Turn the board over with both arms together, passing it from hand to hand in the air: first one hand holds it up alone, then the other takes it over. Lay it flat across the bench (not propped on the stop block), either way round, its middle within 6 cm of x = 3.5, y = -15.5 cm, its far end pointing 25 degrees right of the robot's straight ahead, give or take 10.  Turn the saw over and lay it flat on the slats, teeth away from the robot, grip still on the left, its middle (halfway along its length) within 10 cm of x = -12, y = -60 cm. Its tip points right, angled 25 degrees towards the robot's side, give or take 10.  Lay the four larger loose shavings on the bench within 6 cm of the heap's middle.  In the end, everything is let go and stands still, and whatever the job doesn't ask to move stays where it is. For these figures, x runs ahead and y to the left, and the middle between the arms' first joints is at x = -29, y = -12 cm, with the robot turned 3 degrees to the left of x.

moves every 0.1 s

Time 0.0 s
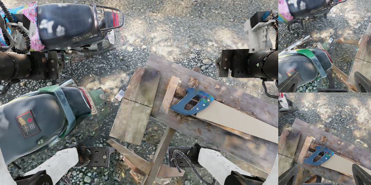C572 R568602307502587549600498499094 L430605307500588547600500498094

R494505510501500499500
R488510520502501498500
R480514529504501498500
R478514536507503498500
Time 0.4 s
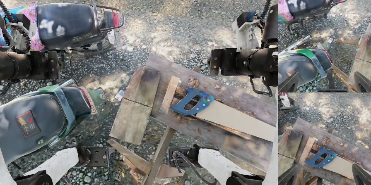C572 R562607311501587549600497502094 L430605307500588547600500498094

R478513539509505498500
R487506531508506498500
R484505530509506498493
R480505530511507499493
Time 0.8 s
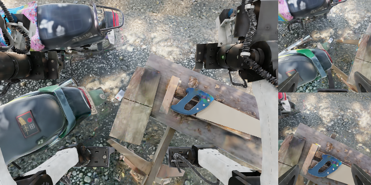C572 R555611319503585553600496501089 L430605307500588547600500498094

R471510531511505499500
R480506525509506500500
R480504524510506501500
R476504524512507501500
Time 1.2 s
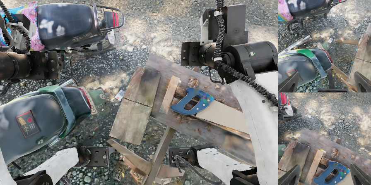C572 R546615324504582557600496500088 L430605307500588547600500498094

R466508524512505502500
R475504520510505502500
R476503519511506503495
R472503517512507503495
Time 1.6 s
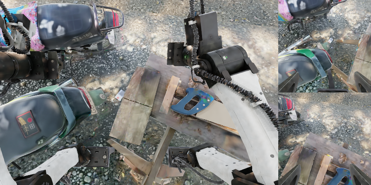C572 R538619328503579562600497499085 L430605307500588547600500498094

R462506515513505504500
R473503513511505503500
R474502512511506505500
R471502510512507506500
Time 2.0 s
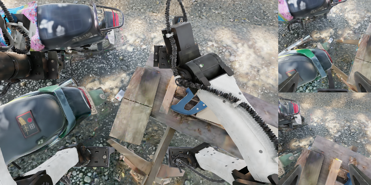C572 R526623329501574568600500499083 L430605307500588547600500498094

R461505507513506507500
R471503507510505505500
R473502506511506507495
R471501504512506508495
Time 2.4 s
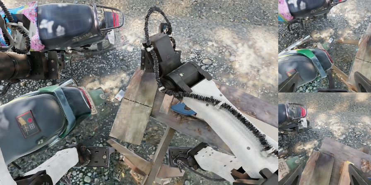C572 R515626328498569572600505498080 L430605307500588547600500498094

R462504498513505509500
R471501500511505508500
R473500499511506509500
R472500497511506511500
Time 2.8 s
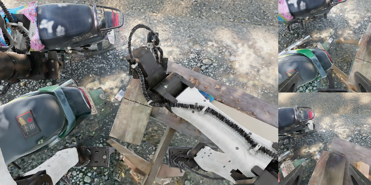C572 R504630325493563577599512499079 L430605307500588547600500498094

R465503491512505512500
R473502494509505509500
R476500493510505511495
R475499490510506512495
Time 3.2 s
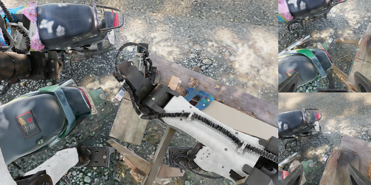C572 R494633321488558581598519500075 L430605307500588547600500498094

R468503482511504514500
R476499488509504512500
R479499487509505513500
R479498484509506515500
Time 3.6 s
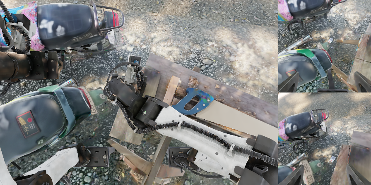C572 R486635314482552584596529503074 L430605307500588547600500498094

R473502476509504516500
R479501482507504513500
R484500482507505515494
R485498479507505517494
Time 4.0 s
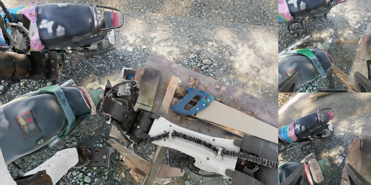C572 R479638307476547585593538505071 L430605307500588547600500498094

R481501470507504518500
R485498478506504515500
R489498479506504516500
R491499475505504518500
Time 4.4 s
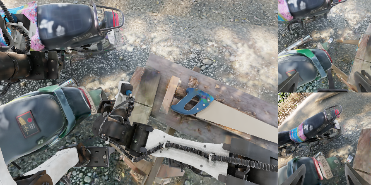C572 R473640296469539586586550509069 L430605307500588547600500498094

R489502467505503519500
R489502463504502521495
R493502463503503523495
R497501467502504522500
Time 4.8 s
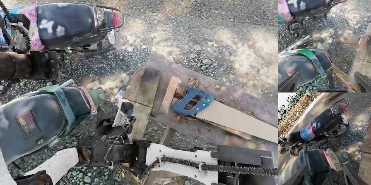C572 R469643283459532585577563513064 L430605307500588547600500498094

R499501466501503523500
R501501465500503524500
R503502468500503522500
R505503468499503523494
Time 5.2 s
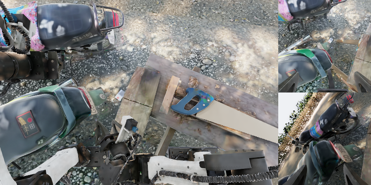C572 R468646270451525584563576515063 L430605307500588547600500498094

R508504468498503524494
R509504471497503522500
R511506471496502522500
R514507470495502524500
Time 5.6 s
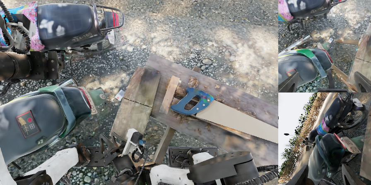C572 R469649259444518581548587514059 L430605307500588547600500498094

R514508473495502521500
R516511474495502521500
R516513475493502522500
R517515478494502519500
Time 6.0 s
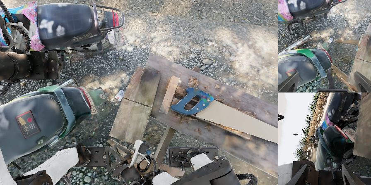C572 R472655249439513578535593512059 L430605307500588547600500498094

R516520482494503517500
R514524486494503517500
R513525489496503514500
R512525494497504511500
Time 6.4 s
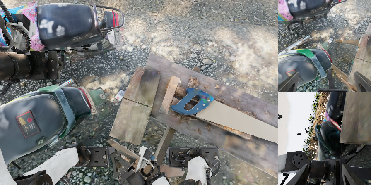C572 R476666242436509576525597509059 L430605307500588547600500498094

R509519498497504510500
R507518499497504508500
R505517499498504506500
R503512498498503506500
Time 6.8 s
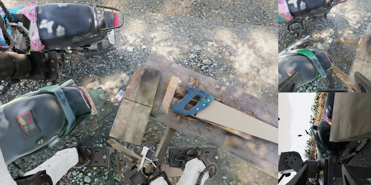C572 R477672242437508577521598507059 L430605307500588547600500498094

R504510498499503505500
R505509500500503503500
R505508500501503503500
R505508500501503502500
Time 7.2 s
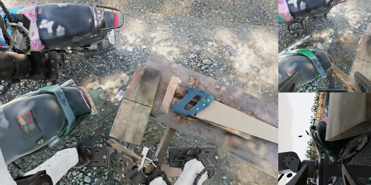C572 R478676242437508577518598505059 L430605307500588547600500498094

R506509500501502502500
R505507500501502502500
R505507500502502501500
R504504500502503501500
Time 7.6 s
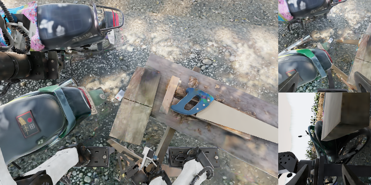C572 R479679242436508577517598504059 L430605307500588547600500498094

R503501500502503501500
R504500500502503500500
R504501501502502500500
R504501501503502499500
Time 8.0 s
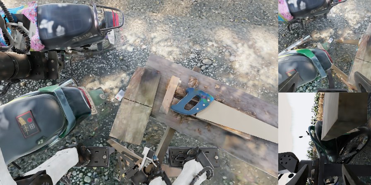C572 R478679242437507577516599503059 L430605307500588547600500498094

R504501501503502499500
R504501500503502498500
R503500500
hold
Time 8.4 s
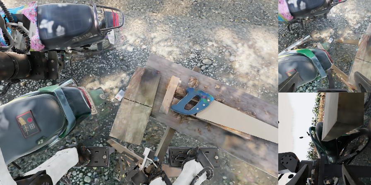C572 R479678242438506578516599505059 L430605307500588547600500498094

hold
hold
hold
hold
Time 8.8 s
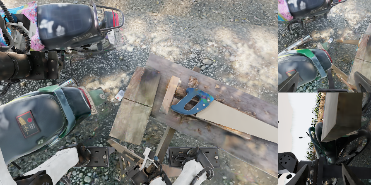C572 R480679242438506578517598506059 L430605307500588547600500498094

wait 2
R498498499
R498498500
R500498507498503504500
R501498514498507506500
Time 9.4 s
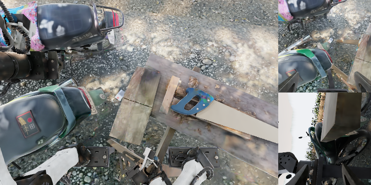C572 R480679242439506579517598506059 L430605307500588547600500498094

R503499524498511506500
R505501533498514506500
R506502526498511505500
R506503524499510504500
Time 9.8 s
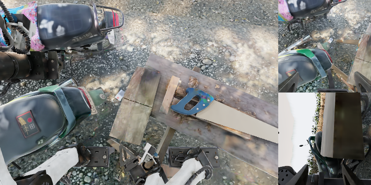C572 R480678250448505585514599503059 L430605307500588547600500498094

R505503522499509504500
R505504519499508503500
R506504520500508502500
R506504517500507501500
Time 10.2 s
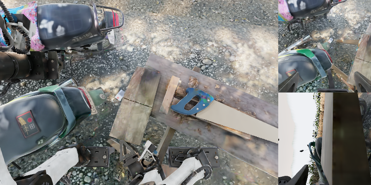C572 R481678255455505589512599501059 L430605307500588547600500498094

R505504516500507501500
R505504515500506501500
R505505512501505500500
R505505511500505501500
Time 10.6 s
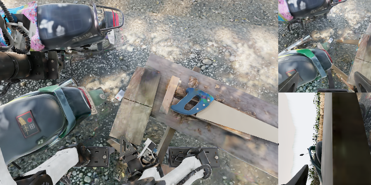C572 R481678258459504591510599500059 L430605307500588547600500498094

R505505512500505502500
R506505513499505503500
R506505511500504502500
R505505508500503501500
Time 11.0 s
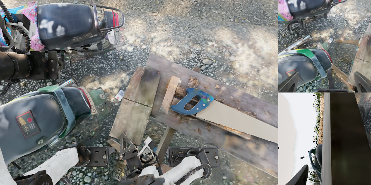C572 R482678261462504593509600499059 L430605307500588547600500498094

R504505505
R504505505500502501460
R504505505500502501460
R504505505500502501461
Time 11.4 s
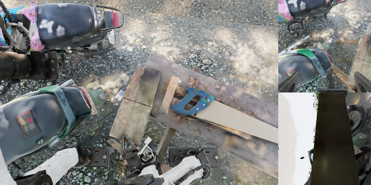C572 R482678261463504593509600499020 L430605307500588547600500498094

R504503504500501501480
R503501503501501499481
R503502503501501497481
R502502502501501497482
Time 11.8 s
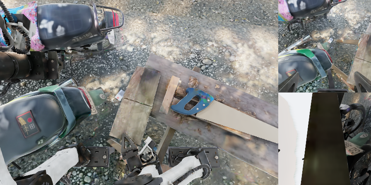C572 R482679261463504593505600498019 L430605307500588547600500498094

R502502502501501497490
R502502501501500497490
R502501501501500497490
R502501501
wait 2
R500493501501500496490
R498485501502499495490
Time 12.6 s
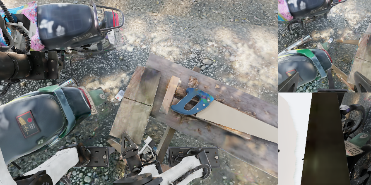C572 R482679262464504593505600498019 L430605307500588547600500498094

R497471504503499490490
R496457505504498487490
R495453511505499482490
R495459516507499477490
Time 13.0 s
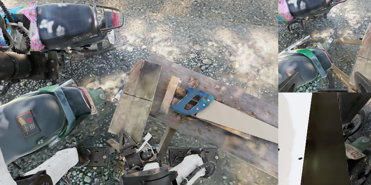C572 R482669266464506593516599500019 L430605307500589547600500498094

R496473521508499471490
R497480522508498468490
R495482521507497469490
R493479521507496472490
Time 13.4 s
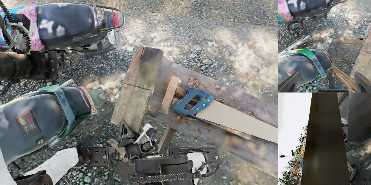C572 R483666275469511595547588505019 L430605307500589547600500498094

R494479522507495472490 L501502508503497499500
R496479523507495473490 L502505516505495497500
R496475522507495475490 L504509529510490495500
R495472522507495478490 L506508539514487493500
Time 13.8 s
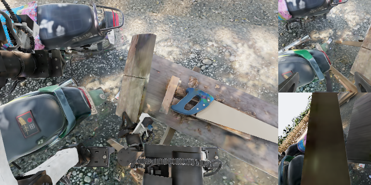C572 R485666284473517595574567509019 L432609311502588547600497502094

R495470522508495479490 L508505545518485491495
R496468523508495480490 L507500547521483490495
R497465524509494482490 L508497546523482489495
R497461524509494484490 L510494544524482488500
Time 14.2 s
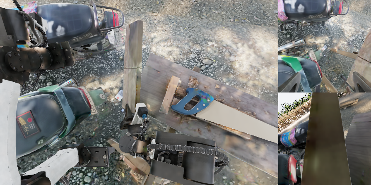C572 R489665293477522595592538513019 L435616322503583556598486515088

R497458524510494486490 L511491541525483487500
R497455524511493487490 L512487539525483486500
R497452523512493489490 L512486536525484484500
R498449524513493490490 L513485535525485483500
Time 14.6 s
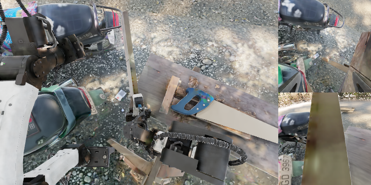C572 R494665301482527594598506517019 L440620331505573568592471525087

R497446524514493492490 L514485531524486482495
R497442524515493494490 L516483529524487482495
R497439524517492496490 L517481525524487481495
R497435524518492497490 L517479523524488480500
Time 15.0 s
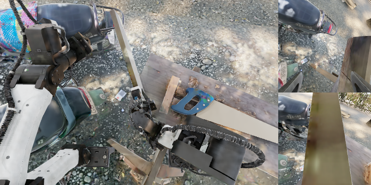C572 R500664308486531594594474523019 L446624337508563577583453530081

R498432524519492498490 L516478519524488479500
R497428524520492499490 L516477517524489479500
R490429518520493508490 L510474514520491484500
R490427518521492509490 L510473512520492483500
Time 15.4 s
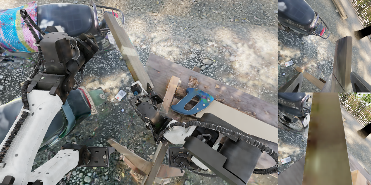C572 R507663313490534594582450527019 L452626340511553584571436530081

R484429514520493516490 L505471510517494488500
R481429511520494521490 L503476506514496492500
R478428509520496527490 L501476505511497495500
R476428509520496530490 L500477504510497497500
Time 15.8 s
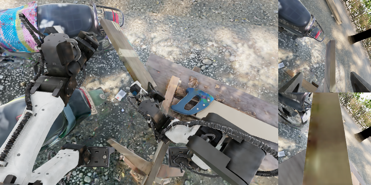C572 R508664314490536593574441531019 L453624342512547588565430528081

R477427509520497532490 L500480502509498498500
R477426509520497533490 L500481502508498499500
R478428509520498532490 L500484501507499499500
R489430516521498522490 L505491502508498493500
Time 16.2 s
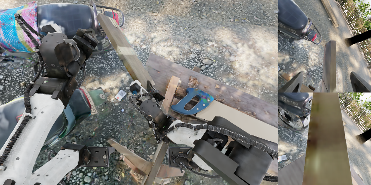C572 R507659315486532594578445531019 L453620342511540591564427525081

R499434521521498510490 L511499501509497487495
R506438524521496499490 L516504500509497482495
R512441525522496492490 L518502499510497480500
R512444523522495487490 L517495499512497478500
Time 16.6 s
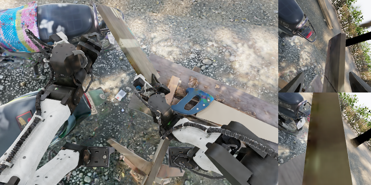C572 R512652320488526596572436527019 L458623341515533593551416521076

R511447520521494484490 L517491499513498477500
R510448518521493483490 L517490498513498477500
R511448516521492482490 L518491497512499476494
R512448515521493481490 L519492496512499476494
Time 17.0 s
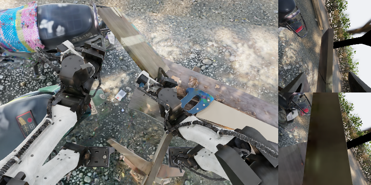C572 R520647325491523597553419524019 L465624339520519596531406512072

R513448513521493480490 L521495497511500476500
R512449512521493480490 L523498498510500476500
R512449510520493480490 L528505504507500479500
R511450509520493481490 L528509508505500483500
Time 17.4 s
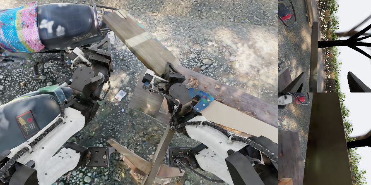C572 R529643327494521598529407521019 L474624338524506597510401503071

R504453507519493487490 L519507509504499488500
R501454506519493490490 L514506511503498493500
R499455505519493492490 L511505512502498496500
R500454505519493494490 L513509513
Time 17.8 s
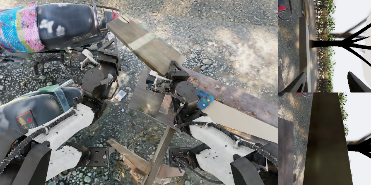C572 R533642328495520598511403521019 L479626340524501597502400501071

R501453504519494496490 L513507513
R499454504519494498490 L511502513
R497455503519494499490 L510499512
R496456503519494500490 L510500512
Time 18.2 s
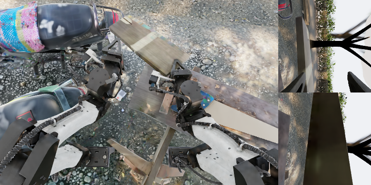C572 R535640329495519598501402519019 L482627341523500597501400500071

R496456503518494500490 L511503512
R497455503519495501490 L511505512
R497455502519495501490 L510505512
R495457503518495503490 L508504510
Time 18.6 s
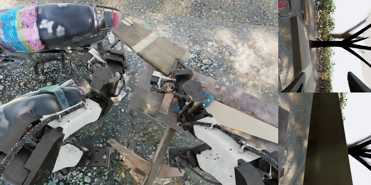C572 R537639329495518598495402518019 L484628343523500597500400500071

R494458502518495505490 L506503509
R493458502518495506490 L505502508
R492458502517495506490 L505503508
R493458502517495507490 L505503508
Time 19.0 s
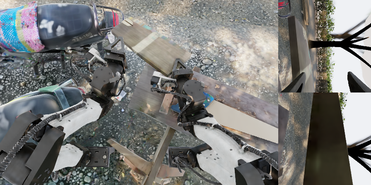C572 R537639329495518598494402518019 L484627343523500597500400500071

R493458502518496507490 L505503508
R493459502517496507490 L504503506
R495462503516497506490 L503504503
R496463503516498506490 L502504501
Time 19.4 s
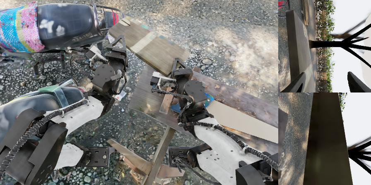C572 R535638329491516598494401516019 L485628345523500597500400500071

R498464503516499506490 L501503501
R500466502515500505490 L501502500
R501471502512501505490
R501477501510501504490 L501502500
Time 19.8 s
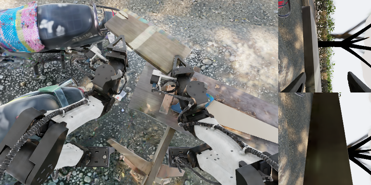C572 R535633330489508599497400508019 L485628345523500597500400500071

R501483501507501503490
R501487501505501502490
R501490501504501502490
R501491501504501502490 L500502500
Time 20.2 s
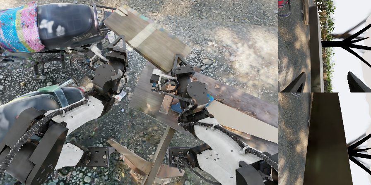C572 R535631330489506599498400506019 L485628345523500597500400500071

R501491501504501502490
R501492500504501502490
R501492500503501502490
R501493500503501501490
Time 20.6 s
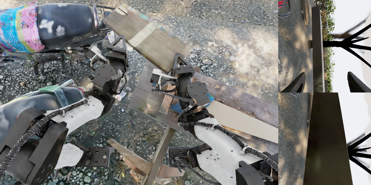C572 R535630330489505599498400505019 L485628345523500597500400500071

R500494500
R500494500
R501494500
R502494501
R501494501
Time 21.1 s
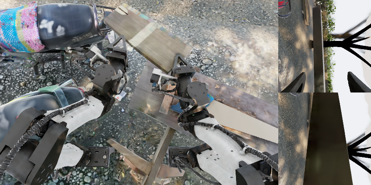C572 R535630330490505599498400505019 L485628345523501597501400500071

R500494500
R500494500
R501494501
R500494500
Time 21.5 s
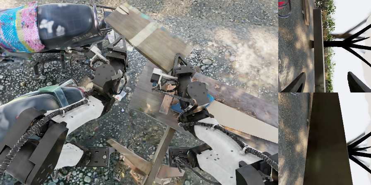C572 R535630330490505599498400505019 L485628345523501597501400500071

R499494500
R499494500 L501499507501500499500
R500494500 L502499513502499499500
R500494500 L503502519
R500494500 L503502519502499499500
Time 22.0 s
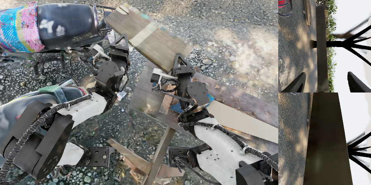C572 R535630330490505599498400505019 L487631349523503597502400502071

R500494500 L501499518502498499500
R499494500 L499495516503498498500
R499494500 L498494513504498498500
R500494500 L497497511503499498500
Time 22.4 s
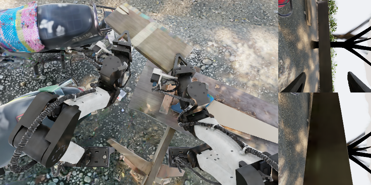C572 R535630330490505599498400505019 L488633353522504597503400503071

R500494500 L497497510503499498500
R500494500 L497494510503498498500
R500494500 L499493510504499498500
R500494500 L498494509504499498500
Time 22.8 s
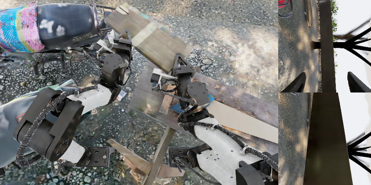C572 R535630330490505599498400505019 L489633356521504598503400503071

R500494500 L497496506503499498500
R499494500 L496494504503499498500
R499494500 L496491503504499498460
R500494500 L497491503504499498460
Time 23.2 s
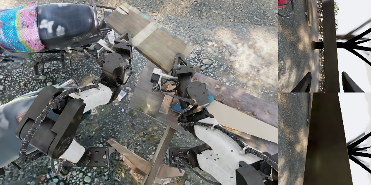C572 R535630330490505599498400505019 L489634356521505598503400504042

R500493500 L496491503504499498460
R500494500 L496492503504499498468
R499494500503499502490 L496495502502499499478
R499495500 L496499501501499500481
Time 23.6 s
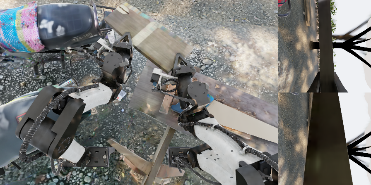C572 R535630330491504599498400504019 L489632357521502598501400502019

R499495500 L496499501501499500481
R499495500 L496499501501499500481
R499495500 L497500501
R499495500 L497500501
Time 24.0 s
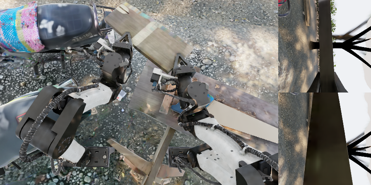C572 R535630330491504599498400504019 L489632357521501598501400501019

R499495500 L497500501
R499495500 L497500501
R499495500 L497500501
R499495500 L498500500
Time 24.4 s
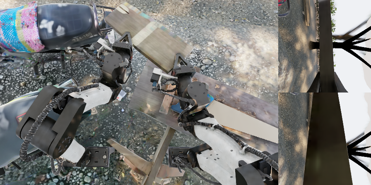C572 R535630330490504599498400504019 L489632357521501598500400501019

R499495500 L498500500
R499495500
R499495500
R500495500
R500495500
R500495500
R500495500
R500495500502500501540
R500495500502500501540
R501498500501501499533
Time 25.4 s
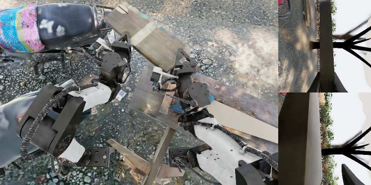C572 R534626330489499599505400499058 L488633358522502598501400501019

R502508500497502494505 L502497498
R502509500496502493500 L502497498
R502509500496502493500 L502498498
R502509500496501494500 L502498498
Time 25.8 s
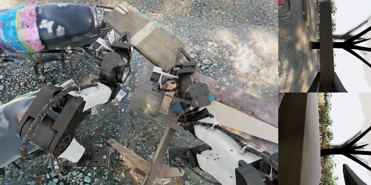C572 R534626330489498599504400499062 L488633358522502598501400501019

R502509500496501495500 L502497498
R505509491496501496500 L502497498
R509508482496501497500 L502497499
R515507470497501499500 L498496502
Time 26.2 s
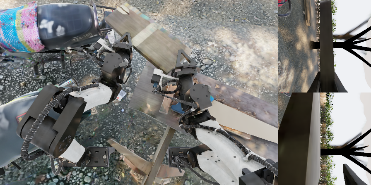C572 R535626327489500599500400500062 L489633357522502597501400502019

R519507462 L493496506
R517509467 L489497507
R512512480493501506500 L483498513
R506528492483501512500 L480496517
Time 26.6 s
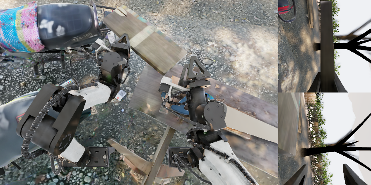C572 R541616316491487599506401487062 L484638359518507598509401506019

R501552503471500516494 L488495515504504494490
R499555509468501519494 L497494512507509491490
R499547510470502522495 L507496507508514489490
R499545510471503523500 L515495503510517487490
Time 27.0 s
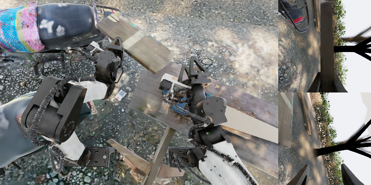C572 R540619318491498600521402500056 L477647362515515598513402513019

R499547510470505524500 L522491497512523486490
R500550509469506524500 L526486495513528485490
R501551507469508523494 L529478492514533485490
R503551505469509523494 L531472490514535485490
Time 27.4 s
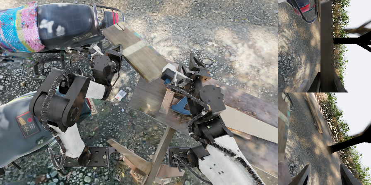C572 R540622322493513599547413515051 L478659360532519593513402516019

R505550503469510523495 L534468486514537485490
R505550501469511522500 L536468483513538486490
R507552499469512521500 L536471479511539487490
R508553496469513521500 L534473476510539488490
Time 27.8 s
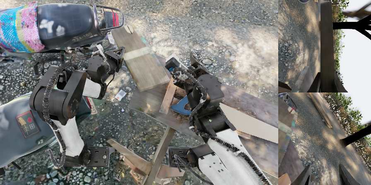C572 R540624324494526596566429523048 L483661357555515582510401512019

R510554494469514520500 L532473475509539489490
R512553493469516519500 L530472475509539490490
R514552490469517519500 L530472476508539490490
R515552488469517518500 L530473477508539491490
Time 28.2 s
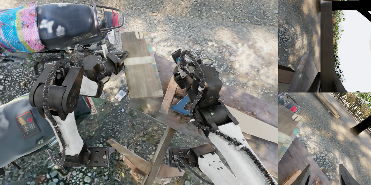C572 R541628325497539592580446525048 L487662352573513567509401510019

R516551485469518518500 L529477476506540492490
R515551483468518517500 L527483474505540493490
R514551481468519517500 L525490473502540494490
R513550478468519517500 L523498471499539495490
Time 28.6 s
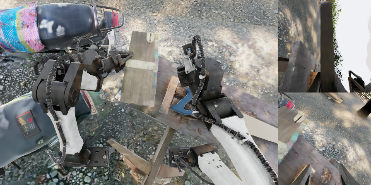C572 R545631325502552585592465519048 L493659349590506544507400500019

R514550475469520517500 L521511469496538496490
R514549472469520517500 L519523468494537497490
R513547471469520516500 L515535472492529497490
R512545470470519515500 L513541476490522497490
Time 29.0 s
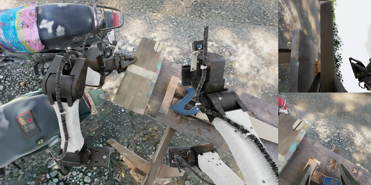C572 R550635323508566575599485503048 L498667344598505520506400495019

R508542471473515512500 L510531479490516497490
R508542468472515512500 L508518483494514497490
R508541466471517513500 L509505486497513497490
R509539465470520514500 L510502488498513496490
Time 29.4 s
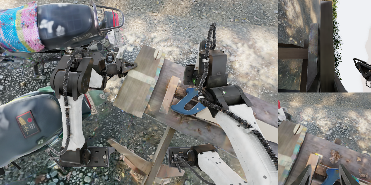C572 R552638320510574566599497489048 L498677343598506518506400499019

R509539462470521514500 L511506486497512496490
R508538459469522514500 L511508484495512497490
R508538456469523514500 L510507483493512497490
R507537455469524513500 L510506483493512497490
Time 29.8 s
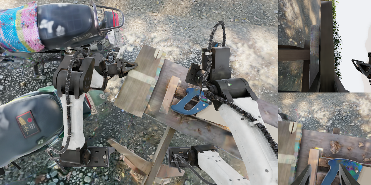C572 R555640316511583555595508470048 L499678344598504517505400497019

R506536453468525513500 L510506483494512497490
R505536452468525513500 L509505483494512498490
R504535451468525512500 L509505483494512498490
R501536449468526511500 L509505483494512498490
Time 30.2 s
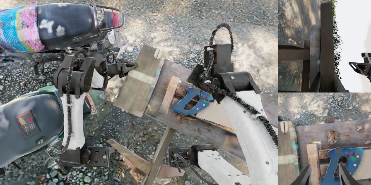C572 R557643311511590542585514449048 L499678344598504517504400497019

R499537448468526511500 L509505483494512498490
R494542451470522509500 L508504483494511499490
R491545454473518507500 L505504483494510499490
R489546456475514505500 L503504485495508499490
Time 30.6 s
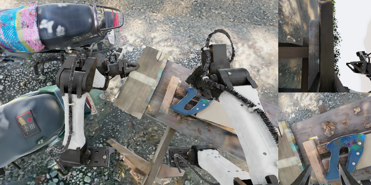C572 R556647308509594532573516434048 L501679342599503512503400498019

R490547456475510503500 L501503489495506499490
R492541460477507502500 L499502493495503500490
R494536465480505501500 L499502496496502500490
R494534467481504501500 L499502499496500500490
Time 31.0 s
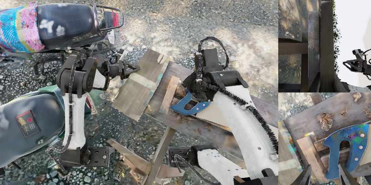C572 R554652305508596526568514428048 L502679339600502507502400498019

R494535468482503500500 L499501500496499500490
R495535468481502500500 L499501501497499500490
R496535468481502500500 L499501501497499500490
R497534468481502499500 L499501501497499500490
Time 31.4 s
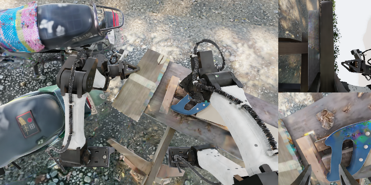C572 R552655305507596526567515428048 L502679339600502506502400499019

R497533467482502499500 L499501501497499500490
R498531466482501499500 L499501501497499500490
R500528466482501499500
R501526467482502499500 L499501501
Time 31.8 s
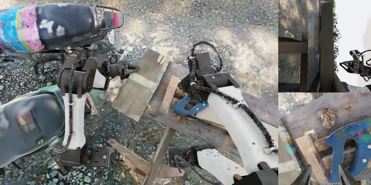C572 R551657305507596526567515428048 L502679339600502506502400500019

R501525467481502499500
R501525466481501499500 L499502501
R501525466481501499500 L499502501
R501522467482501499500
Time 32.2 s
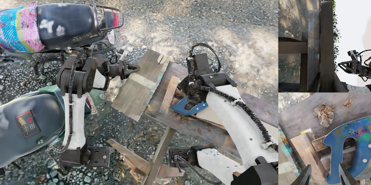C572 R551661303507597522567512426048 L502679339600502506502400500019

R502515472486501499500
R502508477489500499500
R502504482492500499500
R502502486494500499500
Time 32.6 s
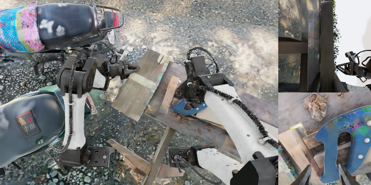C572 R551663299507599515566507425048 L502679339600502506502400500019

R502501490495500499500
R501501494497500499500
R501500497
hold
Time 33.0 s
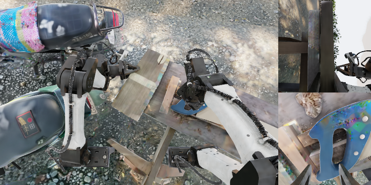C572 R551663296508599511566503425048 L502679339600502506502400500019

hold
hold
R500500502
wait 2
R500499502
R500499502
R501499502
R500504513505498500500 L500500500500500500534
R500508523509497501500 L500500500500500500534
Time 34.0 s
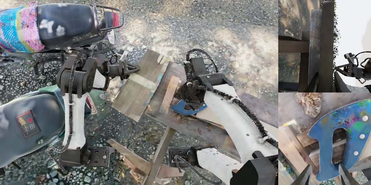C572 R551664297508599511566503425048 L502680339600503506502400506038

R502516521508497501500 L500499501502500500526
R505522516506498500500 L500495501507500500500
R505522509503499500500 L493495505509498500500
R506521507502500500500 L486495508509497500500
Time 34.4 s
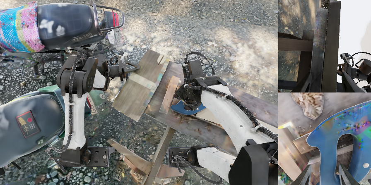C572 R551671298508599511567503426048 L501680339600503506503400509051

R505516505501500500500 L475495514508495500500
R505514502500499500500 L464495519508493500500
R504508503 L463486519507494500500
R503504504 L468478515507496501500
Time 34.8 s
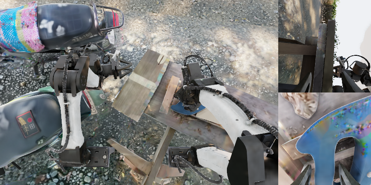C572 R552675297508599508567501426048 L491681344599504516502400509051

R503501506503499500460 L486463507507500501500
R503501505503499500460 L500446501509504501500
R503501505502500500471 L507435497511505500500
R503501504502500500471 L515439490511508501500
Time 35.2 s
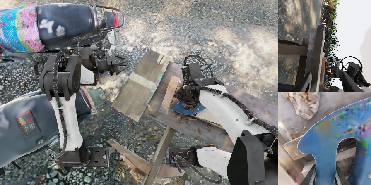C572 R552675297508599509567501426030 L488671346598504517503400509051

R503501504502500500471 L524449481509510501500
R503501504 L529460476506511501500
R503501504 L533468471506513501500
R502501504 L533472470506513501500
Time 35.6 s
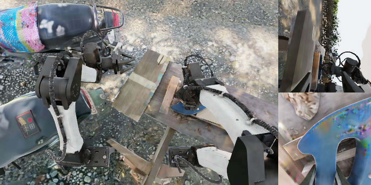C572 R552675297508599509567501426030 L497663340599506508505400508051

R502501503 L532474470507513501500
R503497504 L533475468508513501500
R505493506502500501490 L533476467508514501500
R505490506 L531478467508513500500
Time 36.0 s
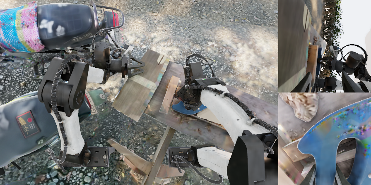C572 R553675297508599509567502425030 L508661331600509496509401508051

R506483508502501502490 L532479467508513500500
R506476511503501502490 L533479468509513500500
R507471514504501503490 L532479470509512499500
R508469515503501503490 L533477471509512499500
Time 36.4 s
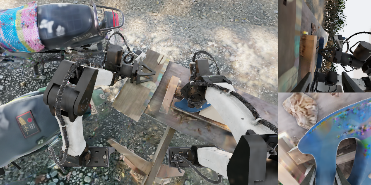C572 R556672300506599511564505423030 L519661320598510482512401508051

R510468514503501502490 L534476473510511499500
R510469513502501503490 L533474476510511499500
R511471511502501503490 L533472479511510498500
R510475509 L531471484512509497500
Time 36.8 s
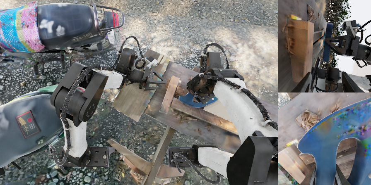C572 R560666304503599514561509421030 L529661310595513470516402508051

R508478508500500503490 L527472486511508497500
R506480507 L523472489511507496500
R504482506 L517473493511505496500
R503483505501499502490 L514474495510504496500
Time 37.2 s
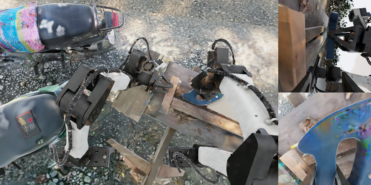C572 R563664306502599513560510420030 L535661306592514464517402506051

R502484505 L513474496510504495500
R502484506501500502490 L513473497510504495500
R501483507 L513474497511504495500
R501483507 L512475497510504495500
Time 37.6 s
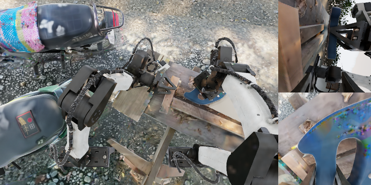C572 R565663306501599513559510420030 L537660304591515462518402505051

R500484507 L512476497510503495500
R500484506 L512476497510503495500
R500485506 L510476499510503495500
R499486505 L507476501509502494500
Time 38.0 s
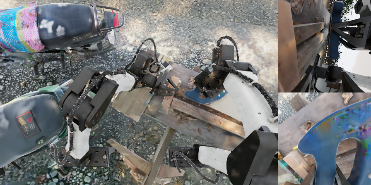C572 R565662307500599513559510420030 L539660302590516460519402504051

R499487504 L505476503509502494500
R499487504 L504477503509501494500
R499487504 L505477502509501494500
R499489504 L505477503509501494500
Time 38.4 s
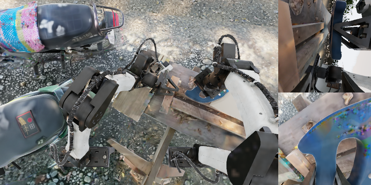C572 R565660308499599514559511420030 L540659302590516460519402504051

R499493502 L504478503509501494500
R500496500 L504479503508501495500
R500498499 L503485502507501495500
R501498500 L502492501504501497500
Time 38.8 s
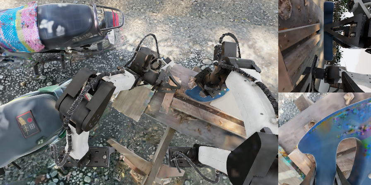C572 R565659308499599514559512420030 L541654303591514460514401497051

R501498500
R502498501 L500502499
R502499501 L500502499
R502499500 L500502499
L500502499
L500502499
L500502499
L500502499
L499502499
L499502499
L511499505500496500500
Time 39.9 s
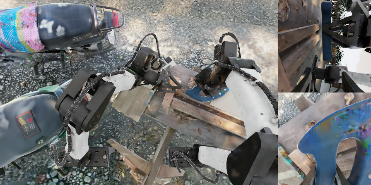C572 R565659308499599514559512420030 L541653303591514460513401495051

L522495511500492500500
L532499503500494500500
L535506498498496502500
L529512497497497503500
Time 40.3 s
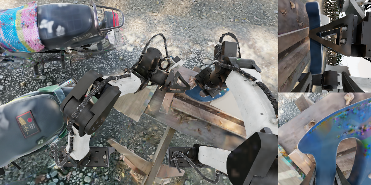C572 R565659308499599514559512420030 L549649301591512460510401492051

L524517499496496504500
R498499501 L521518500497496504500
R495499501501501503490 L520518499497496504500
R493500501501501504490 L520518496498497503500
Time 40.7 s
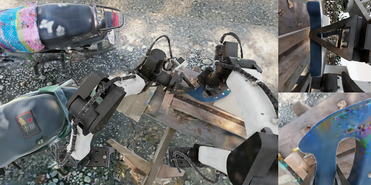C572 R568659308505599513559507420030 L553650300591512460510401494051

R490500502502501506490 L520518495498497503500
R489500502502501506490 L520519493498498504500
R488500502502500507490 L521519492498498504500
R486500502502500507490 L519519492498498504500
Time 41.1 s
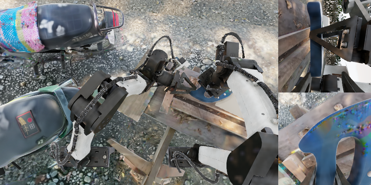C572 R570659307507599512559506419030 L555650300591511460510401494051

R484500502502499508490 L520520490498499504500
R483500503502499509490 L520521488498499504500
R482500503502499509490 L521521486498500504500
R481500503502500510490 L520521487498500504500
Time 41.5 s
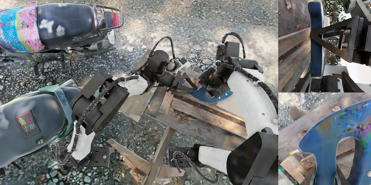C572 R571659307509599512559504419030 L556650300591511460510401494051

R479500504502500510490 L518520487498500504500
R478500504503500511490 L517520488498499504460
R478500504503500511490 L516520488498499504460
R477502504502499512490 L516515488499500503467
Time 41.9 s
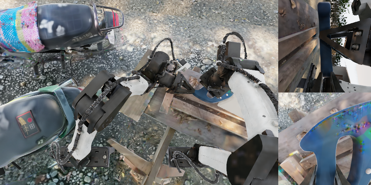C572 R572658307512599512559503419030 L556653300591512460512401496009

R475504504501499513490 L516510487500500502487
R473504505502500514490 L516510487
R472504506502500515490 L516511487
R472504506502500515490 L516511487
R472504506502500514490 L516511487
R473504506502500514490 L516511487
R473504506502500515490 L516511487
R472504506502500515490 L516511487
R472504506502500515490 L516511487
R472504506502500515490 L516511487
R472504506502500515490 L516511487
R472504506502500515490 L516511487
R472504506502500515490 L516511487
R472504506502500515490 L516511487
R472504506502500515490 L516511487
R472504506502500515490 L516511487
R472504506502500515490 L516511487
R472504506502500515490 L516511487
R472504506502500515490 L500500500500500500500
R472504506502500515490
R472504506502500515490
R472504506502500515490 L502501499
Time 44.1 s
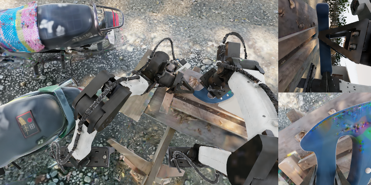C572 R573658306513598511559502419029 L556653300591512460511401496000

R473504506502500514490 L502501499
R474503506502500514490 L503501499
R475503505502500514490 L503501499
R475504505502500514490 L504501498
R475504505502500514490 L504501498
R475504505502500514490 L500500500501499500514
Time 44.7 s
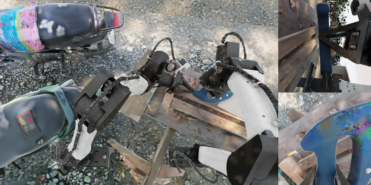C572 R572658306513598511559502419029 L556653300591512460511401496001

R475504505502500514490 L498500501501499500509
R476503505502500514490 L497500501501499500506
R479503505502500514490 L496501501501499501525
R480503505502500514490 L494501501501499500527
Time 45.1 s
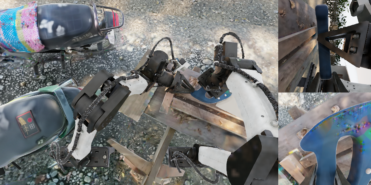C572 R570658306511599512560503420029 L555653301591512460511401496021

R482503505502500512490 L493501501500499501514
R490502504502500509490 L491502501500499501529
R494502503501500506490 L489503501499499501528
R497502503501500504490 L490503500499499501514
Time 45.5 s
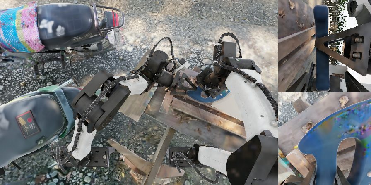C572 R566658307502599513559509420030 L555653300591512459510401494062

R499502503 L490503499
R500502503 L491502501
R501502502 L492501501
R502502502 L492500502
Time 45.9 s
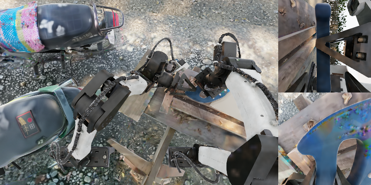C572 R564658307499599513559511420030 L555654300590512459511401495063

R503501502 L492500502
R503501502 L493499502
R503501501 L495497502
R503501501 L498497501
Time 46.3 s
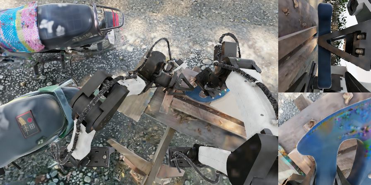C572 R564658308499599513559511420030 L553654301591512460511401495063

R503500501
R503500500
R503500500 L500502499
R503500500 L500502499
R503500500 L500502499
R503500500
R502500500
R502500500
R502500500
R502500500
R502500500 L503502498
R502500499 L506503496
R502500499 L511504494499500502495
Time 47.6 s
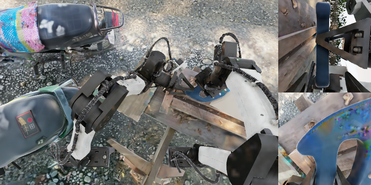C572 R565658308499599514558512420030 L553653300591512460511401495062

R502500499 L514506494499499502495
R502500499 L515506494
R502500499 L516507496499498502495
R502500499 L515507500500497502495
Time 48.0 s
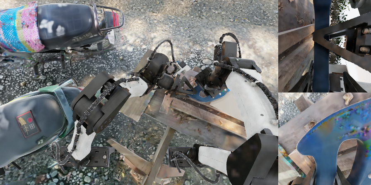C572 R565658308499599514558512420030 L555653297590512458511401495055

R502500499 L515508502500497502500
R502500499 L515508502500497502500
R502500499 L516508502500497502500
R501500498 L517509502500496502500
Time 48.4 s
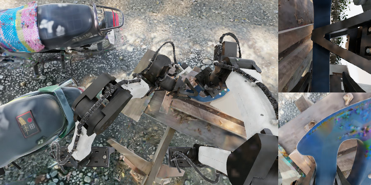C572 R565658308499599514558512420030 L557654295590513458512401495054

L516509504500496502500
L514509505500496502500
L512508507500497501500
L511508507500497501460
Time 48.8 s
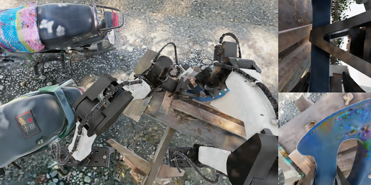C572 R565658308499599514558512420030 L558654295590514459514401495044

L510508507499497501460
L510506506500498500465
L509499505502499498477
R500500498 L508499505502499498477
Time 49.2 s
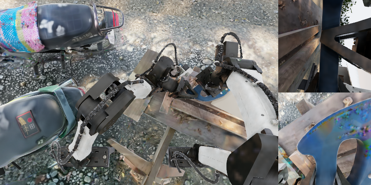C572 R566658309501599516559512420030 L559656296590515460515401496023

R498500496 L506499503501499499477
R497501494497501501490 L504498502
R496501494497501502490 L503498501
R496501495498501502490 L502499500
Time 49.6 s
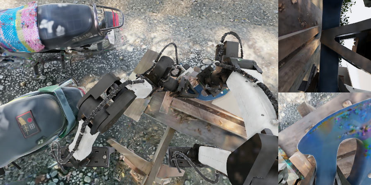C572 R567658310502599516559512420030 L560656296591515460515401495023

R495501495498501502490 L502499500
R495501495498501502490 L502498500
R495501495498501502490
R495501495498501502490
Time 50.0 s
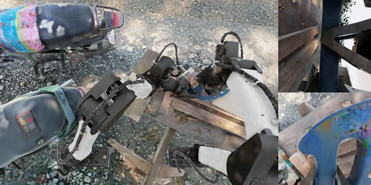C572 R567658309502599516559512420030 L560656296591515460515401496023

R495501496498501502490
R495501496498501502490
R495501496498501502490
R495501496498501502490
R495501496498501502490
R495501496498501502490
R495501496498501502516
R495501496498501502516
R495501496498501502514
R503500500 L497497501503501498490
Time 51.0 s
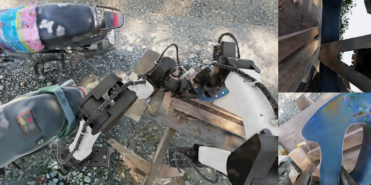C572 R564659308499599514559512420044 L562657296591516461516401498023

R506499501 L496497501503501498490
R506499501 L496498501503501498490
R506492500 L496498501503501498490
R505484499 L496498500503501498490
R504470497 L497498499502501498490
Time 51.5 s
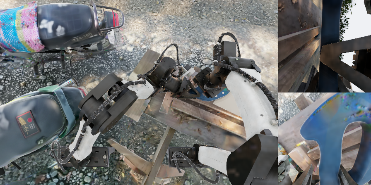C572 R564658308499599513559511420044 L562657296591516461516401497023

R504458495502500499500 L497498499
R505452492505493499500 L497498499
R505452487507486499500 L497498499
R504459483507480499500 L497498499
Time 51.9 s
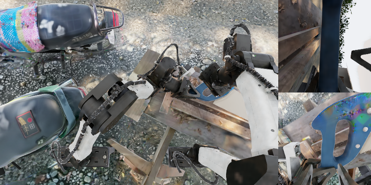C572 R565644305498599517562514423044 L562657296591516461515401496023

R502464483508475498500 L497498499
R500468484509473497500 L498498499509502496490
R499469485510472497500 L498498499518504492490
R498470487511471496500 L499497499533506486490
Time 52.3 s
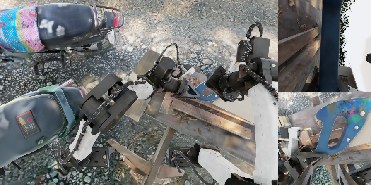C572 R565636299495597522577518439044 L561657296591515461511402486023

R498470488512471495500 L499498499543508482490
R498472488513471494500 L499498499551509479490
R497472488514471493500 L499499499555510478490
R497473487514472493500 L499500498556510478490
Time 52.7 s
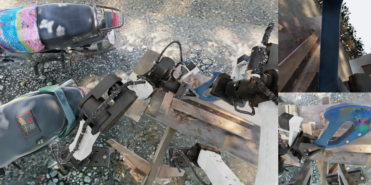C572 R564629293492595530590520461044 L561656296591515461488420441023

R496473488514472492500 L499501498557510478490
R495474488514472491500 L499502499556509478490
R494474488515472490500 L499503499556509479490
R493475488515473490500 L500503499555508479490
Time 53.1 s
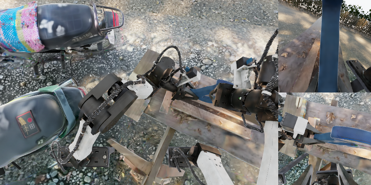C572 R563624288490593536597518481044 L561655296590515460467463413023

R493476488516473489500 L500504500555508479490
R494478491514476490500 L500504500555507480490
R495481494513479491500 L500505501555507480490
R497486499510485493500 L500505501554506480490
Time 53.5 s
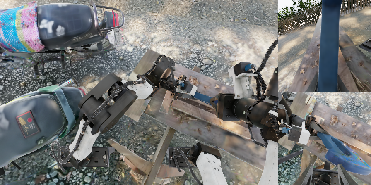C572 R561619283489590543599511502044 L561655296590515459457526414023

R498489503508489495500 L500505501553506480490
R499499504505493497500 L500505502553506481490
R499507503504495498500 L500505502553506481490
R498521500502496499500 L500504501552506481490
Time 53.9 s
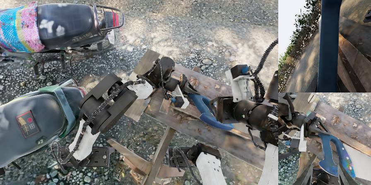C572 R559621281487590542599510508044 L561655296591516462466583455023

R497532498501496499500 L500504500551507481490
R498536501502496499500 L500504499544506484490
R500533505504496499500 L499503498535506488490
R503521510506497498500 L499503498521504493490
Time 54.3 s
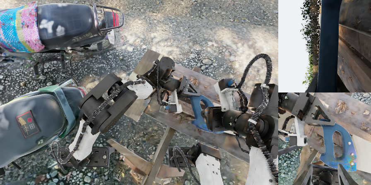C572 R557634275484592535599514508044 L562655297592516464483599501023

R503516512507497498500 L499503498509502498490
R503513513508497497500 L499503498
R503515511507497498500 L499503498496500503490
R503513511507497498500 L499503498494500504490
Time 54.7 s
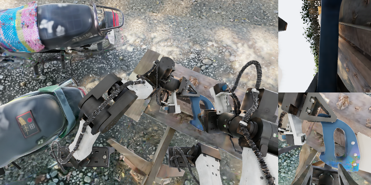C572 R557640274483593533599515507044 L562655297592516464488599512023

R503508512507497498500 L499503498493500505490
R503506513507497497500 L499503498493500505490
R503505513507497497500 L499503498493500505490
R503506512507497498500 L499502498494500504490
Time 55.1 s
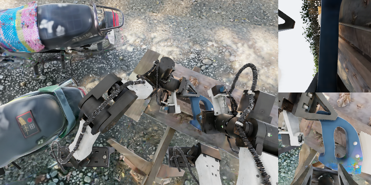C572 R557643274483593533599515507044 L561655297592516464487599510023

R503506511506497498500 L499502498495500504490
R503506511506497498500 L500502498496500503490
R503504512507497498500 L500502498496500503490
R503501512507497497500 L500501498497500503490
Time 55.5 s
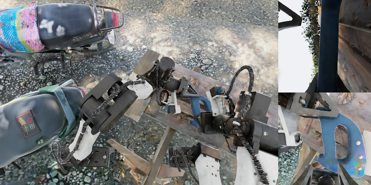C572 R556646273483593531598516507044 L561655297592517464485599508023

R503499512508497497500 L500501498498500502490
R503498513508497497500
R503498512507497498500
R504498512507497498500
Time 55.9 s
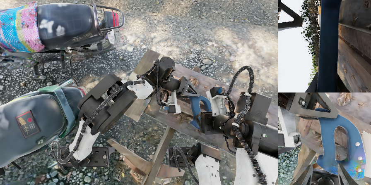C572 R557646274483593534599515508044 L561655297592517464485599507023

R503498511506497498500
R502498508505498498500
R501499505503499499500
R500499503
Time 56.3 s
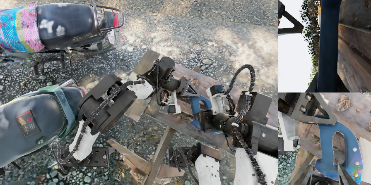C572 R557646276484591537599513511044 L561655297592517464484599507023

hold
hold
hold
hold
R502502507504497498500
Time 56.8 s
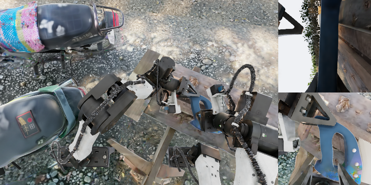C572 R557646277484591538599513511044 L561655297592517464484599507023

R504503516508494496500
R504512514506496497505
R503518509503498499505
R502520506
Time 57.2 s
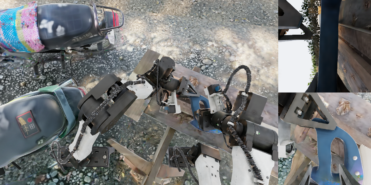C572 R558651279484590540598511515049 L561655297592517464484599507023

R501517506501501500500
R501512509
R500510510
R499509508501501500500
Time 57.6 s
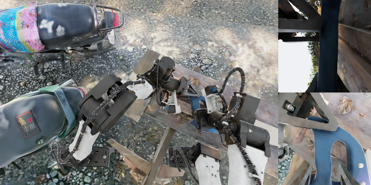C572 R557655280484590541598511515049 L561655297592517463484599507023

R498509505500501500500
R498508503499501500500
R499506502
R499506500498501500500
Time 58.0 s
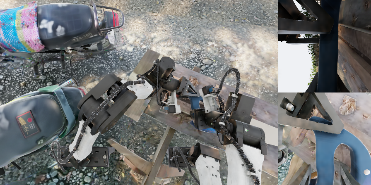C572 R556657281483590541598511517049 L561655297592517463484599507023

R499507498497500500500
R498509497496500500500
R499507497496500500500
R500505498497501500500
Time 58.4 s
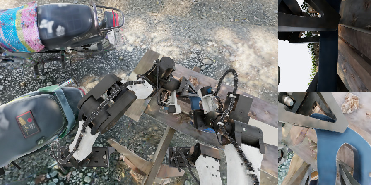C572 R556658281482590540598512518049 L561655297592517463484599507023

R501504499498501500460
R501503499498501499460
R500503499498501500470
R499503499498501500471
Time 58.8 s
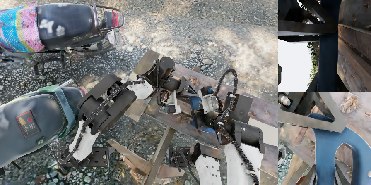C572 R556659281482590539598512517030 L561655297591517463484599506023

R499503499498501500471
R500503499
R500502499
R500502499
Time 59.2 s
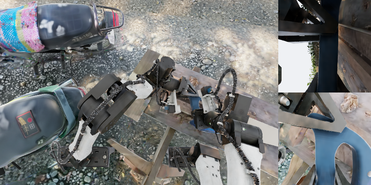C572 R556659281483590539598512516030 L561656297591517463484598506023

R500502499
R500502498
R500502498
R500501498
R500501498
R500501498
R500501498
R500501498
R500501498
R500501498
L500500500500500500532
L500499501500500500532
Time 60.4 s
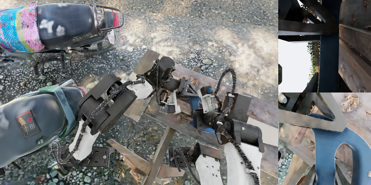C572 R556660280482591537598513516030 L561656297591518464483598505040

L500499501500500500526
R502493505503500499490
R502491507504500499490
R502491507504500499490
R502491507504500499490 L492499504499500500500
R502492507504500499490 L485498508497500501500
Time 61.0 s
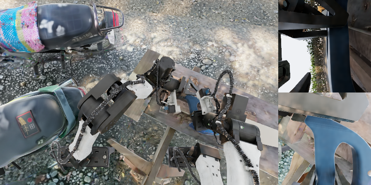C572 R555661279482592534598514515029 L561656297591518464483598505053

R502493506503500499490 L473495512494499503500
R502494505503500499490 L461493516490499504500
R502496504 L466495511491500504500
R501498503 L469493513493498503500
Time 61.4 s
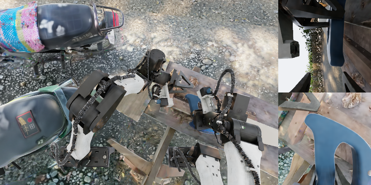C572 R555660279482592536598513515029 L552652304593518467480598498054

R501498502 L472493514493497503500
R501498502 L477495510494497502500
R502503507501501498490 L474492516495495502500
R502507511500502497490 L471490519494494502500
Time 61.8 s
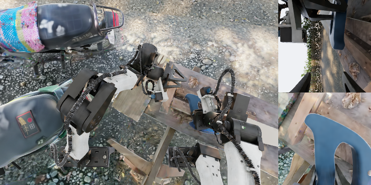C572 R555660280482592536598513515029 L545649310594518472479598494054

R503510513500504497490 L472490518494494503500
R505515517499506495490 L470488519494493503500
R507520519499508494490 L469487519494492503500
R507525520498509493490 L467487521494491502500
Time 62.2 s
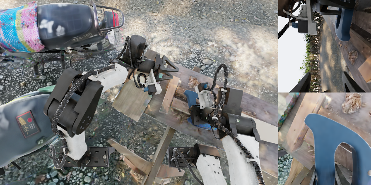C572 R554662285484592535598512513029 L536643318596519481478597489054

R509523515499509493490 L473491516494493502500
R509522509499508494490 L472492515494492502500
R510519506500508494490 L471492514493492503500
R509521503498507495490 L466489517493490503500
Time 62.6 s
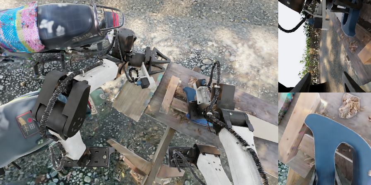C572 R555666289488592536599510510029 L528639325598520490479597485054

R508520499497506495490 L471492515493491502500
R508521497497506496490 L470492514493491502500
R507521496497506496490 L469493514493490502500
R507524496497506496490 L464491516492488503500
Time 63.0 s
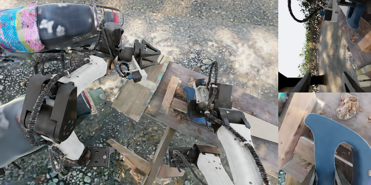C572 R556668291490593537599508508029 L518633331598520499480596480054

R506521495497505497490 L470493513493490503500
R505520495497505497490 L469493511493490503500
R504518495497505498490 L467494511493489503500
R504519495497505498490 L461490514493487502500
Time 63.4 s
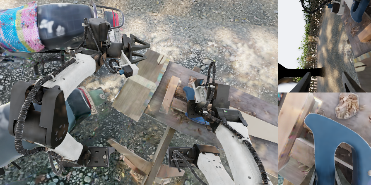C572 R556670291491593537600506507029 L510630334597521507481595475054

R504518494497505498490 L468492512495489502500
R503516493497505499490 L468492509494489502500
R503514492497505499490 L467493507493489502500
R502513492497504499490 L460490509492486502500
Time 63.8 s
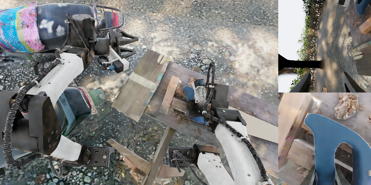C572 R557672292492593537600506507029 L499625338596522518483594471054

R502514491496504499490 L467492508494488501500
R502514491496504499490 L467492505493489501500
R502512492496504500490 L466493503493488501500
R501509492496504500490 L459491503492486501500
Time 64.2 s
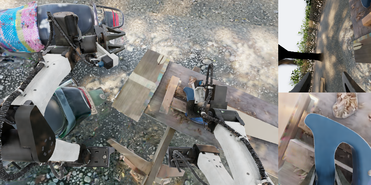C572 R557673291494593537600504506029 L488620340593523529487593467054

R500507492497503501490 L466492503493488501500
R499506492497501501516 L467493500493488501500
R498506492497500501516 L466494499492488501500
R498505492496499501514 L458491498492486500500
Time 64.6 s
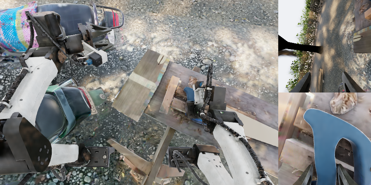C572 R558675290495593536600505501044 L475615340588525541491592462054

R499500497 L466492498494488500500
R499492495 L469491497494489500500
R500485492 L470491495494489500500
R502472489 L476495497494491500500
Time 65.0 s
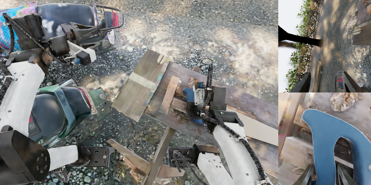C572 R557674289495594534600505501044 L465612339582527550496591458054

R503461487 L484497499496494500500
R513463501497502500500 L495500501497497500500
R523471513493506500500 L497500502497498500500
R523482516492506501500 L497500503498498500500
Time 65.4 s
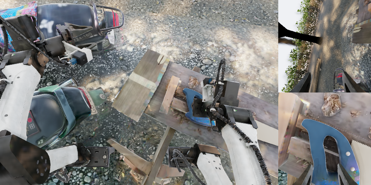C572 R562664290498595531600504494044 L463612339581528552497590456054

R524491520491507502500 L497500503
R526491523492508501500 L497499503
R531488530492509501500 L498499502
R524490524495506500500 L498499502
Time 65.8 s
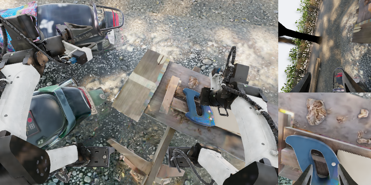C572 R570664298498598521599506484044 L462611339580528552497589455054

R525493522495508500500 L498500501
R527495521492509500500 L499501501
R534496528490512500500
R527496521493510499500
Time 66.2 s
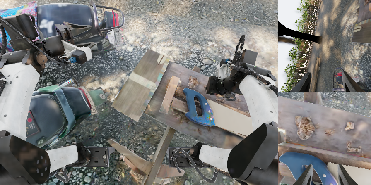C572 R578664307498599515597506475044 L462611339580528553498589455054

R525501516492510499500
R524505512491510500500
R527507516491510500500
R525508514492509499500
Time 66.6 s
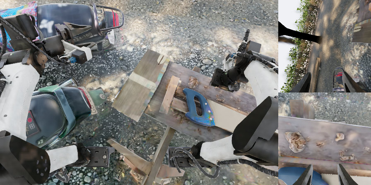C572 R585667313498600508594504466044 L462611339580528553498589455054

R518504508493507499500
R515503506494506499500
R514502504494505500500
R514503503495505500500
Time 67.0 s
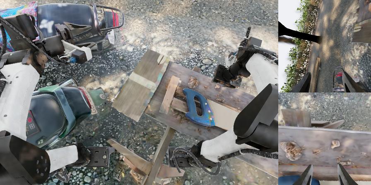C572 R589669316499600504592503461044 L462611339580528553498589455054

R513503502495504500500
R511503501495504499500
R510503502495503499500
R511503502495503499500
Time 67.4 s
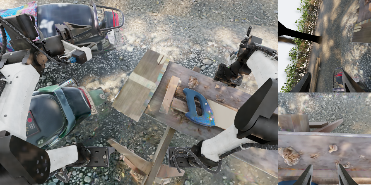C572 R591670318499600502591502458044 L462611339580528553498589455054

R510502501495503500500
R508500499496503500500
R507499497497502500500
R505499495497501500500
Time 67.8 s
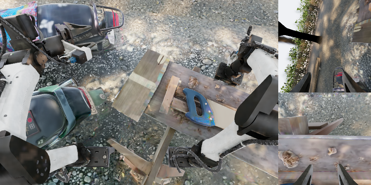C572 R592671319499600501590502457044 L462611339580528553498589455054

R505499496497501499500
R505499496497501499500
R505499497
R503499498
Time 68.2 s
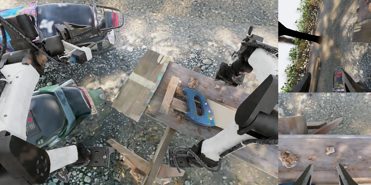C572 R593670318499600499590500456044 L462611339580528553498589455054

R501500498
hold
hold
hold
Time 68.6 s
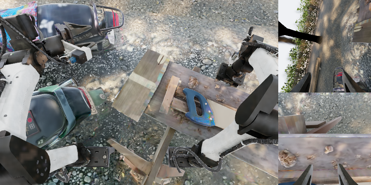C572 R593671317499600498590500456044 L462611339580528553498589455054

hold
R502507501
R503513501
R505520500
R506523501
R506524501
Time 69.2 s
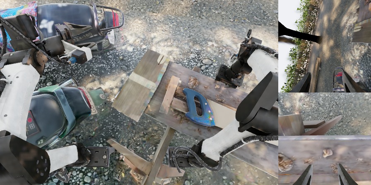C572 R594675317498600496589500455044 L462611339580528553498589455054

R504520501
R503517502502498499500
R503515503503498499500
R503514502502498499500
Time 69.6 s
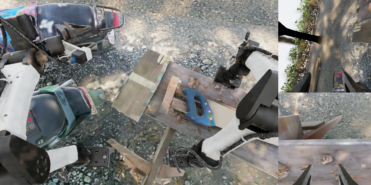C572 R595678317499600497589500454044 L462611339580528553498589455054

R502515501
R502515501
R501516501
R501514500
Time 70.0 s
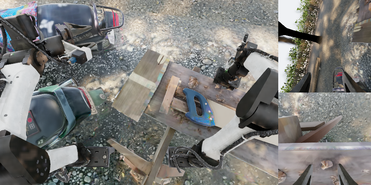C572 R595681317499600496589500454044 L462611339580528553498589455054

R501511500
R501508501502498500500
R501508501502498500500
R501508500502498500495
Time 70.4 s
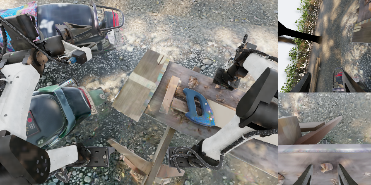C572 R595682317499600497589500454044 L462611339580528553498589455054

R500506500502498500495
R499506499501499500495
R498506499501499500495
R498506498501499501495
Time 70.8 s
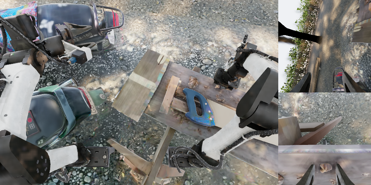C572 R595682317499600497589499455037 L462611339580528553498589455054

R498506498500499501495
R498506498500499501495
R498506498500500501495
R498506497500500501495
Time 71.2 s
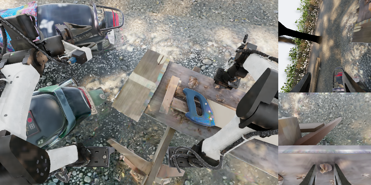C572 R595682318500600498590499456030 L462611339580528553498589455054

R498506497500500501495
R497506497499500501495
R497506497499500501495
R497506496499500501495
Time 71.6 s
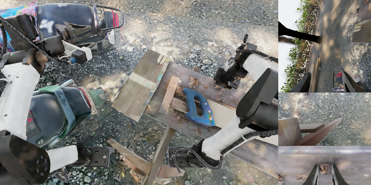C572 R596682318500600499590499456023 L462611339580528553498589455054

R497506496499500501495
R497506496499500502495
R497506496498500502495
R497506496498500502495
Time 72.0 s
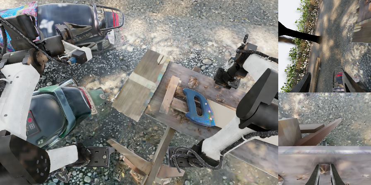C572 R596682318500600499590499456018 L462611339580528553498589455054

R497506496498500502495
R497506496498500502495
R497506496498500502508
R497506496
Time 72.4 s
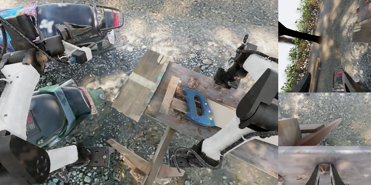C572 R596682318500600499590499456018 L462611339580528553498589455054

R497506496
R497506496
R497506496
R497506496
R497506496
R497506496
R497506496
R497506496
R497506496
R497506496
R497506496
R497497496
R497488496
R497472497
R497456497
R485451503500505501500
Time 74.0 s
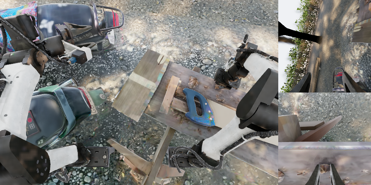C572 R595680317499600496589499455018 L462611339580528553498589455054

R473450509502511500500
R471457508502512500500
R462464510502514500500
R460471512503518499500
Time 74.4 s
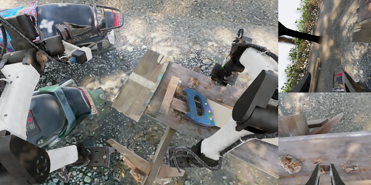C572 R587675319498600495585499447018 L462611339580528553498589455054

R462474512504519499500
R459475512504521499500
R458476511504523499500
R461478510503522500500
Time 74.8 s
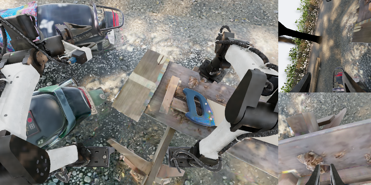C572 R574674322499600495576497435018 L462611339580528553498589455054

R459480511503522500500
R461481511503522500500
R463483511504521500500
R472483510504516500500
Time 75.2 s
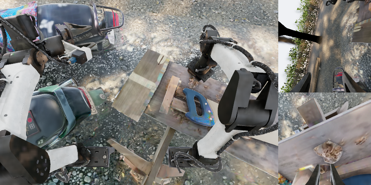C572 R563674324499600495564497423018 L462611339580528553498589455054

R479488510503513500500
R484492510504511500500
R485495511504509500500
R486498511503507501500
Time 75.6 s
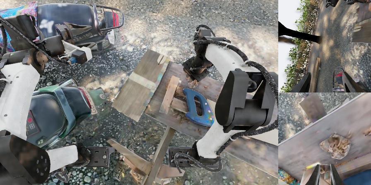C572 R559675325500600496556497417018 L462611339580528553498589455054

R487500509502506501500
R490501507502505501500
R492501506502503501500
R493501505502502501500
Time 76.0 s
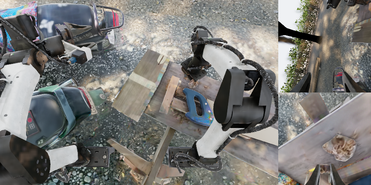C572 R558677326500600497553498415018 L462611339580528553498589455054

R493503504
R493501504
R493498504
R493495504
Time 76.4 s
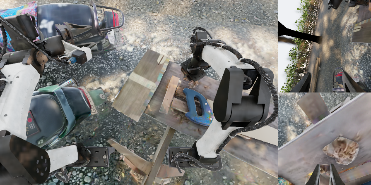C572 R558679326500600497553498415018 L462611339580528553498589455054

R493494504
R493494503
R493494503
R494495503
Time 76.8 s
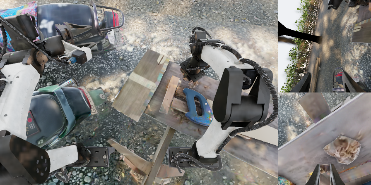C572 R557679327500600497553498415018 L462611339580528553498589455054

R496495503
R498495503
R498495503
R499495502
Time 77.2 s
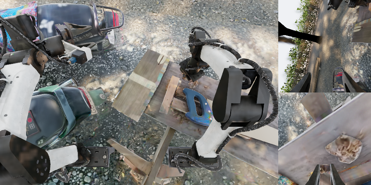C572 R557679327500600498552498415018 L462611339580528553498589455054

R499496501
R499497499
R499498498
R500498498
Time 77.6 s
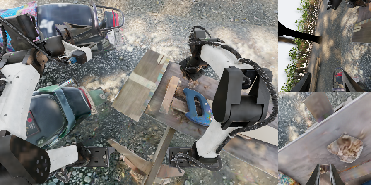C572 R557678328499600498552499415018 L462611339580528553498589455054

R500498498
R500498499
hold
hold
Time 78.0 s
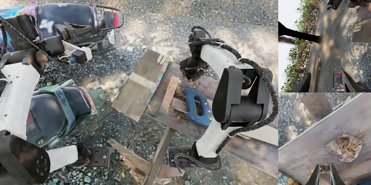C572 R556678327499600498552498415018 L462611339580529553498589455054

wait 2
R501504501
R501509501
R501512501
R501514501
R501515501
R501516501
R501516500
R501516499
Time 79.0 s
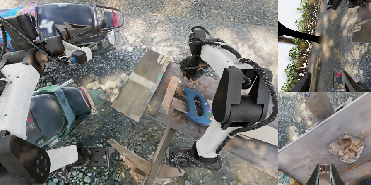C572 R556678328499600499552499415018 L462611339580529553498589455054

R501516498
R501516497
R501514498
R501509499
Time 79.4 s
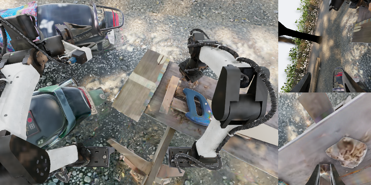C572 R556682327499600497552498415018 L462611339580529553498589455054

R501503502501500500514
R501500501501500500512
R501499501501500500506
R501499500
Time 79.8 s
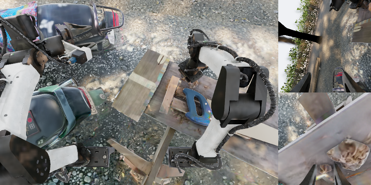C572 R556682327499600498552499415030 L462611339580529553498589455054

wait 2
R500492499
R500484499
R502472498500499500500
R505459497500498500500
R516457490499493501506
R528458484499488502506
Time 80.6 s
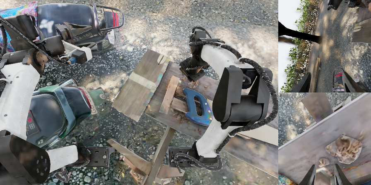C572 R558677327499600497555498417034 L462611339580529553498589455054

R532467479498487502500
R534476474496484503507
R532483470495480503507
R529486469494480504500
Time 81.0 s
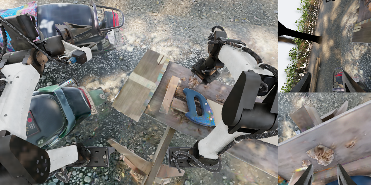C572 R571674321497600495565498424042 L462611339580529553498589455054

R531486468494479504506
R532484469495478504506
R529485469496479504500
R528485469496480504507
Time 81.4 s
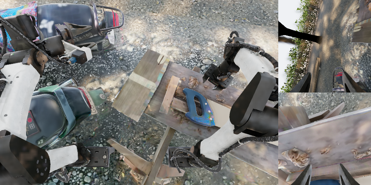C572 R581674315495599491575498434047 L462611339580529553498589455054

R524484472496481504507
R521484475496482503500
R518485477496484503500
R513485481497487502500
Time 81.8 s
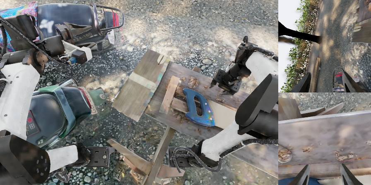C572 R589674309492599487584500446054 L462611339580529553498589455054

R511485484497489501500
R510485486497491501500
R509485487497493500500
R510485487497494500500
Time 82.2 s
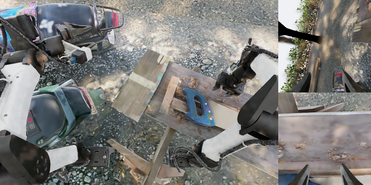C572 R592674306491599486588502453054 L462611339580529553498589455054

R510486488497494499500
R510486488497494499500
R510486489496495499500
R508486490496496499500
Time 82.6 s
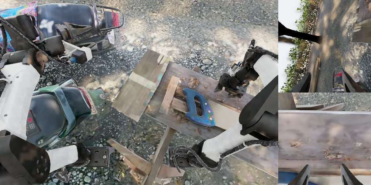C572 R593674305490599486590503457054 L462611339580529553498589455054

R506486492496497498500
R505486493497498498500
R505487494497499498500
R505487494497499498500
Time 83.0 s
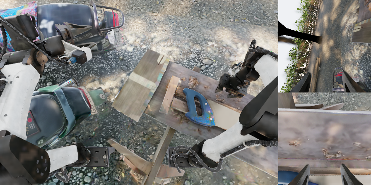C572 R594673304490598485591502458054 L462611339580529553498589455054

R505487494497499498500
R504488494497499499500
R502492494
R500494495
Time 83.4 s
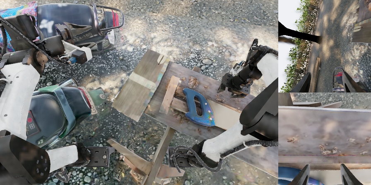C572 R595671303492598483591501459054 L462611339580529553498589455054

R499496498
R500497500
R500498502
R500498502
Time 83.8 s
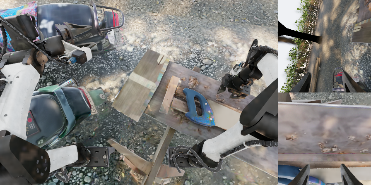C572 R595671302491598481591500459054 L462611339580529553498589455054

R500498502
R500498502
R500499502
hold
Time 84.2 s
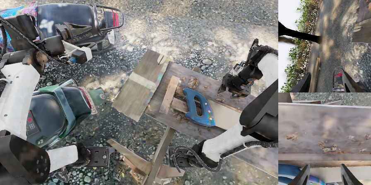C572 R595670302492598482591500459054 L462611339580529553498589455054

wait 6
R501507500
R501513498
R502520496
R502525494
R502527493
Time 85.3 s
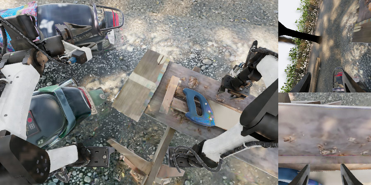C572 R595673302492598482591500459054 L462611339580529553498589455054

R502524495
R502523496
R501522496
R500522495
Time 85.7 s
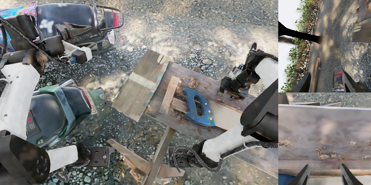C572 R596675301493598484591500459054 L462611339580529553498589455054

R500522494
R499524493
R499524493
R498522493
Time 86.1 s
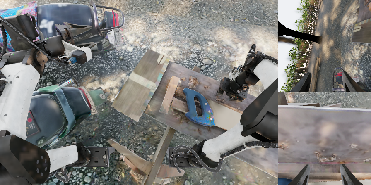C572 R596677301493599485591500459054 L462611339580529553498589455054

R498521494497500501500
R498520493497500501500
R498520492497500502500
R498519493496500502495
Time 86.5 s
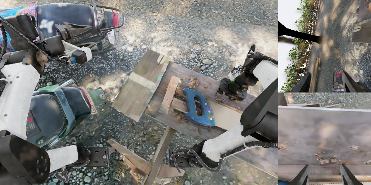C572 R596678301494599486591500459053 L462611339580529553498589455054

R498518493496500502495
R498517493496500502495
R498517493496500502495
R498515493497500502495
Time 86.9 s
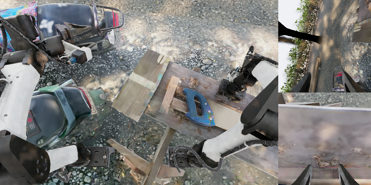C572 R596680301493599484591500459046 L462611339580529553498589455054

R499510495498500501495
R500504498499500500495
R500502500500500500495
R500502500500500500495
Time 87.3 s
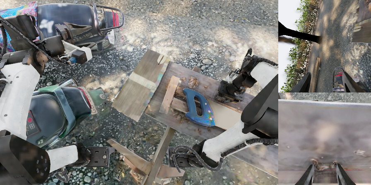C572 R596682299492598482591500459038 L462611339580529553498589455054

R499501500500500500495
R499501501500500501495
R498501501500500501495
R498501501500500501495
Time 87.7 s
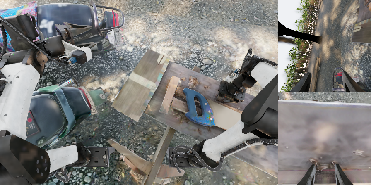C572 R596682299493598482591499459035 L462611339580529553498589455054

R498501500500500501495
R499501500500500501495
R499501500500500501508
hold
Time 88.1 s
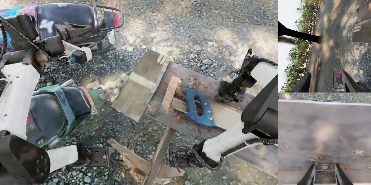C572 R596682299493598482591499459035 L462611339580529553498589455054

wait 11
R499492502
R500484503
R501469506
R502453508
R494453514501507499500
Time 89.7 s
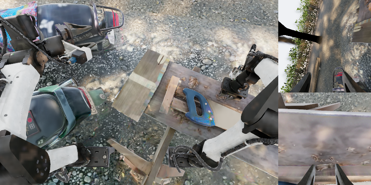C572 R598676303494598484591499459035 L462611339580529553498589455054

R483459516501514499500
R473471516502520498500
R468477521503524498500
R469480524505527497500
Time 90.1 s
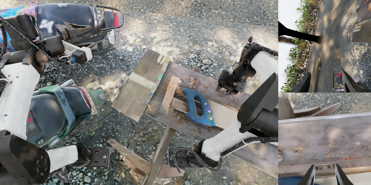C572 R592673308494599484584497446035 L462611339580529553498589455054

R472481526507529496500
R474482530508530495500
R475483534510530494500
R476485536511529494500
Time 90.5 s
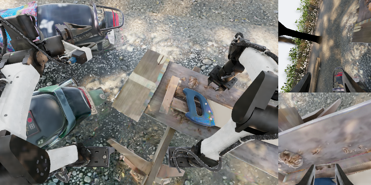C572 R584673313495599487569494428035 L462611339580529553498589455054

R478487536511528494500
R485487531510523495500
R490491526509519496500
R493496522508515497500
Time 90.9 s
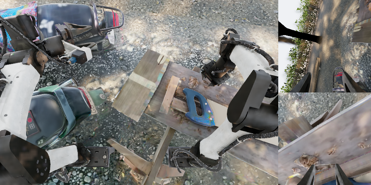C572 R579674319497600492555495417035 L462611339580529553498589455054

R494500519507512498500
R493502516505509498500
R494502512504507499500
R495502509503505499500
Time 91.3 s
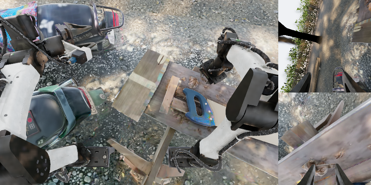C572 R578676323498600496548497412035 L462611339580529553498589455054

R496502506503504499500
R496504504502503499500
R495504504
R495502505
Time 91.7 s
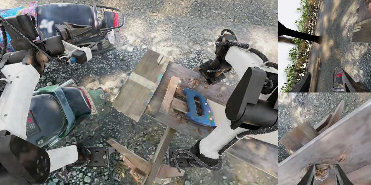C572 R578678323498600497546498411035 L462611339580529553498589455054

R496498505
R496496504
R496495503
R496495503
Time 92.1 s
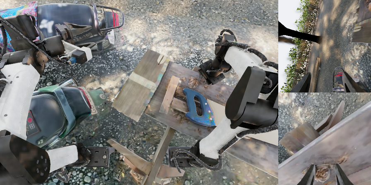C572 R578679324499600497546498411035 L462611339580529553498589455054

R496495503
R496495503
R498495502
R500495502
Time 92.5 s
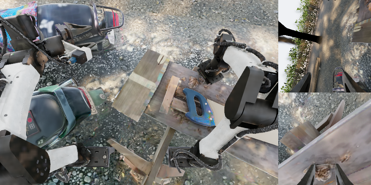C572 R577679324499600497545498411035 L462611339580529553498589455054

R501496502
R501496501
R501496501
R501496501
R501496501
R501496501
R501496501
R501496501
R501497501
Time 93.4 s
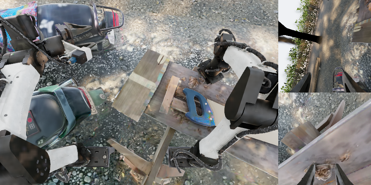C572 R577678324499600498545498411035 L462611339580529553498589455054

R500498501
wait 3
R502504500
R504509500
R503512500
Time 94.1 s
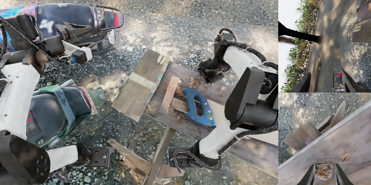C572 R577678325499600499545499411035 L462611339580529553498589455054

R503514499
R501514498
R501513498
R501512498
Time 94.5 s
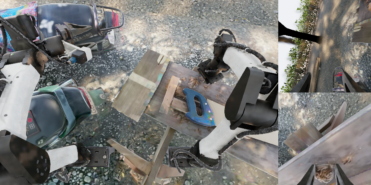C572 R577679325499600500545501411035 L462611339580529553498589455054

R501512497
R501512496
R501512496497500501500
R501512495497500501500
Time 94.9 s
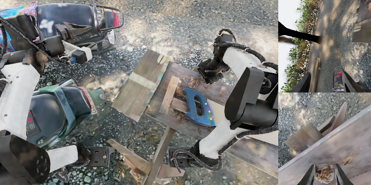C572 R577679325499600501545501411035 L462611339580529553498589455054

R500511496497499501500
R500510496497499501514
R501508497498499501512
R501505498499500501506
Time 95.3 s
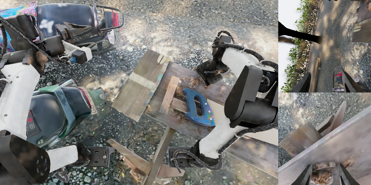C572 R577681325499600499545499411047 L462611339580529553498589455054

R501502499
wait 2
R499492500
R499484500
R502472498499499500500
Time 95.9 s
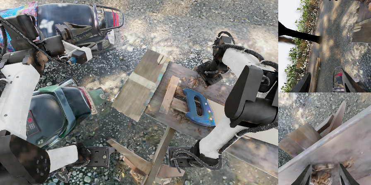C572 R577681324499600498545499411047 L462611339580529553498589455054

R505459497499498500500
R517459489498493502500
R526463479497489504500
R528469474496488505500
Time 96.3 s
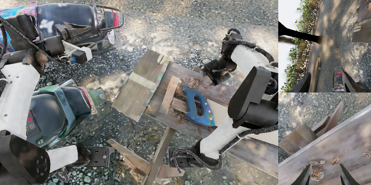C572 R584676321497600494549497413047 L462611339580529553498589455054

R528473472495485505500
R527475474496482506500
R526478475496481506500
R528481473496481506500
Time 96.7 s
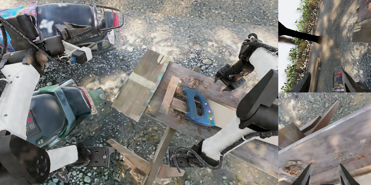C572 R595674313493599489560496420047 L462611339580529553498589455054

R528484472495480507500
R527487472494480507500
R528490471492480507500
R528492469491479508500
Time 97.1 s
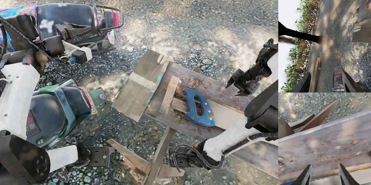C572 R604672307490599487571498429047 L462611339580529553498589455054

R527492468490480507500
R528491467490480506500
R525490469490482505500
R522490472491483505500
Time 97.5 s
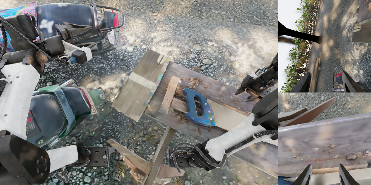C572 R616672299486597480582500443047 L462611339580529553498589455054

R517491475491485505500
R512491478492488504500
R509491481492490504500
R507490483493491503500
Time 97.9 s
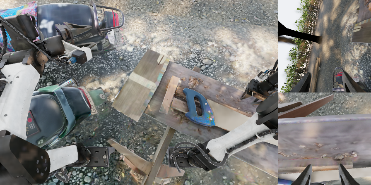C572 R621672295486596475587500451047 L462611339580529553498589455054

R506490485493493503500
R505490485493494502500
R505491485493495502500
R505491485494495502500
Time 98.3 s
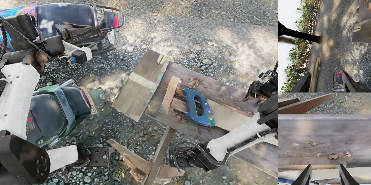C572 R623672293486595473590501455047 L462611339580529553498589455054

R505491485494495503500
R503491488494496502500
R501491490494497502500
R498491491494498502500
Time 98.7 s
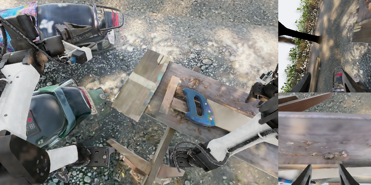C572 R625672292486595472591501458047 L462611339580529553498589455054

R498491492495498502500
R497491492495498501500
R497490492495499501500
R497492493496499501500
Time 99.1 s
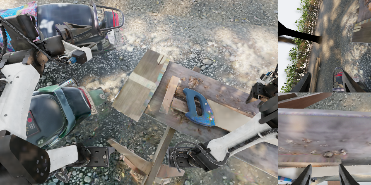C572 R625671291486594470591501459047 L462611339580529553498589455054

R498493495497499501500
R498496496
R498498498
hold
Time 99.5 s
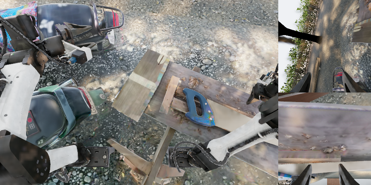C572 R624670289485593467591500459047 L462611339580529553498589455054

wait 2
R500506498
R499511495
R498519492500500500495
R500523491501501499495
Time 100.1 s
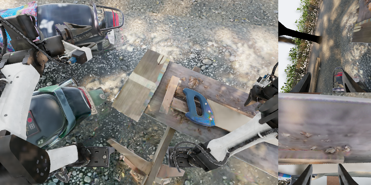C572 R622673287482592465591502460044 L462611339580529553498589455054

R504522494502501497495
R507517498504501496500
R507514501504500496500
R506513501504500496500
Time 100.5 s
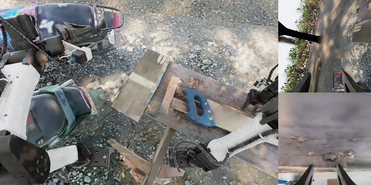C572 R622677285482592465591502459040 L462611339580529553498589455054

R506512501503500496500
R505512500503500496500
R505511501503500496500
R504512500503501497500
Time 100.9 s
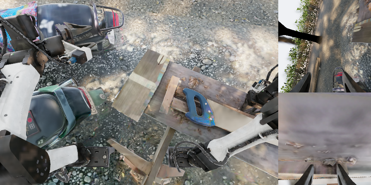C572 R622680284483592465591502460040 L462611339580529553498589455054

R504509500503501497500
R504507500503501497500
R503506500502501498500
R503505500502501498500
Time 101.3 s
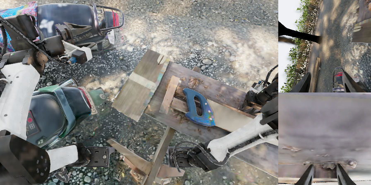C572 R622681284483593466591501459040 L462611339580529553498589455054

R503504500502500498495
R503504500502500498495
R502503500502501498495
R501503501502501499495
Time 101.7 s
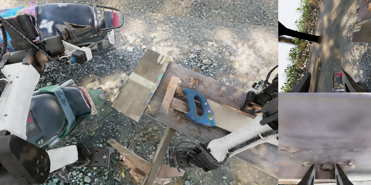C572 R623681284485593466591500459034 L462611339580529553498589455054

R501503501502501499495
R500503501501500500495
R499503501501500500495
R498503502501500501495
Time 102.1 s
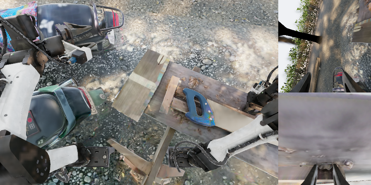C572 R623681284486593467591499459026 L462611339580529553498589455054

R498503502501500501495
R498503501500500501495
R498502501500500501495
R498502501500500501495
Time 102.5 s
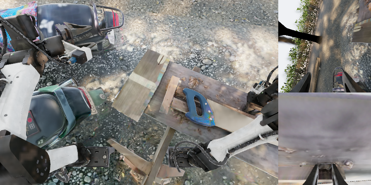C572 R623681284486593467591499459024 L462611339580529553498589455054

R498503501500500501495
R498503501500500501508
R498502501
R498502501
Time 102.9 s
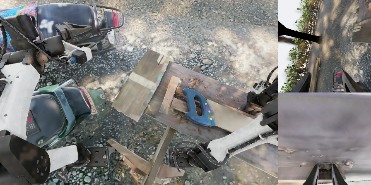C572 R623681284486593467591499459023 L462611339580529553498589455054

R498503501
R498503501
R498502501
R498502501
R498502501
R498502501
R498502501
R498502501
R498502501
R498502501
R500494504
R501485507501500500500
R503470512
R505455517502500499500
R492455522504496499500
R472463523505491501508
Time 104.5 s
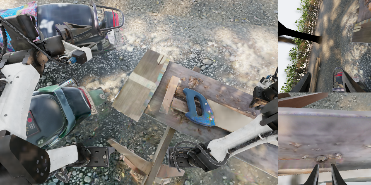C572 R626675289490595470592497461022 L462611339580529553498589455054

R461470520504490502500
R500500500500500500500
R500500500500500500500
R504501497
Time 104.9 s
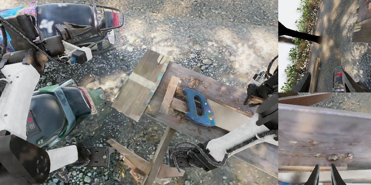C572 R621675291489595471594499465020 L462611339580529553498589455054

R499498502
R499496505
R499496505
R499496505
R501496502499499500500
R503497499498501500500
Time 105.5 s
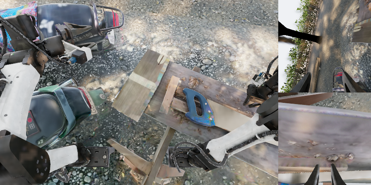C572 R621675291489595470594500465020 L462611339580529553498589455054

R507498494497503501515
R510500489496505501515
R509503488496505502515
R507505486496505502507
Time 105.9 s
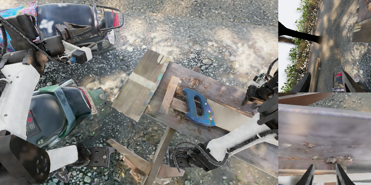C572 R622676290488595470593500464038 L462611339580529553498589455054

R505503489496504501500
R503503491497502500500
R502505492497502500500
R501506492497502500500
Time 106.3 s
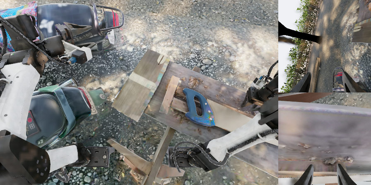C572 R622678288486594469592501462041 L462611339580529553498589455054

R502508492
R502509492
R503509492
R504507493
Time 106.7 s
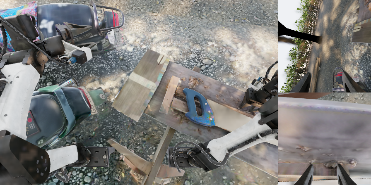C572 R621680287486594468592501462041 L462611339580529553498589455054

R505505494
R505504494
R504504493
R503504493498502499495
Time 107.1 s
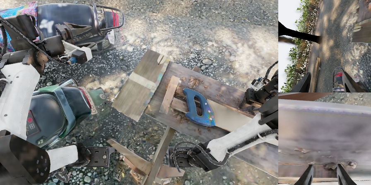C572 R622681287486594469592501462040 L462611339580529553498589455054

R503503493498502499495
R504502493498501499495
R505501494498501499495
R504500495498501499495
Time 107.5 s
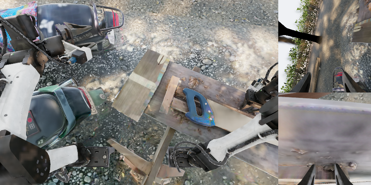C572 R622681287486594469592501461033 L462611339580529553498589455054

R503500496498501500495
R501500498498500500495
R500500499499500500495
R500500499499501500495
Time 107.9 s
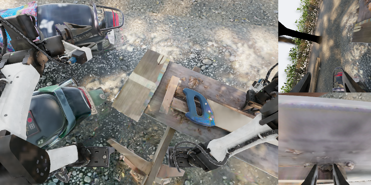C572 R623681286487594468592499461026 L462611339580529553498589455054

R499499500500501501495
R498499500500501501495
R498499500500501501495
R497499501500501502495
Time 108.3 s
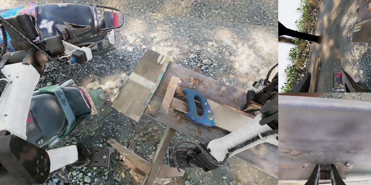C572 R623681286488594467592498461019 L462611339580529553498589455054

R497499501500500502495
R497499500500500502495
R497500500500500501495
R497500500500500501495
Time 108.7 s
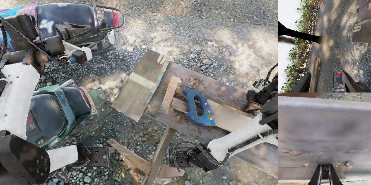C572 R624681286487594467592498461013 L462611339580529553498589455054

R497500499500500501495
R497500499500500501495
R497501499500500501495
R497501499500500501495
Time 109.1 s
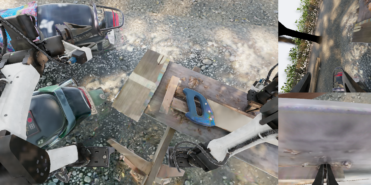C572 R624681286488594467592498461003 L462611339580529553498589455054

R496501499500500501495
R496501499
R496501498
R496501498
R496501498500500502508
R496501499
R496501499
R496501499
R496501499
R496501498
R496501499
R496501499
R496501499
R496501498
R496501498
R496501499
R496501499
R497496501500500501514
R498490502500500501506
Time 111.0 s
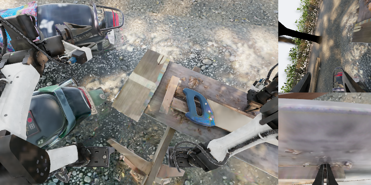C572 R624681286487594468592499460005 L462611339580529553498589455054

R501482504499503500500
R505474505499507498500
R506475507499514495507
R508481508500520492507
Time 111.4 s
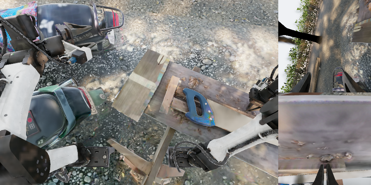C572 R623677286484593467588498453007 L462611339580529553498589455054

R507488506500524491505
R507490506500527489500
R509491507501528488500
R509491507501528488500
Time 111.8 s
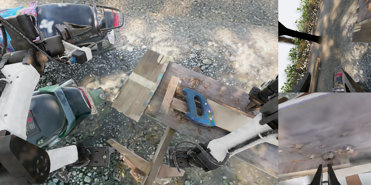C572 R622676287481593468574492434009 L462611339580529553498589455054

R510491506501529487500
R510491506502529487500
R510491506502529486506
R511490506502529486506
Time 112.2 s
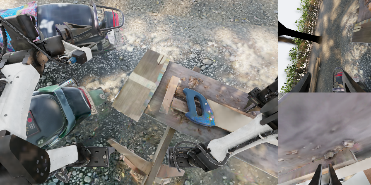C572 R620677286478592468554484417013 L462611339580529553498589455054

R514488508503529484505
R516487510504529483500
R516487510504530482500
R516487509504530482500
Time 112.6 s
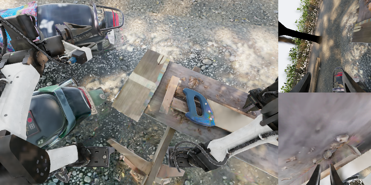C572 R620677286478593471528477407017 L462611339580529553498589455054

R516487509504530482500
R516487509504530483500
R516488509504529483506
R516488509504529483506
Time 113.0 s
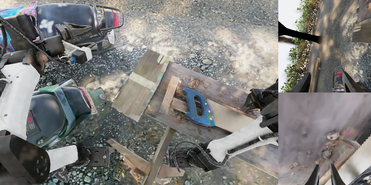C572 R621677286480594474500474403021 L462611339580529553498589455054

R515488508503529483505
R515487507503530483500
R515488506503526484500
R514488506503523486500
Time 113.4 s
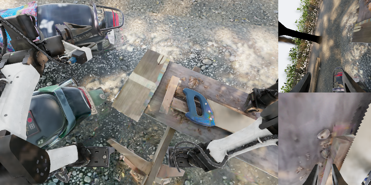C572 R621677286482596477476473407024 L462611339580529553498589455054

R515488507504515488500
R516488507504510489500
R515488507505505490500
R515488507505503491500
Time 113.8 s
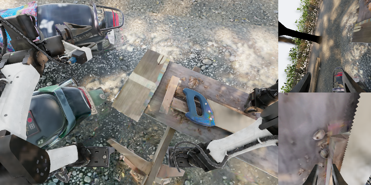C572 R621677286482596477464472411024 L462611339580529553498589455054

R515488507505502491500
R515488507505502491500
R514488507505501492500
R512490506504500493500
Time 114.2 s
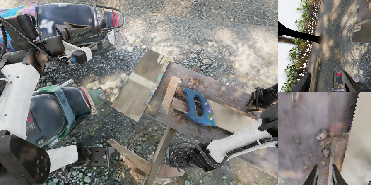C572 R622676287485597480462476411024 L462611339580529553498589455054

R508494504502500496500
R505498502
R504500501
R504500501
R503500501
R503499501
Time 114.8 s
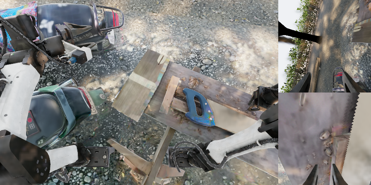C572 R624674288488598483461479410024 L462611339580529553498589455054

R503500500
R502500500
R501501499
R500502498
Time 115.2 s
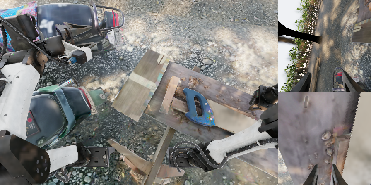C572 R625674289489598483461480410024 L462611339580529553498589455054

R499502498
R499502498
R499502498
R500503496499500501495
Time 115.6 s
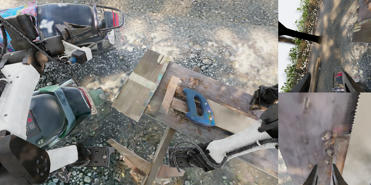C572 R625674288490598483461480410024 L462611339580529553498589455054

R502503494500500500495
R505505489500500500495
R507506486501499500495
R505509485501498500495
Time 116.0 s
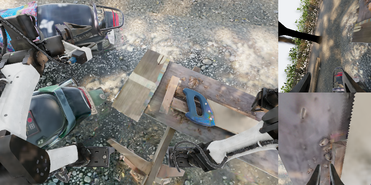C572 R627674286490598483458481411016 L462611339580529553498589455054

R503511486501497501495
R500512491501497500495
R499512495501497500495
R497511497501497500495
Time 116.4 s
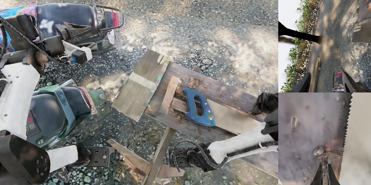C572 R628677282489598484458481411008 L462611339580529553498589455054

R497511498500497500495
R497512497500498500495
R496512497
R495512496
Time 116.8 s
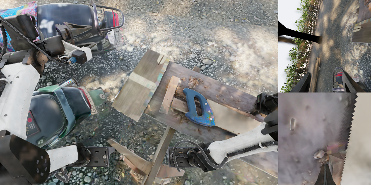C572 R628679282491598484459482411000 L462611339580529553498589455054

R496512496
R496510497500498501508
R496508497
R496507497500498502500
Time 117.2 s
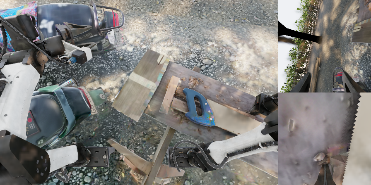C572 R628680282491598485458482411000 L462611339580529553498589455054

R495507497499498502500
R495507497499498502500
R495507497499498502500
R495506498
R496504498
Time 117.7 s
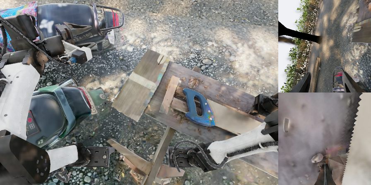C572 R628681281490598484460481410000 L462611339580529553498589455054

R498503500
R499502500
hold
R499502500
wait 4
R498501501
R497501502
R496502505
R495502507
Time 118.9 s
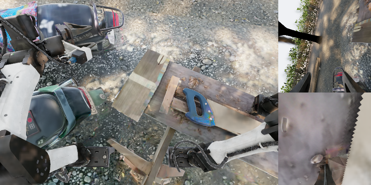C572 R628682281490598484460481410000 L462611339580529553498589455054

R494502510
R493502513
R493502514
R493502516
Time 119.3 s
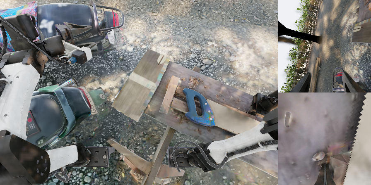C572 R627682283492598482461480410000 L462611339580529553498589455054

R492502517502502502500
R491502518502502502500
R491502518503502502500
R491502517503502503500
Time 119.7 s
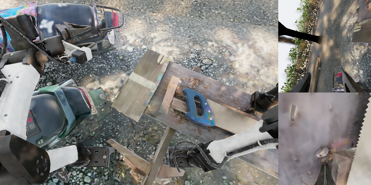C572 R626682284493598480461479410000 L462611339580529553498589455054

R493502515503502503500
R494502513503502503500
R494497512504502503500
R495493512505502502500
R496485513506502502500
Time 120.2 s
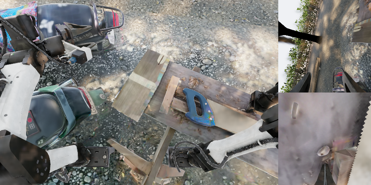C572 R626682285493598480461479410000 L462611339580529553498589455054

R498476513507501502500
R497474512508493502514
R496473509507485502507
R493475506507479503500
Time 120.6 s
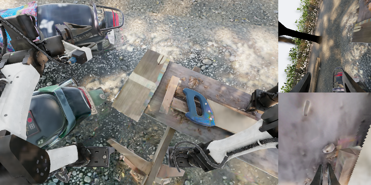C572 R626680287492598483468481407007 L462611339580529553498589455054

R493474505507476502500
R492475505508474502506
R490478504507473503506
R490481504507472503507
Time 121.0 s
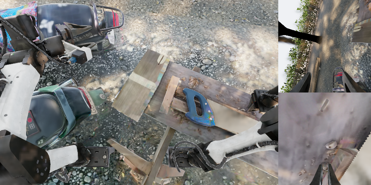C572 R626678286494599484492484402010 L462611339580529553498589455054

R490482505508471502500
R491481506508471502505
R494481508509471501500
R496481509510471500506
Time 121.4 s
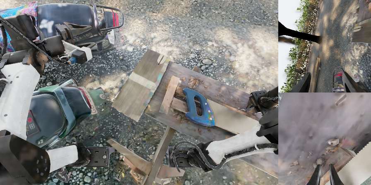C572 R624677285494599484519486403017 L462611339580529553498589455054

R495483509510472500500
R496482509510472500506
R498482511511472499500
R498482511511471500505
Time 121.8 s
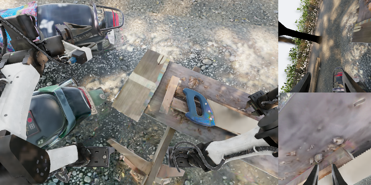C572 R622676284495599486545489411024 L462611339580529553498589455054

R497482511511471500500
R498482511511472500506
R497483510512472500500
R497483510512472500506
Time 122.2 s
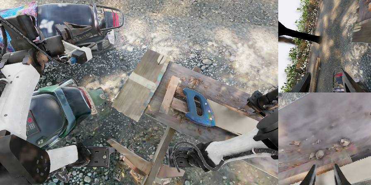C572 R621675284496599488567494426031 L462611339580529553498589455054

R497483510512472500500
R499482510511476499500
R499483510511479499500
R500484510510486499500
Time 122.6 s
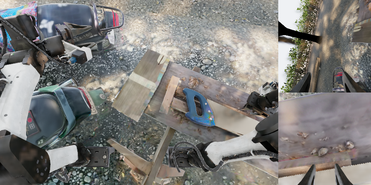C572 R620674285496599490583498444034 L462611339580529553498589455054

R501485510509492499500
R501485510509496498500
R501485509509499498500
R501485509509500498500
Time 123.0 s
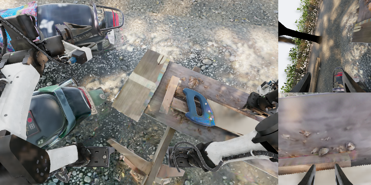C572 R620674285496600491586499449034 L462611339580529553498589455054

R501485509509500498500
R502487509507500498500
R501492506505500499500
R500498504
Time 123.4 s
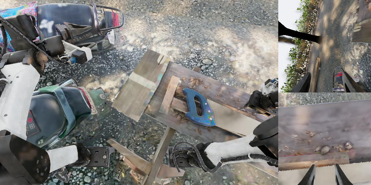C572 R620671287498600497586501449034 L462611339580529553498589455054

hold
hold
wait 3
R501501500498499501500
R501503500496498502500
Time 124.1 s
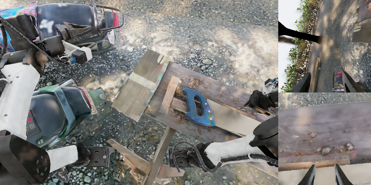C572 R620671287498600499586501449034 L462611339580529553498589455054

R501506501493495503506
R500509501490493505506
R498515498486492507507
R493518495483490509500
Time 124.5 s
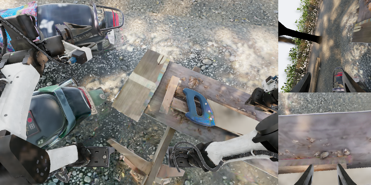C572 R622671290496600496588502452042 L462611339580529553498589455054

R491521492484491508500
R491521489486493506500
R492518488488495505500
R492517488490496504500
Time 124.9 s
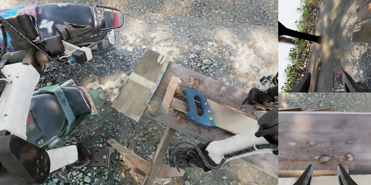C572 R622675290493599491590502456043 L462611339580529553498589455054

R492518489491497504500
R492520489491497503500
R491522489492497503500
R492524489492498503500
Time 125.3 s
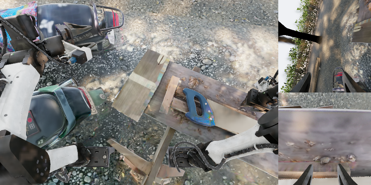C572 R621677289492599489590502457043 L462611339580529553498589455054

R493523490492498503500
R495521492493498502500
R495518492493498502500
R495517491493498502500
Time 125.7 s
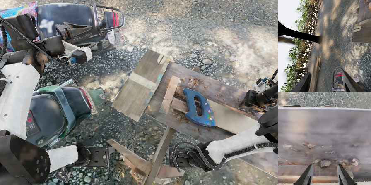C572 R621679289492599489590502457043 L462611339580529553498589455054

R495516492493498502500
R494516491493498502500
R494515491493498502500
R494515491492498503495
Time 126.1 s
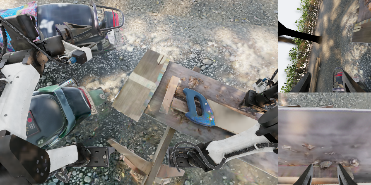C572 R621679289492599489590502457042 L462611339580529553498589455054

R494514491493498503495
R495514491493498502495
R495511493494498502495
R496506495496498501495
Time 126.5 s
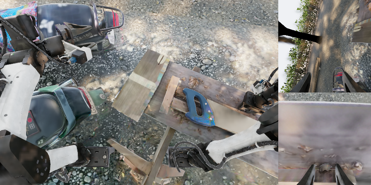C572 R620682287492598485591501458035 L462611339580529553498589455054

R497504497497499501495
R496504498498499502495
R496504498499500502495
R495503498499500503495
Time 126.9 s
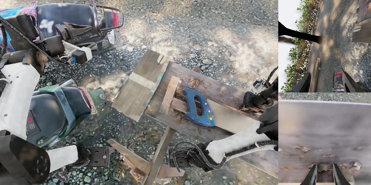C572 R621682287493598483591499459028 L462611339580529553498589455054

R495503498499500503495
R495503499499500503495
R495503499499500503495
R495503499499500503495
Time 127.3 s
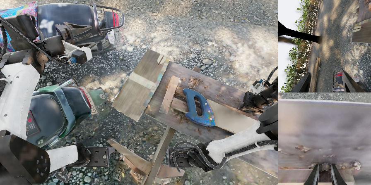C572 R621682287493598483591499459021 L462611339580529553498589455054

R496503498499500502495
R496503499500501502495
R496503499500501502495
R496503499500500502495
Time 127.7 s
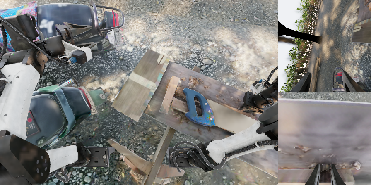C572 R621682287493598483591499459020 L462611339580529553498589455054

R496503499500500502508
R496503499
R496503499
R496503499
R496503499
R496503499
R496503499
R496503499
R496503499
R496503499
R496503499
R496503499
R496503499
R497501500
R497499501
R498495503
R499492505
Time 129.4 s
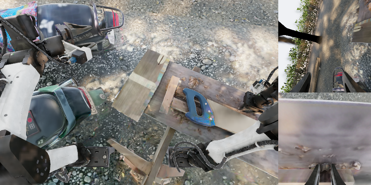C572 R621682287493598482591499459020 L462611339580529553498589455054

R501483508
R502474510
R501462515
R501451518
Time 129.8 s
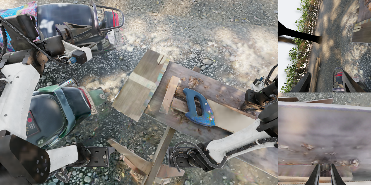C572 R621678289491598480592501461020 L462611339580529553498589455054

R489457523504500499500
R474466525504499499500
R465473526505499499500
R463475528506499498500
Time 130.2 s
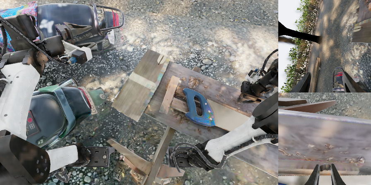C572 R613675297491597479594502466020 L462611339580529553498589455054

R464474526508500497500
R465473527509501496500
R477474522510502496500
R478475525511502496500
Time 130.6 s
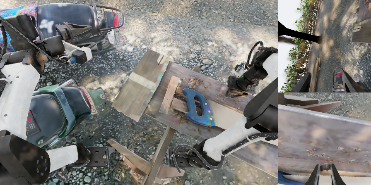C572 R601674302491597478596503471020 L462611339580529553498589455054

R476477528512502495500
R471477533512501495500
R478476531513501495500
R479476532514501495500
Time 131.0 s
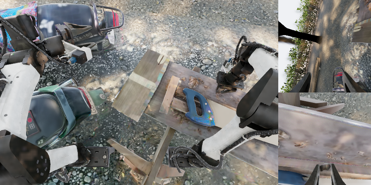C572 R591675308492597479597502476020 L462611339580529553498589455054

R478476533514502495500
R473476536514501496500
R477476533514501496500
R478476535515501497500
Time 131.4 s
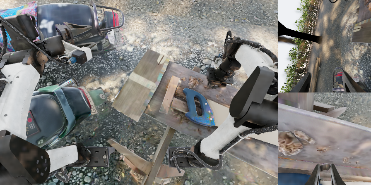C572 R583675313495598480598501480020 L462611339580529553498589455054

R478477538515502497500
R473477542515501497500
R478476539515501497500
R477480540515501498500
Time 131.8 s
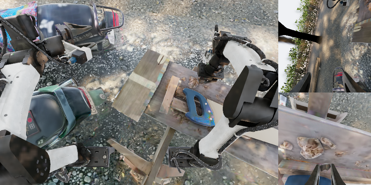C572 R573674319497599485599500484020 L462611339580529553498589455054

R478485538513502499500
R476487540513502499500
R476488539513501499500
R481491534512502500500
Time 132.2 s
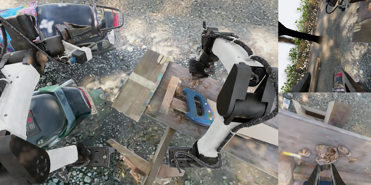C572 R566675325499599487599499487020 L462611339580529553498589455054

R487492531512503500500
R491492530511503500500
R492492529511502500500
R494489527511502500500
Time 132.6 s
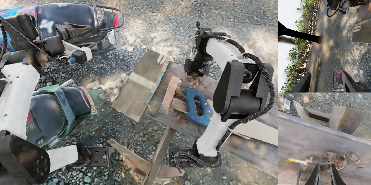C572 R562678327500599488599499488020 L462611339580529553498589455054

R496489525511503501500
R498490524511503501500
R499492523511503501500
R499494521510503501500
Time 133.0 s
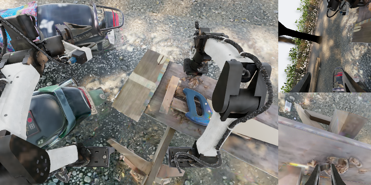C572 R561679329500599490599499488020 L462611339580529553498589455054

R499494519509503501500
R499493516508503501500
R499492514508503501500
R498490514507502501500
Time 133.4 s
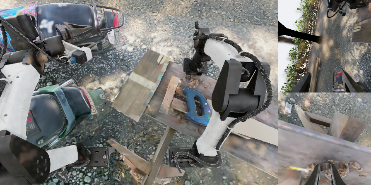C572 R561680330500600491599499488020 L462611339580529553498589455054

R499489514507502501500
R499488514507502501500
R499488514508502501500
R499488514507502501500
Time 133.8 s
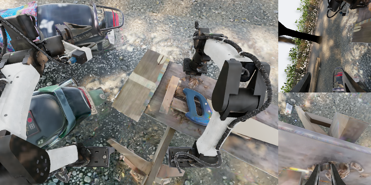C572 R561680331499600492599500487020 L462611339580529553498589455054

R499488512507502500500
R500489510505501500500
R500489508505501500500
R500489507504500500500
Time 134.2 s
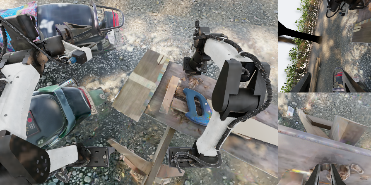C572 R561680332499600495599500486020 L462611339580529553498589455054

R500490505503500500500
R500492504
R500495501
R500499498
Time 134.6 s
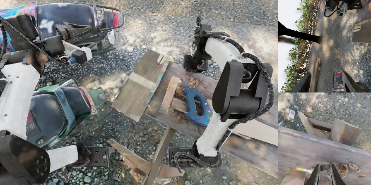C572 R561677334499600498599501485020 L462611339580529553498589455054

R500501498
R500501497
R500501497
R500501498
R500501497
R500501498
R500501497
R500501498
R500501498
R498506498
R496510498
R496513498
R497515498
R499516498
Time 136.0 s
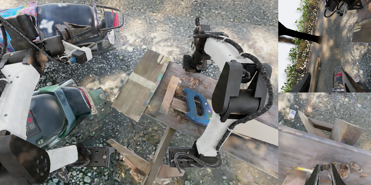C572 R560678334499600498599501486019 L462611339580529553498589455054

R500516499
R500515499
R500515499
R500515499
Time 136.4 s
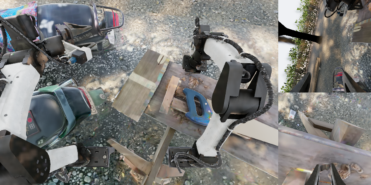C572 R560678334499600498599501486019 L462611339580529553498589455054

R500514499
R500514498
R500513498
R500511499499500500514
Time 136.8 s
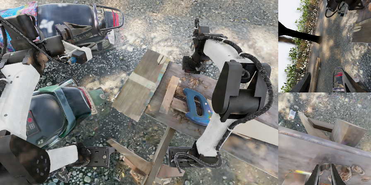C572 R560680334499600499599501486022 L462611339580529553498589455054

R500509500499500500512
R500506499499500500506
R500503498
hold
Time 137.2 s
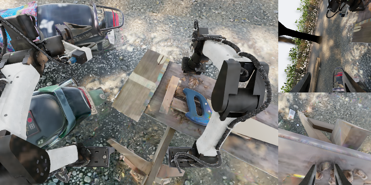C572 R560681334499600498599501486032 L462611339580529553498589455054

hold
R500492500
R500484500
R504471497
R508459495499501500500
R520459488499502500500
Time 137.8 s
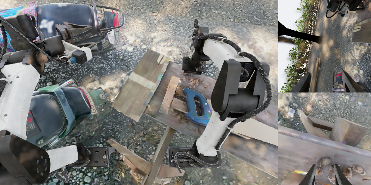C572 R560679333499600496599501486032 L462611339580529553498589455054

R531462481499503500500
R537466476499504500500
R539473472499503501500
R537480467498501501500
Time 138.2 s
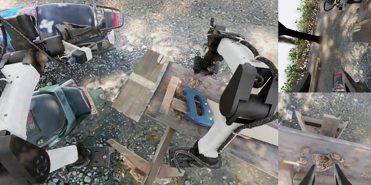C572 R571674328498600495598501479032 L462611339580529553498589455054

R536483465497501501500
R526483474
R526482476499499501500
R529482474499499500500
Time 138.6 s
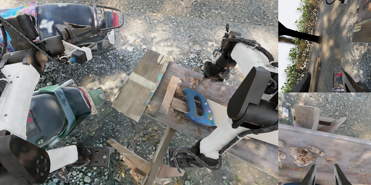C572 R581674321497600493597501475032 L462611339580529553498589455054

R534483469498500501500
R528483474
R528483473498500500500
R528483472498499500500
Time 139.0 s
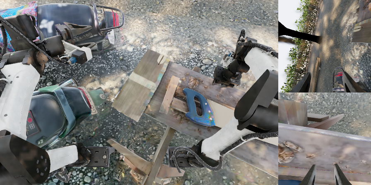C572 R591674315495599491596502471032 L462611339580529553498589455054

R533483468497500500500
R527483472
R528483471498500499500
R530483470497499499500
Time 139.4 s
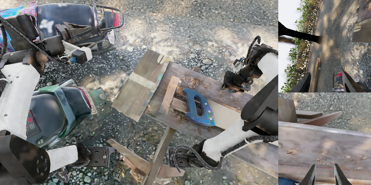C572 R600674309493599490594503467032 L462611339580529553498589455054

R534484467496499499500
R528484472497499499500
R529484473496499499500
R532484473496499499500
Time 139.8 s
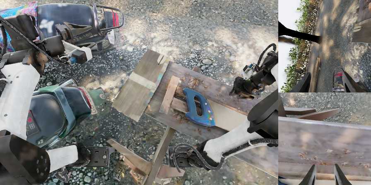C572 R609674302491599490593504464032 L462611339580529553498589455054

R538485470495500499500
R532488473495500499500
R530492471493499500500
R527494472493499501500
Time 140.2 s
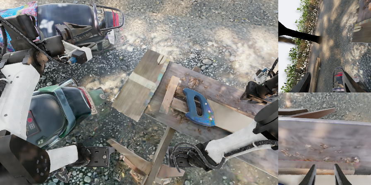C572 R618672296492599490592503460032 L462611339580529553498589455054

R527493473493498501500
R526492473494499500500
R520492476494499500500
R515492480494498501504
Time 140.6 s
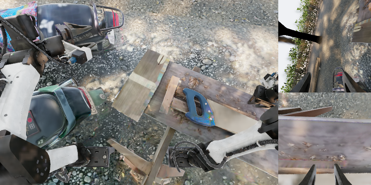C572 R626673292492599489591503458032 L462611339580529553498589455054

R513492482494498501500
R511492482494498501500
R510492482494498501500
R510492482494498501500
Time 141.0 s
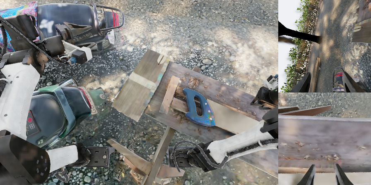C572 R629673290491599488591503458035 L462611339580529553498589455054

R510492483495499501500
R509492483495499501500
R507492484495499501500
R505492486495498501500
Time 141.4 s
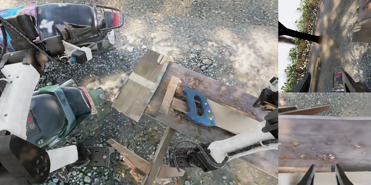C572 R632673288491599487590503457035 L462611339580529553498589455054

R503492487495498501500
R502492488495498501500
R502492488495498501500
R503492488495498501500
R503492488495498500500
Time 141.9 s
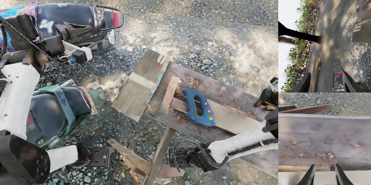C572 R632672287491599486591502458035 L462611339580529553498589455054

R502493490496499500500
R499496492497499501500
R499497496
R500498499
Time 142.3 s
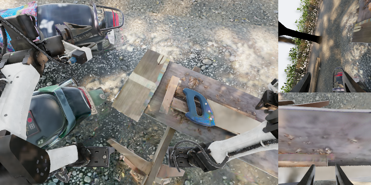C572 R632671285490598483591502459035 L462611339580529553498589455054

hold
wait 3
R500505499
R500509497
R500517495
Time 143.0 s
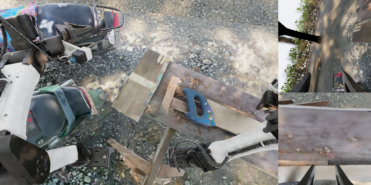C572 R632671284490598482591502459035 L462611339580529553498589455054

R499523494
R500522496
R502521499
R503520501502500497500
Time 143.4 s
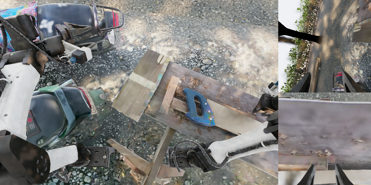C572 R631675282489598482591503459035 L462611339580529553498589455054

R502520501
R501518501
R502517501
R501517500
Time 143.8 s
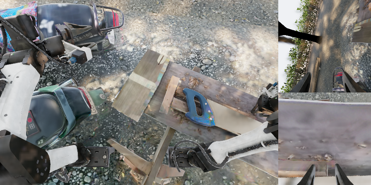C572 R631678282490598483591502459035 L462611339580529553498589455054

R501518499
R501516500
R501514500
R501512501
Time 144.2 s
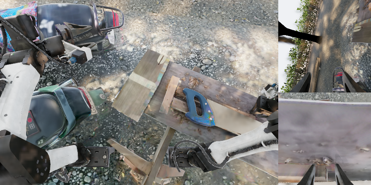C572 R632680282490598483591502459035 L462611339580529553498589455054

R500511500
R500511500
R500511500500500500495
R500511500500500500495
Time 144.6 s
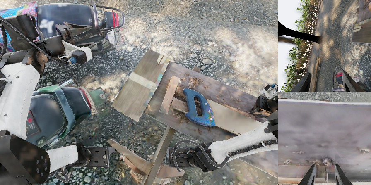C572 R632681282490598483591502459032 L462611339580529553498589455054

R500510500500500499495
R500508500500500499495
R500505500500500499495
R499505500501500500495
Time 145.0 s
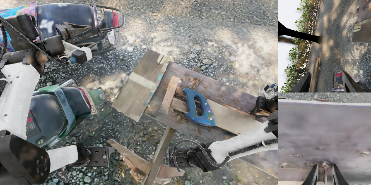C572 R632682281491598482591501459025 L462611339580529553498589455054

R498505501501500500495
R497505501501500501495
R497505501501500501495
R496505501501500501495
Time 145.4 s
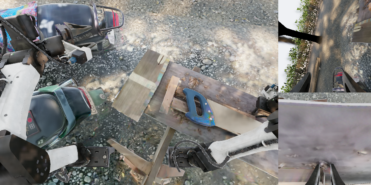C572 R633682281492598481591499459018 L462611339580529553498589455054

R495505501501500502495
R495505502501500502495
R495505501501500502495
R495505501501500502495
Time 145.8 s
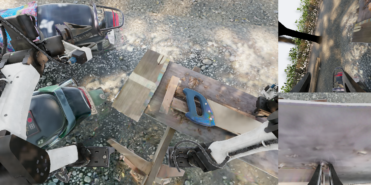C572 R633682281493598481591499459014 L462611339580529553498589455054

R495505501501500502495
R495505501501500502495
R495505502501500502508
R495505502
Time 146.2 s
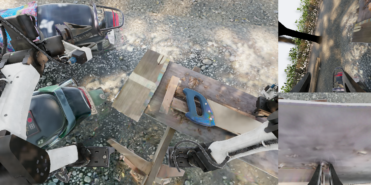C572 R633682281493598481591499459014 L462611339580529553498589455054

R495505501
R495505501
R495505501
R495505502
R495505502
R495505501
R495505501
R495505501
R495505501
R495505502
R495505501
R495502502
R496499503
R497493505
R498488506
R500473510
R502458513
R490456520502495502500
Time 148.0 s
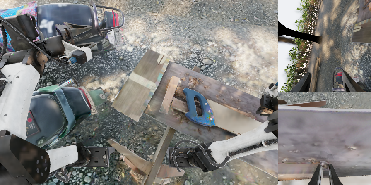C572 R636676283494598482591498459014 L462611339580529553498589455054

R472462523503490503500
R464473518502489505500
R459474518504487504500
R459475518505485502500
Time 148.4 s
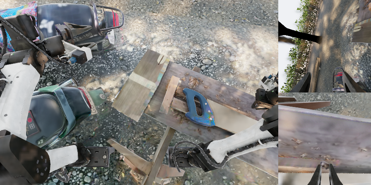C572 R627674288492598481595502470014 L462611339580529553498589455054

R460477517506486501500
R460479523508484500500
R461481526509483499500
R467482526510484498500
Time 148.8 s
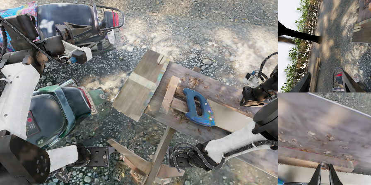C572 R613673292492598480599505487014 L462611339580529553498589455054

R466482528511484498500
R465482529511484498500
R468483528511485498500
R465483529511484498500
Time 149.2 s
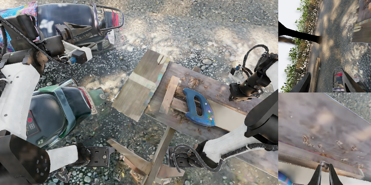C572 R602673297496598483600505504014 L462611339580529553498589455054

R464484529511483499500
R466484527511485499500
R464484528511484500500
R463484528511484500500
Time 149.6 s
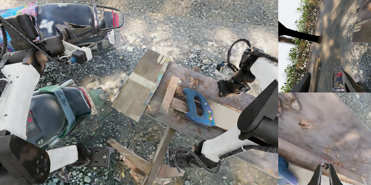C572 R592673303498599486598505522014 L462611339580529553498589455054

R465484527511485500500
R463486527511485501500
R465487526511486501500
R467488525511486501500
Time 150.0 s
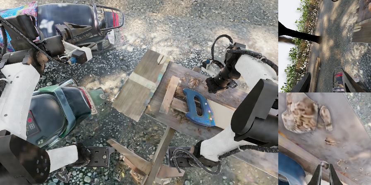C572 R581674308500599489593504537014 L462611339580529553498589455054

R474487521510490501500
R480489519509492501500
R484491517509494501500
R484494516508494502500
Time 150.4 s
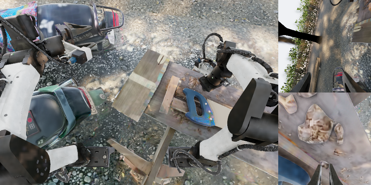C572 R576676311501600491589503545014 L462611339580529553498589455054

R485495514508495502500
R487493514507496502500
R490495512506497502500
R491496511506498502500
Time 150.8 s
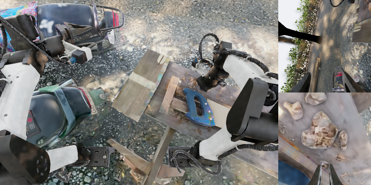C572 R574677312501600494588502548014 L462611339580529553498589455054

R492499510505498502500
R492500509505498502500
R492498510505499502500
R492496509504499502500
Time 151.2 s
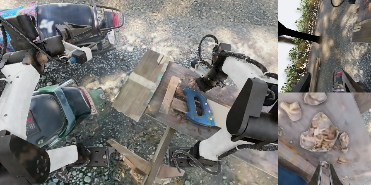C572 R574678312501600495588501548014 L462611339580529553498589455054

R492495509504499502500
R492494509504499502500
R492494508503499502500
R492494508503499502500
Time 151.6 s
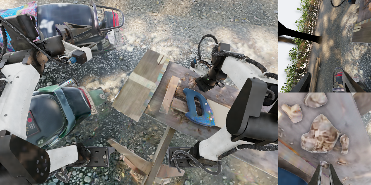C572 R573679313501600495587501549014 L462611339580529553498589455054

R494494507503499502500
R497494507503500502500
R499494506
R500494506
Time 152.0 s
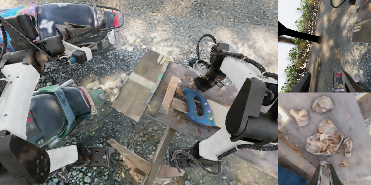C572 R572679313499600496587503549014 L462611339580529553498589455054

R501494505
R502495504
R502496502
R501497501
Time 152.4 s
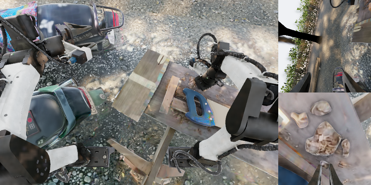C572 R572678314499600497587502549014 L462611339580529553498589455054

R501497501
R501497501
R501497501
R501498501
R501498500
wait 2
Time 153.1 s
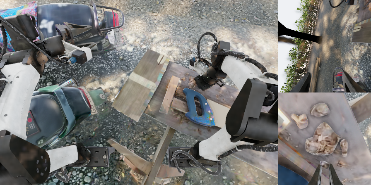C572 R572677315499600498587502549014 L462611339580529553498589455054

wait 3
R501501498
R502501497
R503501496
R503501494
R503506494
R502511493
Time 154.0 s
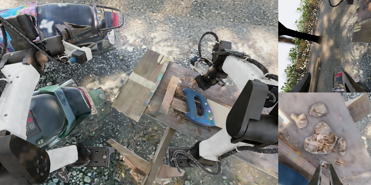C572 R572676315499600499587501549014 L462611339580529553498589455054

R501515492
R500517493
R501516494
R501514495
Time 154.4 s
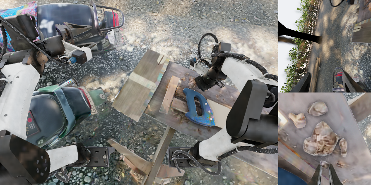C572 R572678315499600500587500549014 L462611339580529553498589455054

R501514494
R500513493
R500513492497499500500
R500513492497499500500
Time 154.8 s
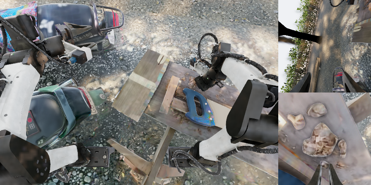C572 R572678315500600501587500549014 L462611339580529553498589455054

R500512492497499500500
R501510494497499500500
R501508496498499500514
R501507497498499500512
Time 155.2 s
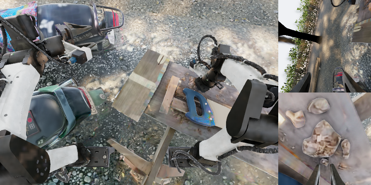C572 R572680314499600500587500549022 L462611339580529553498589455054

R501506497498500500507
R500504498
R500502499
hold
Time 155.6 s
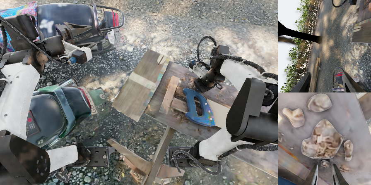C572 R572681313499600499587501549026 L462611339580529553498589455054

R501493499
R501486499
R501474499
R501461499
R501443498500500500515
R501430494501500499515
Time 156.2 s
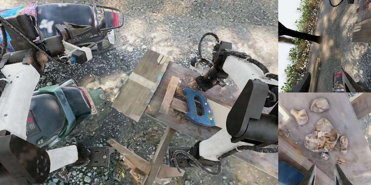C572 R573674314499600498587502549036 L462611339580529553498589455054

R500431490501500499517
R499439485499500500510
R498459484497500500505
R498474485497500500500
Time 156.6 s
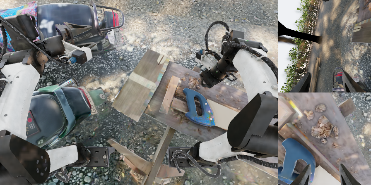C572 R573661314499600499587501549049 L462611339580529553498589455054

R498481488
R499482492
R500482494
R500482496
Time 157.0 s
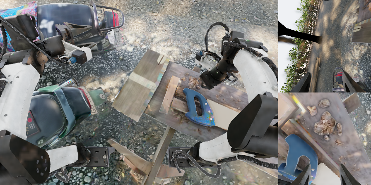C572 R572660311499600496587503549049 L462611339580529553498589455054

R500484498
R501489499
R501495499
hold
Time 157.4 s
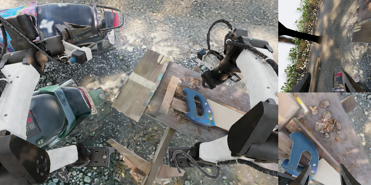C572 R572656311499600498587502549049 L462611339580529553498589455054

hold
R501501502
R501501502
R500501502
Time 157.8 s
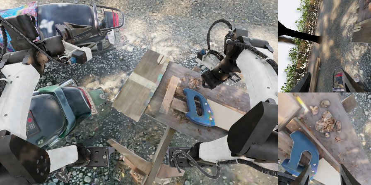C572 R572656311499600498587502549049 L462611339580529553498589455054

hold
hold
hold
hold
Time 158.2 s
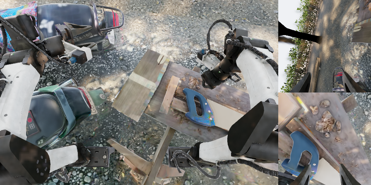C572 R572656311499600498587502549049 L462611339580529553498589455054

hold
hold
hold
hold
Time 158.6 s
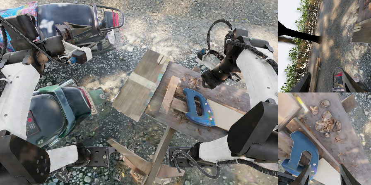C572 R572656311499600498587502549049 L462611339580529553498589455054

done
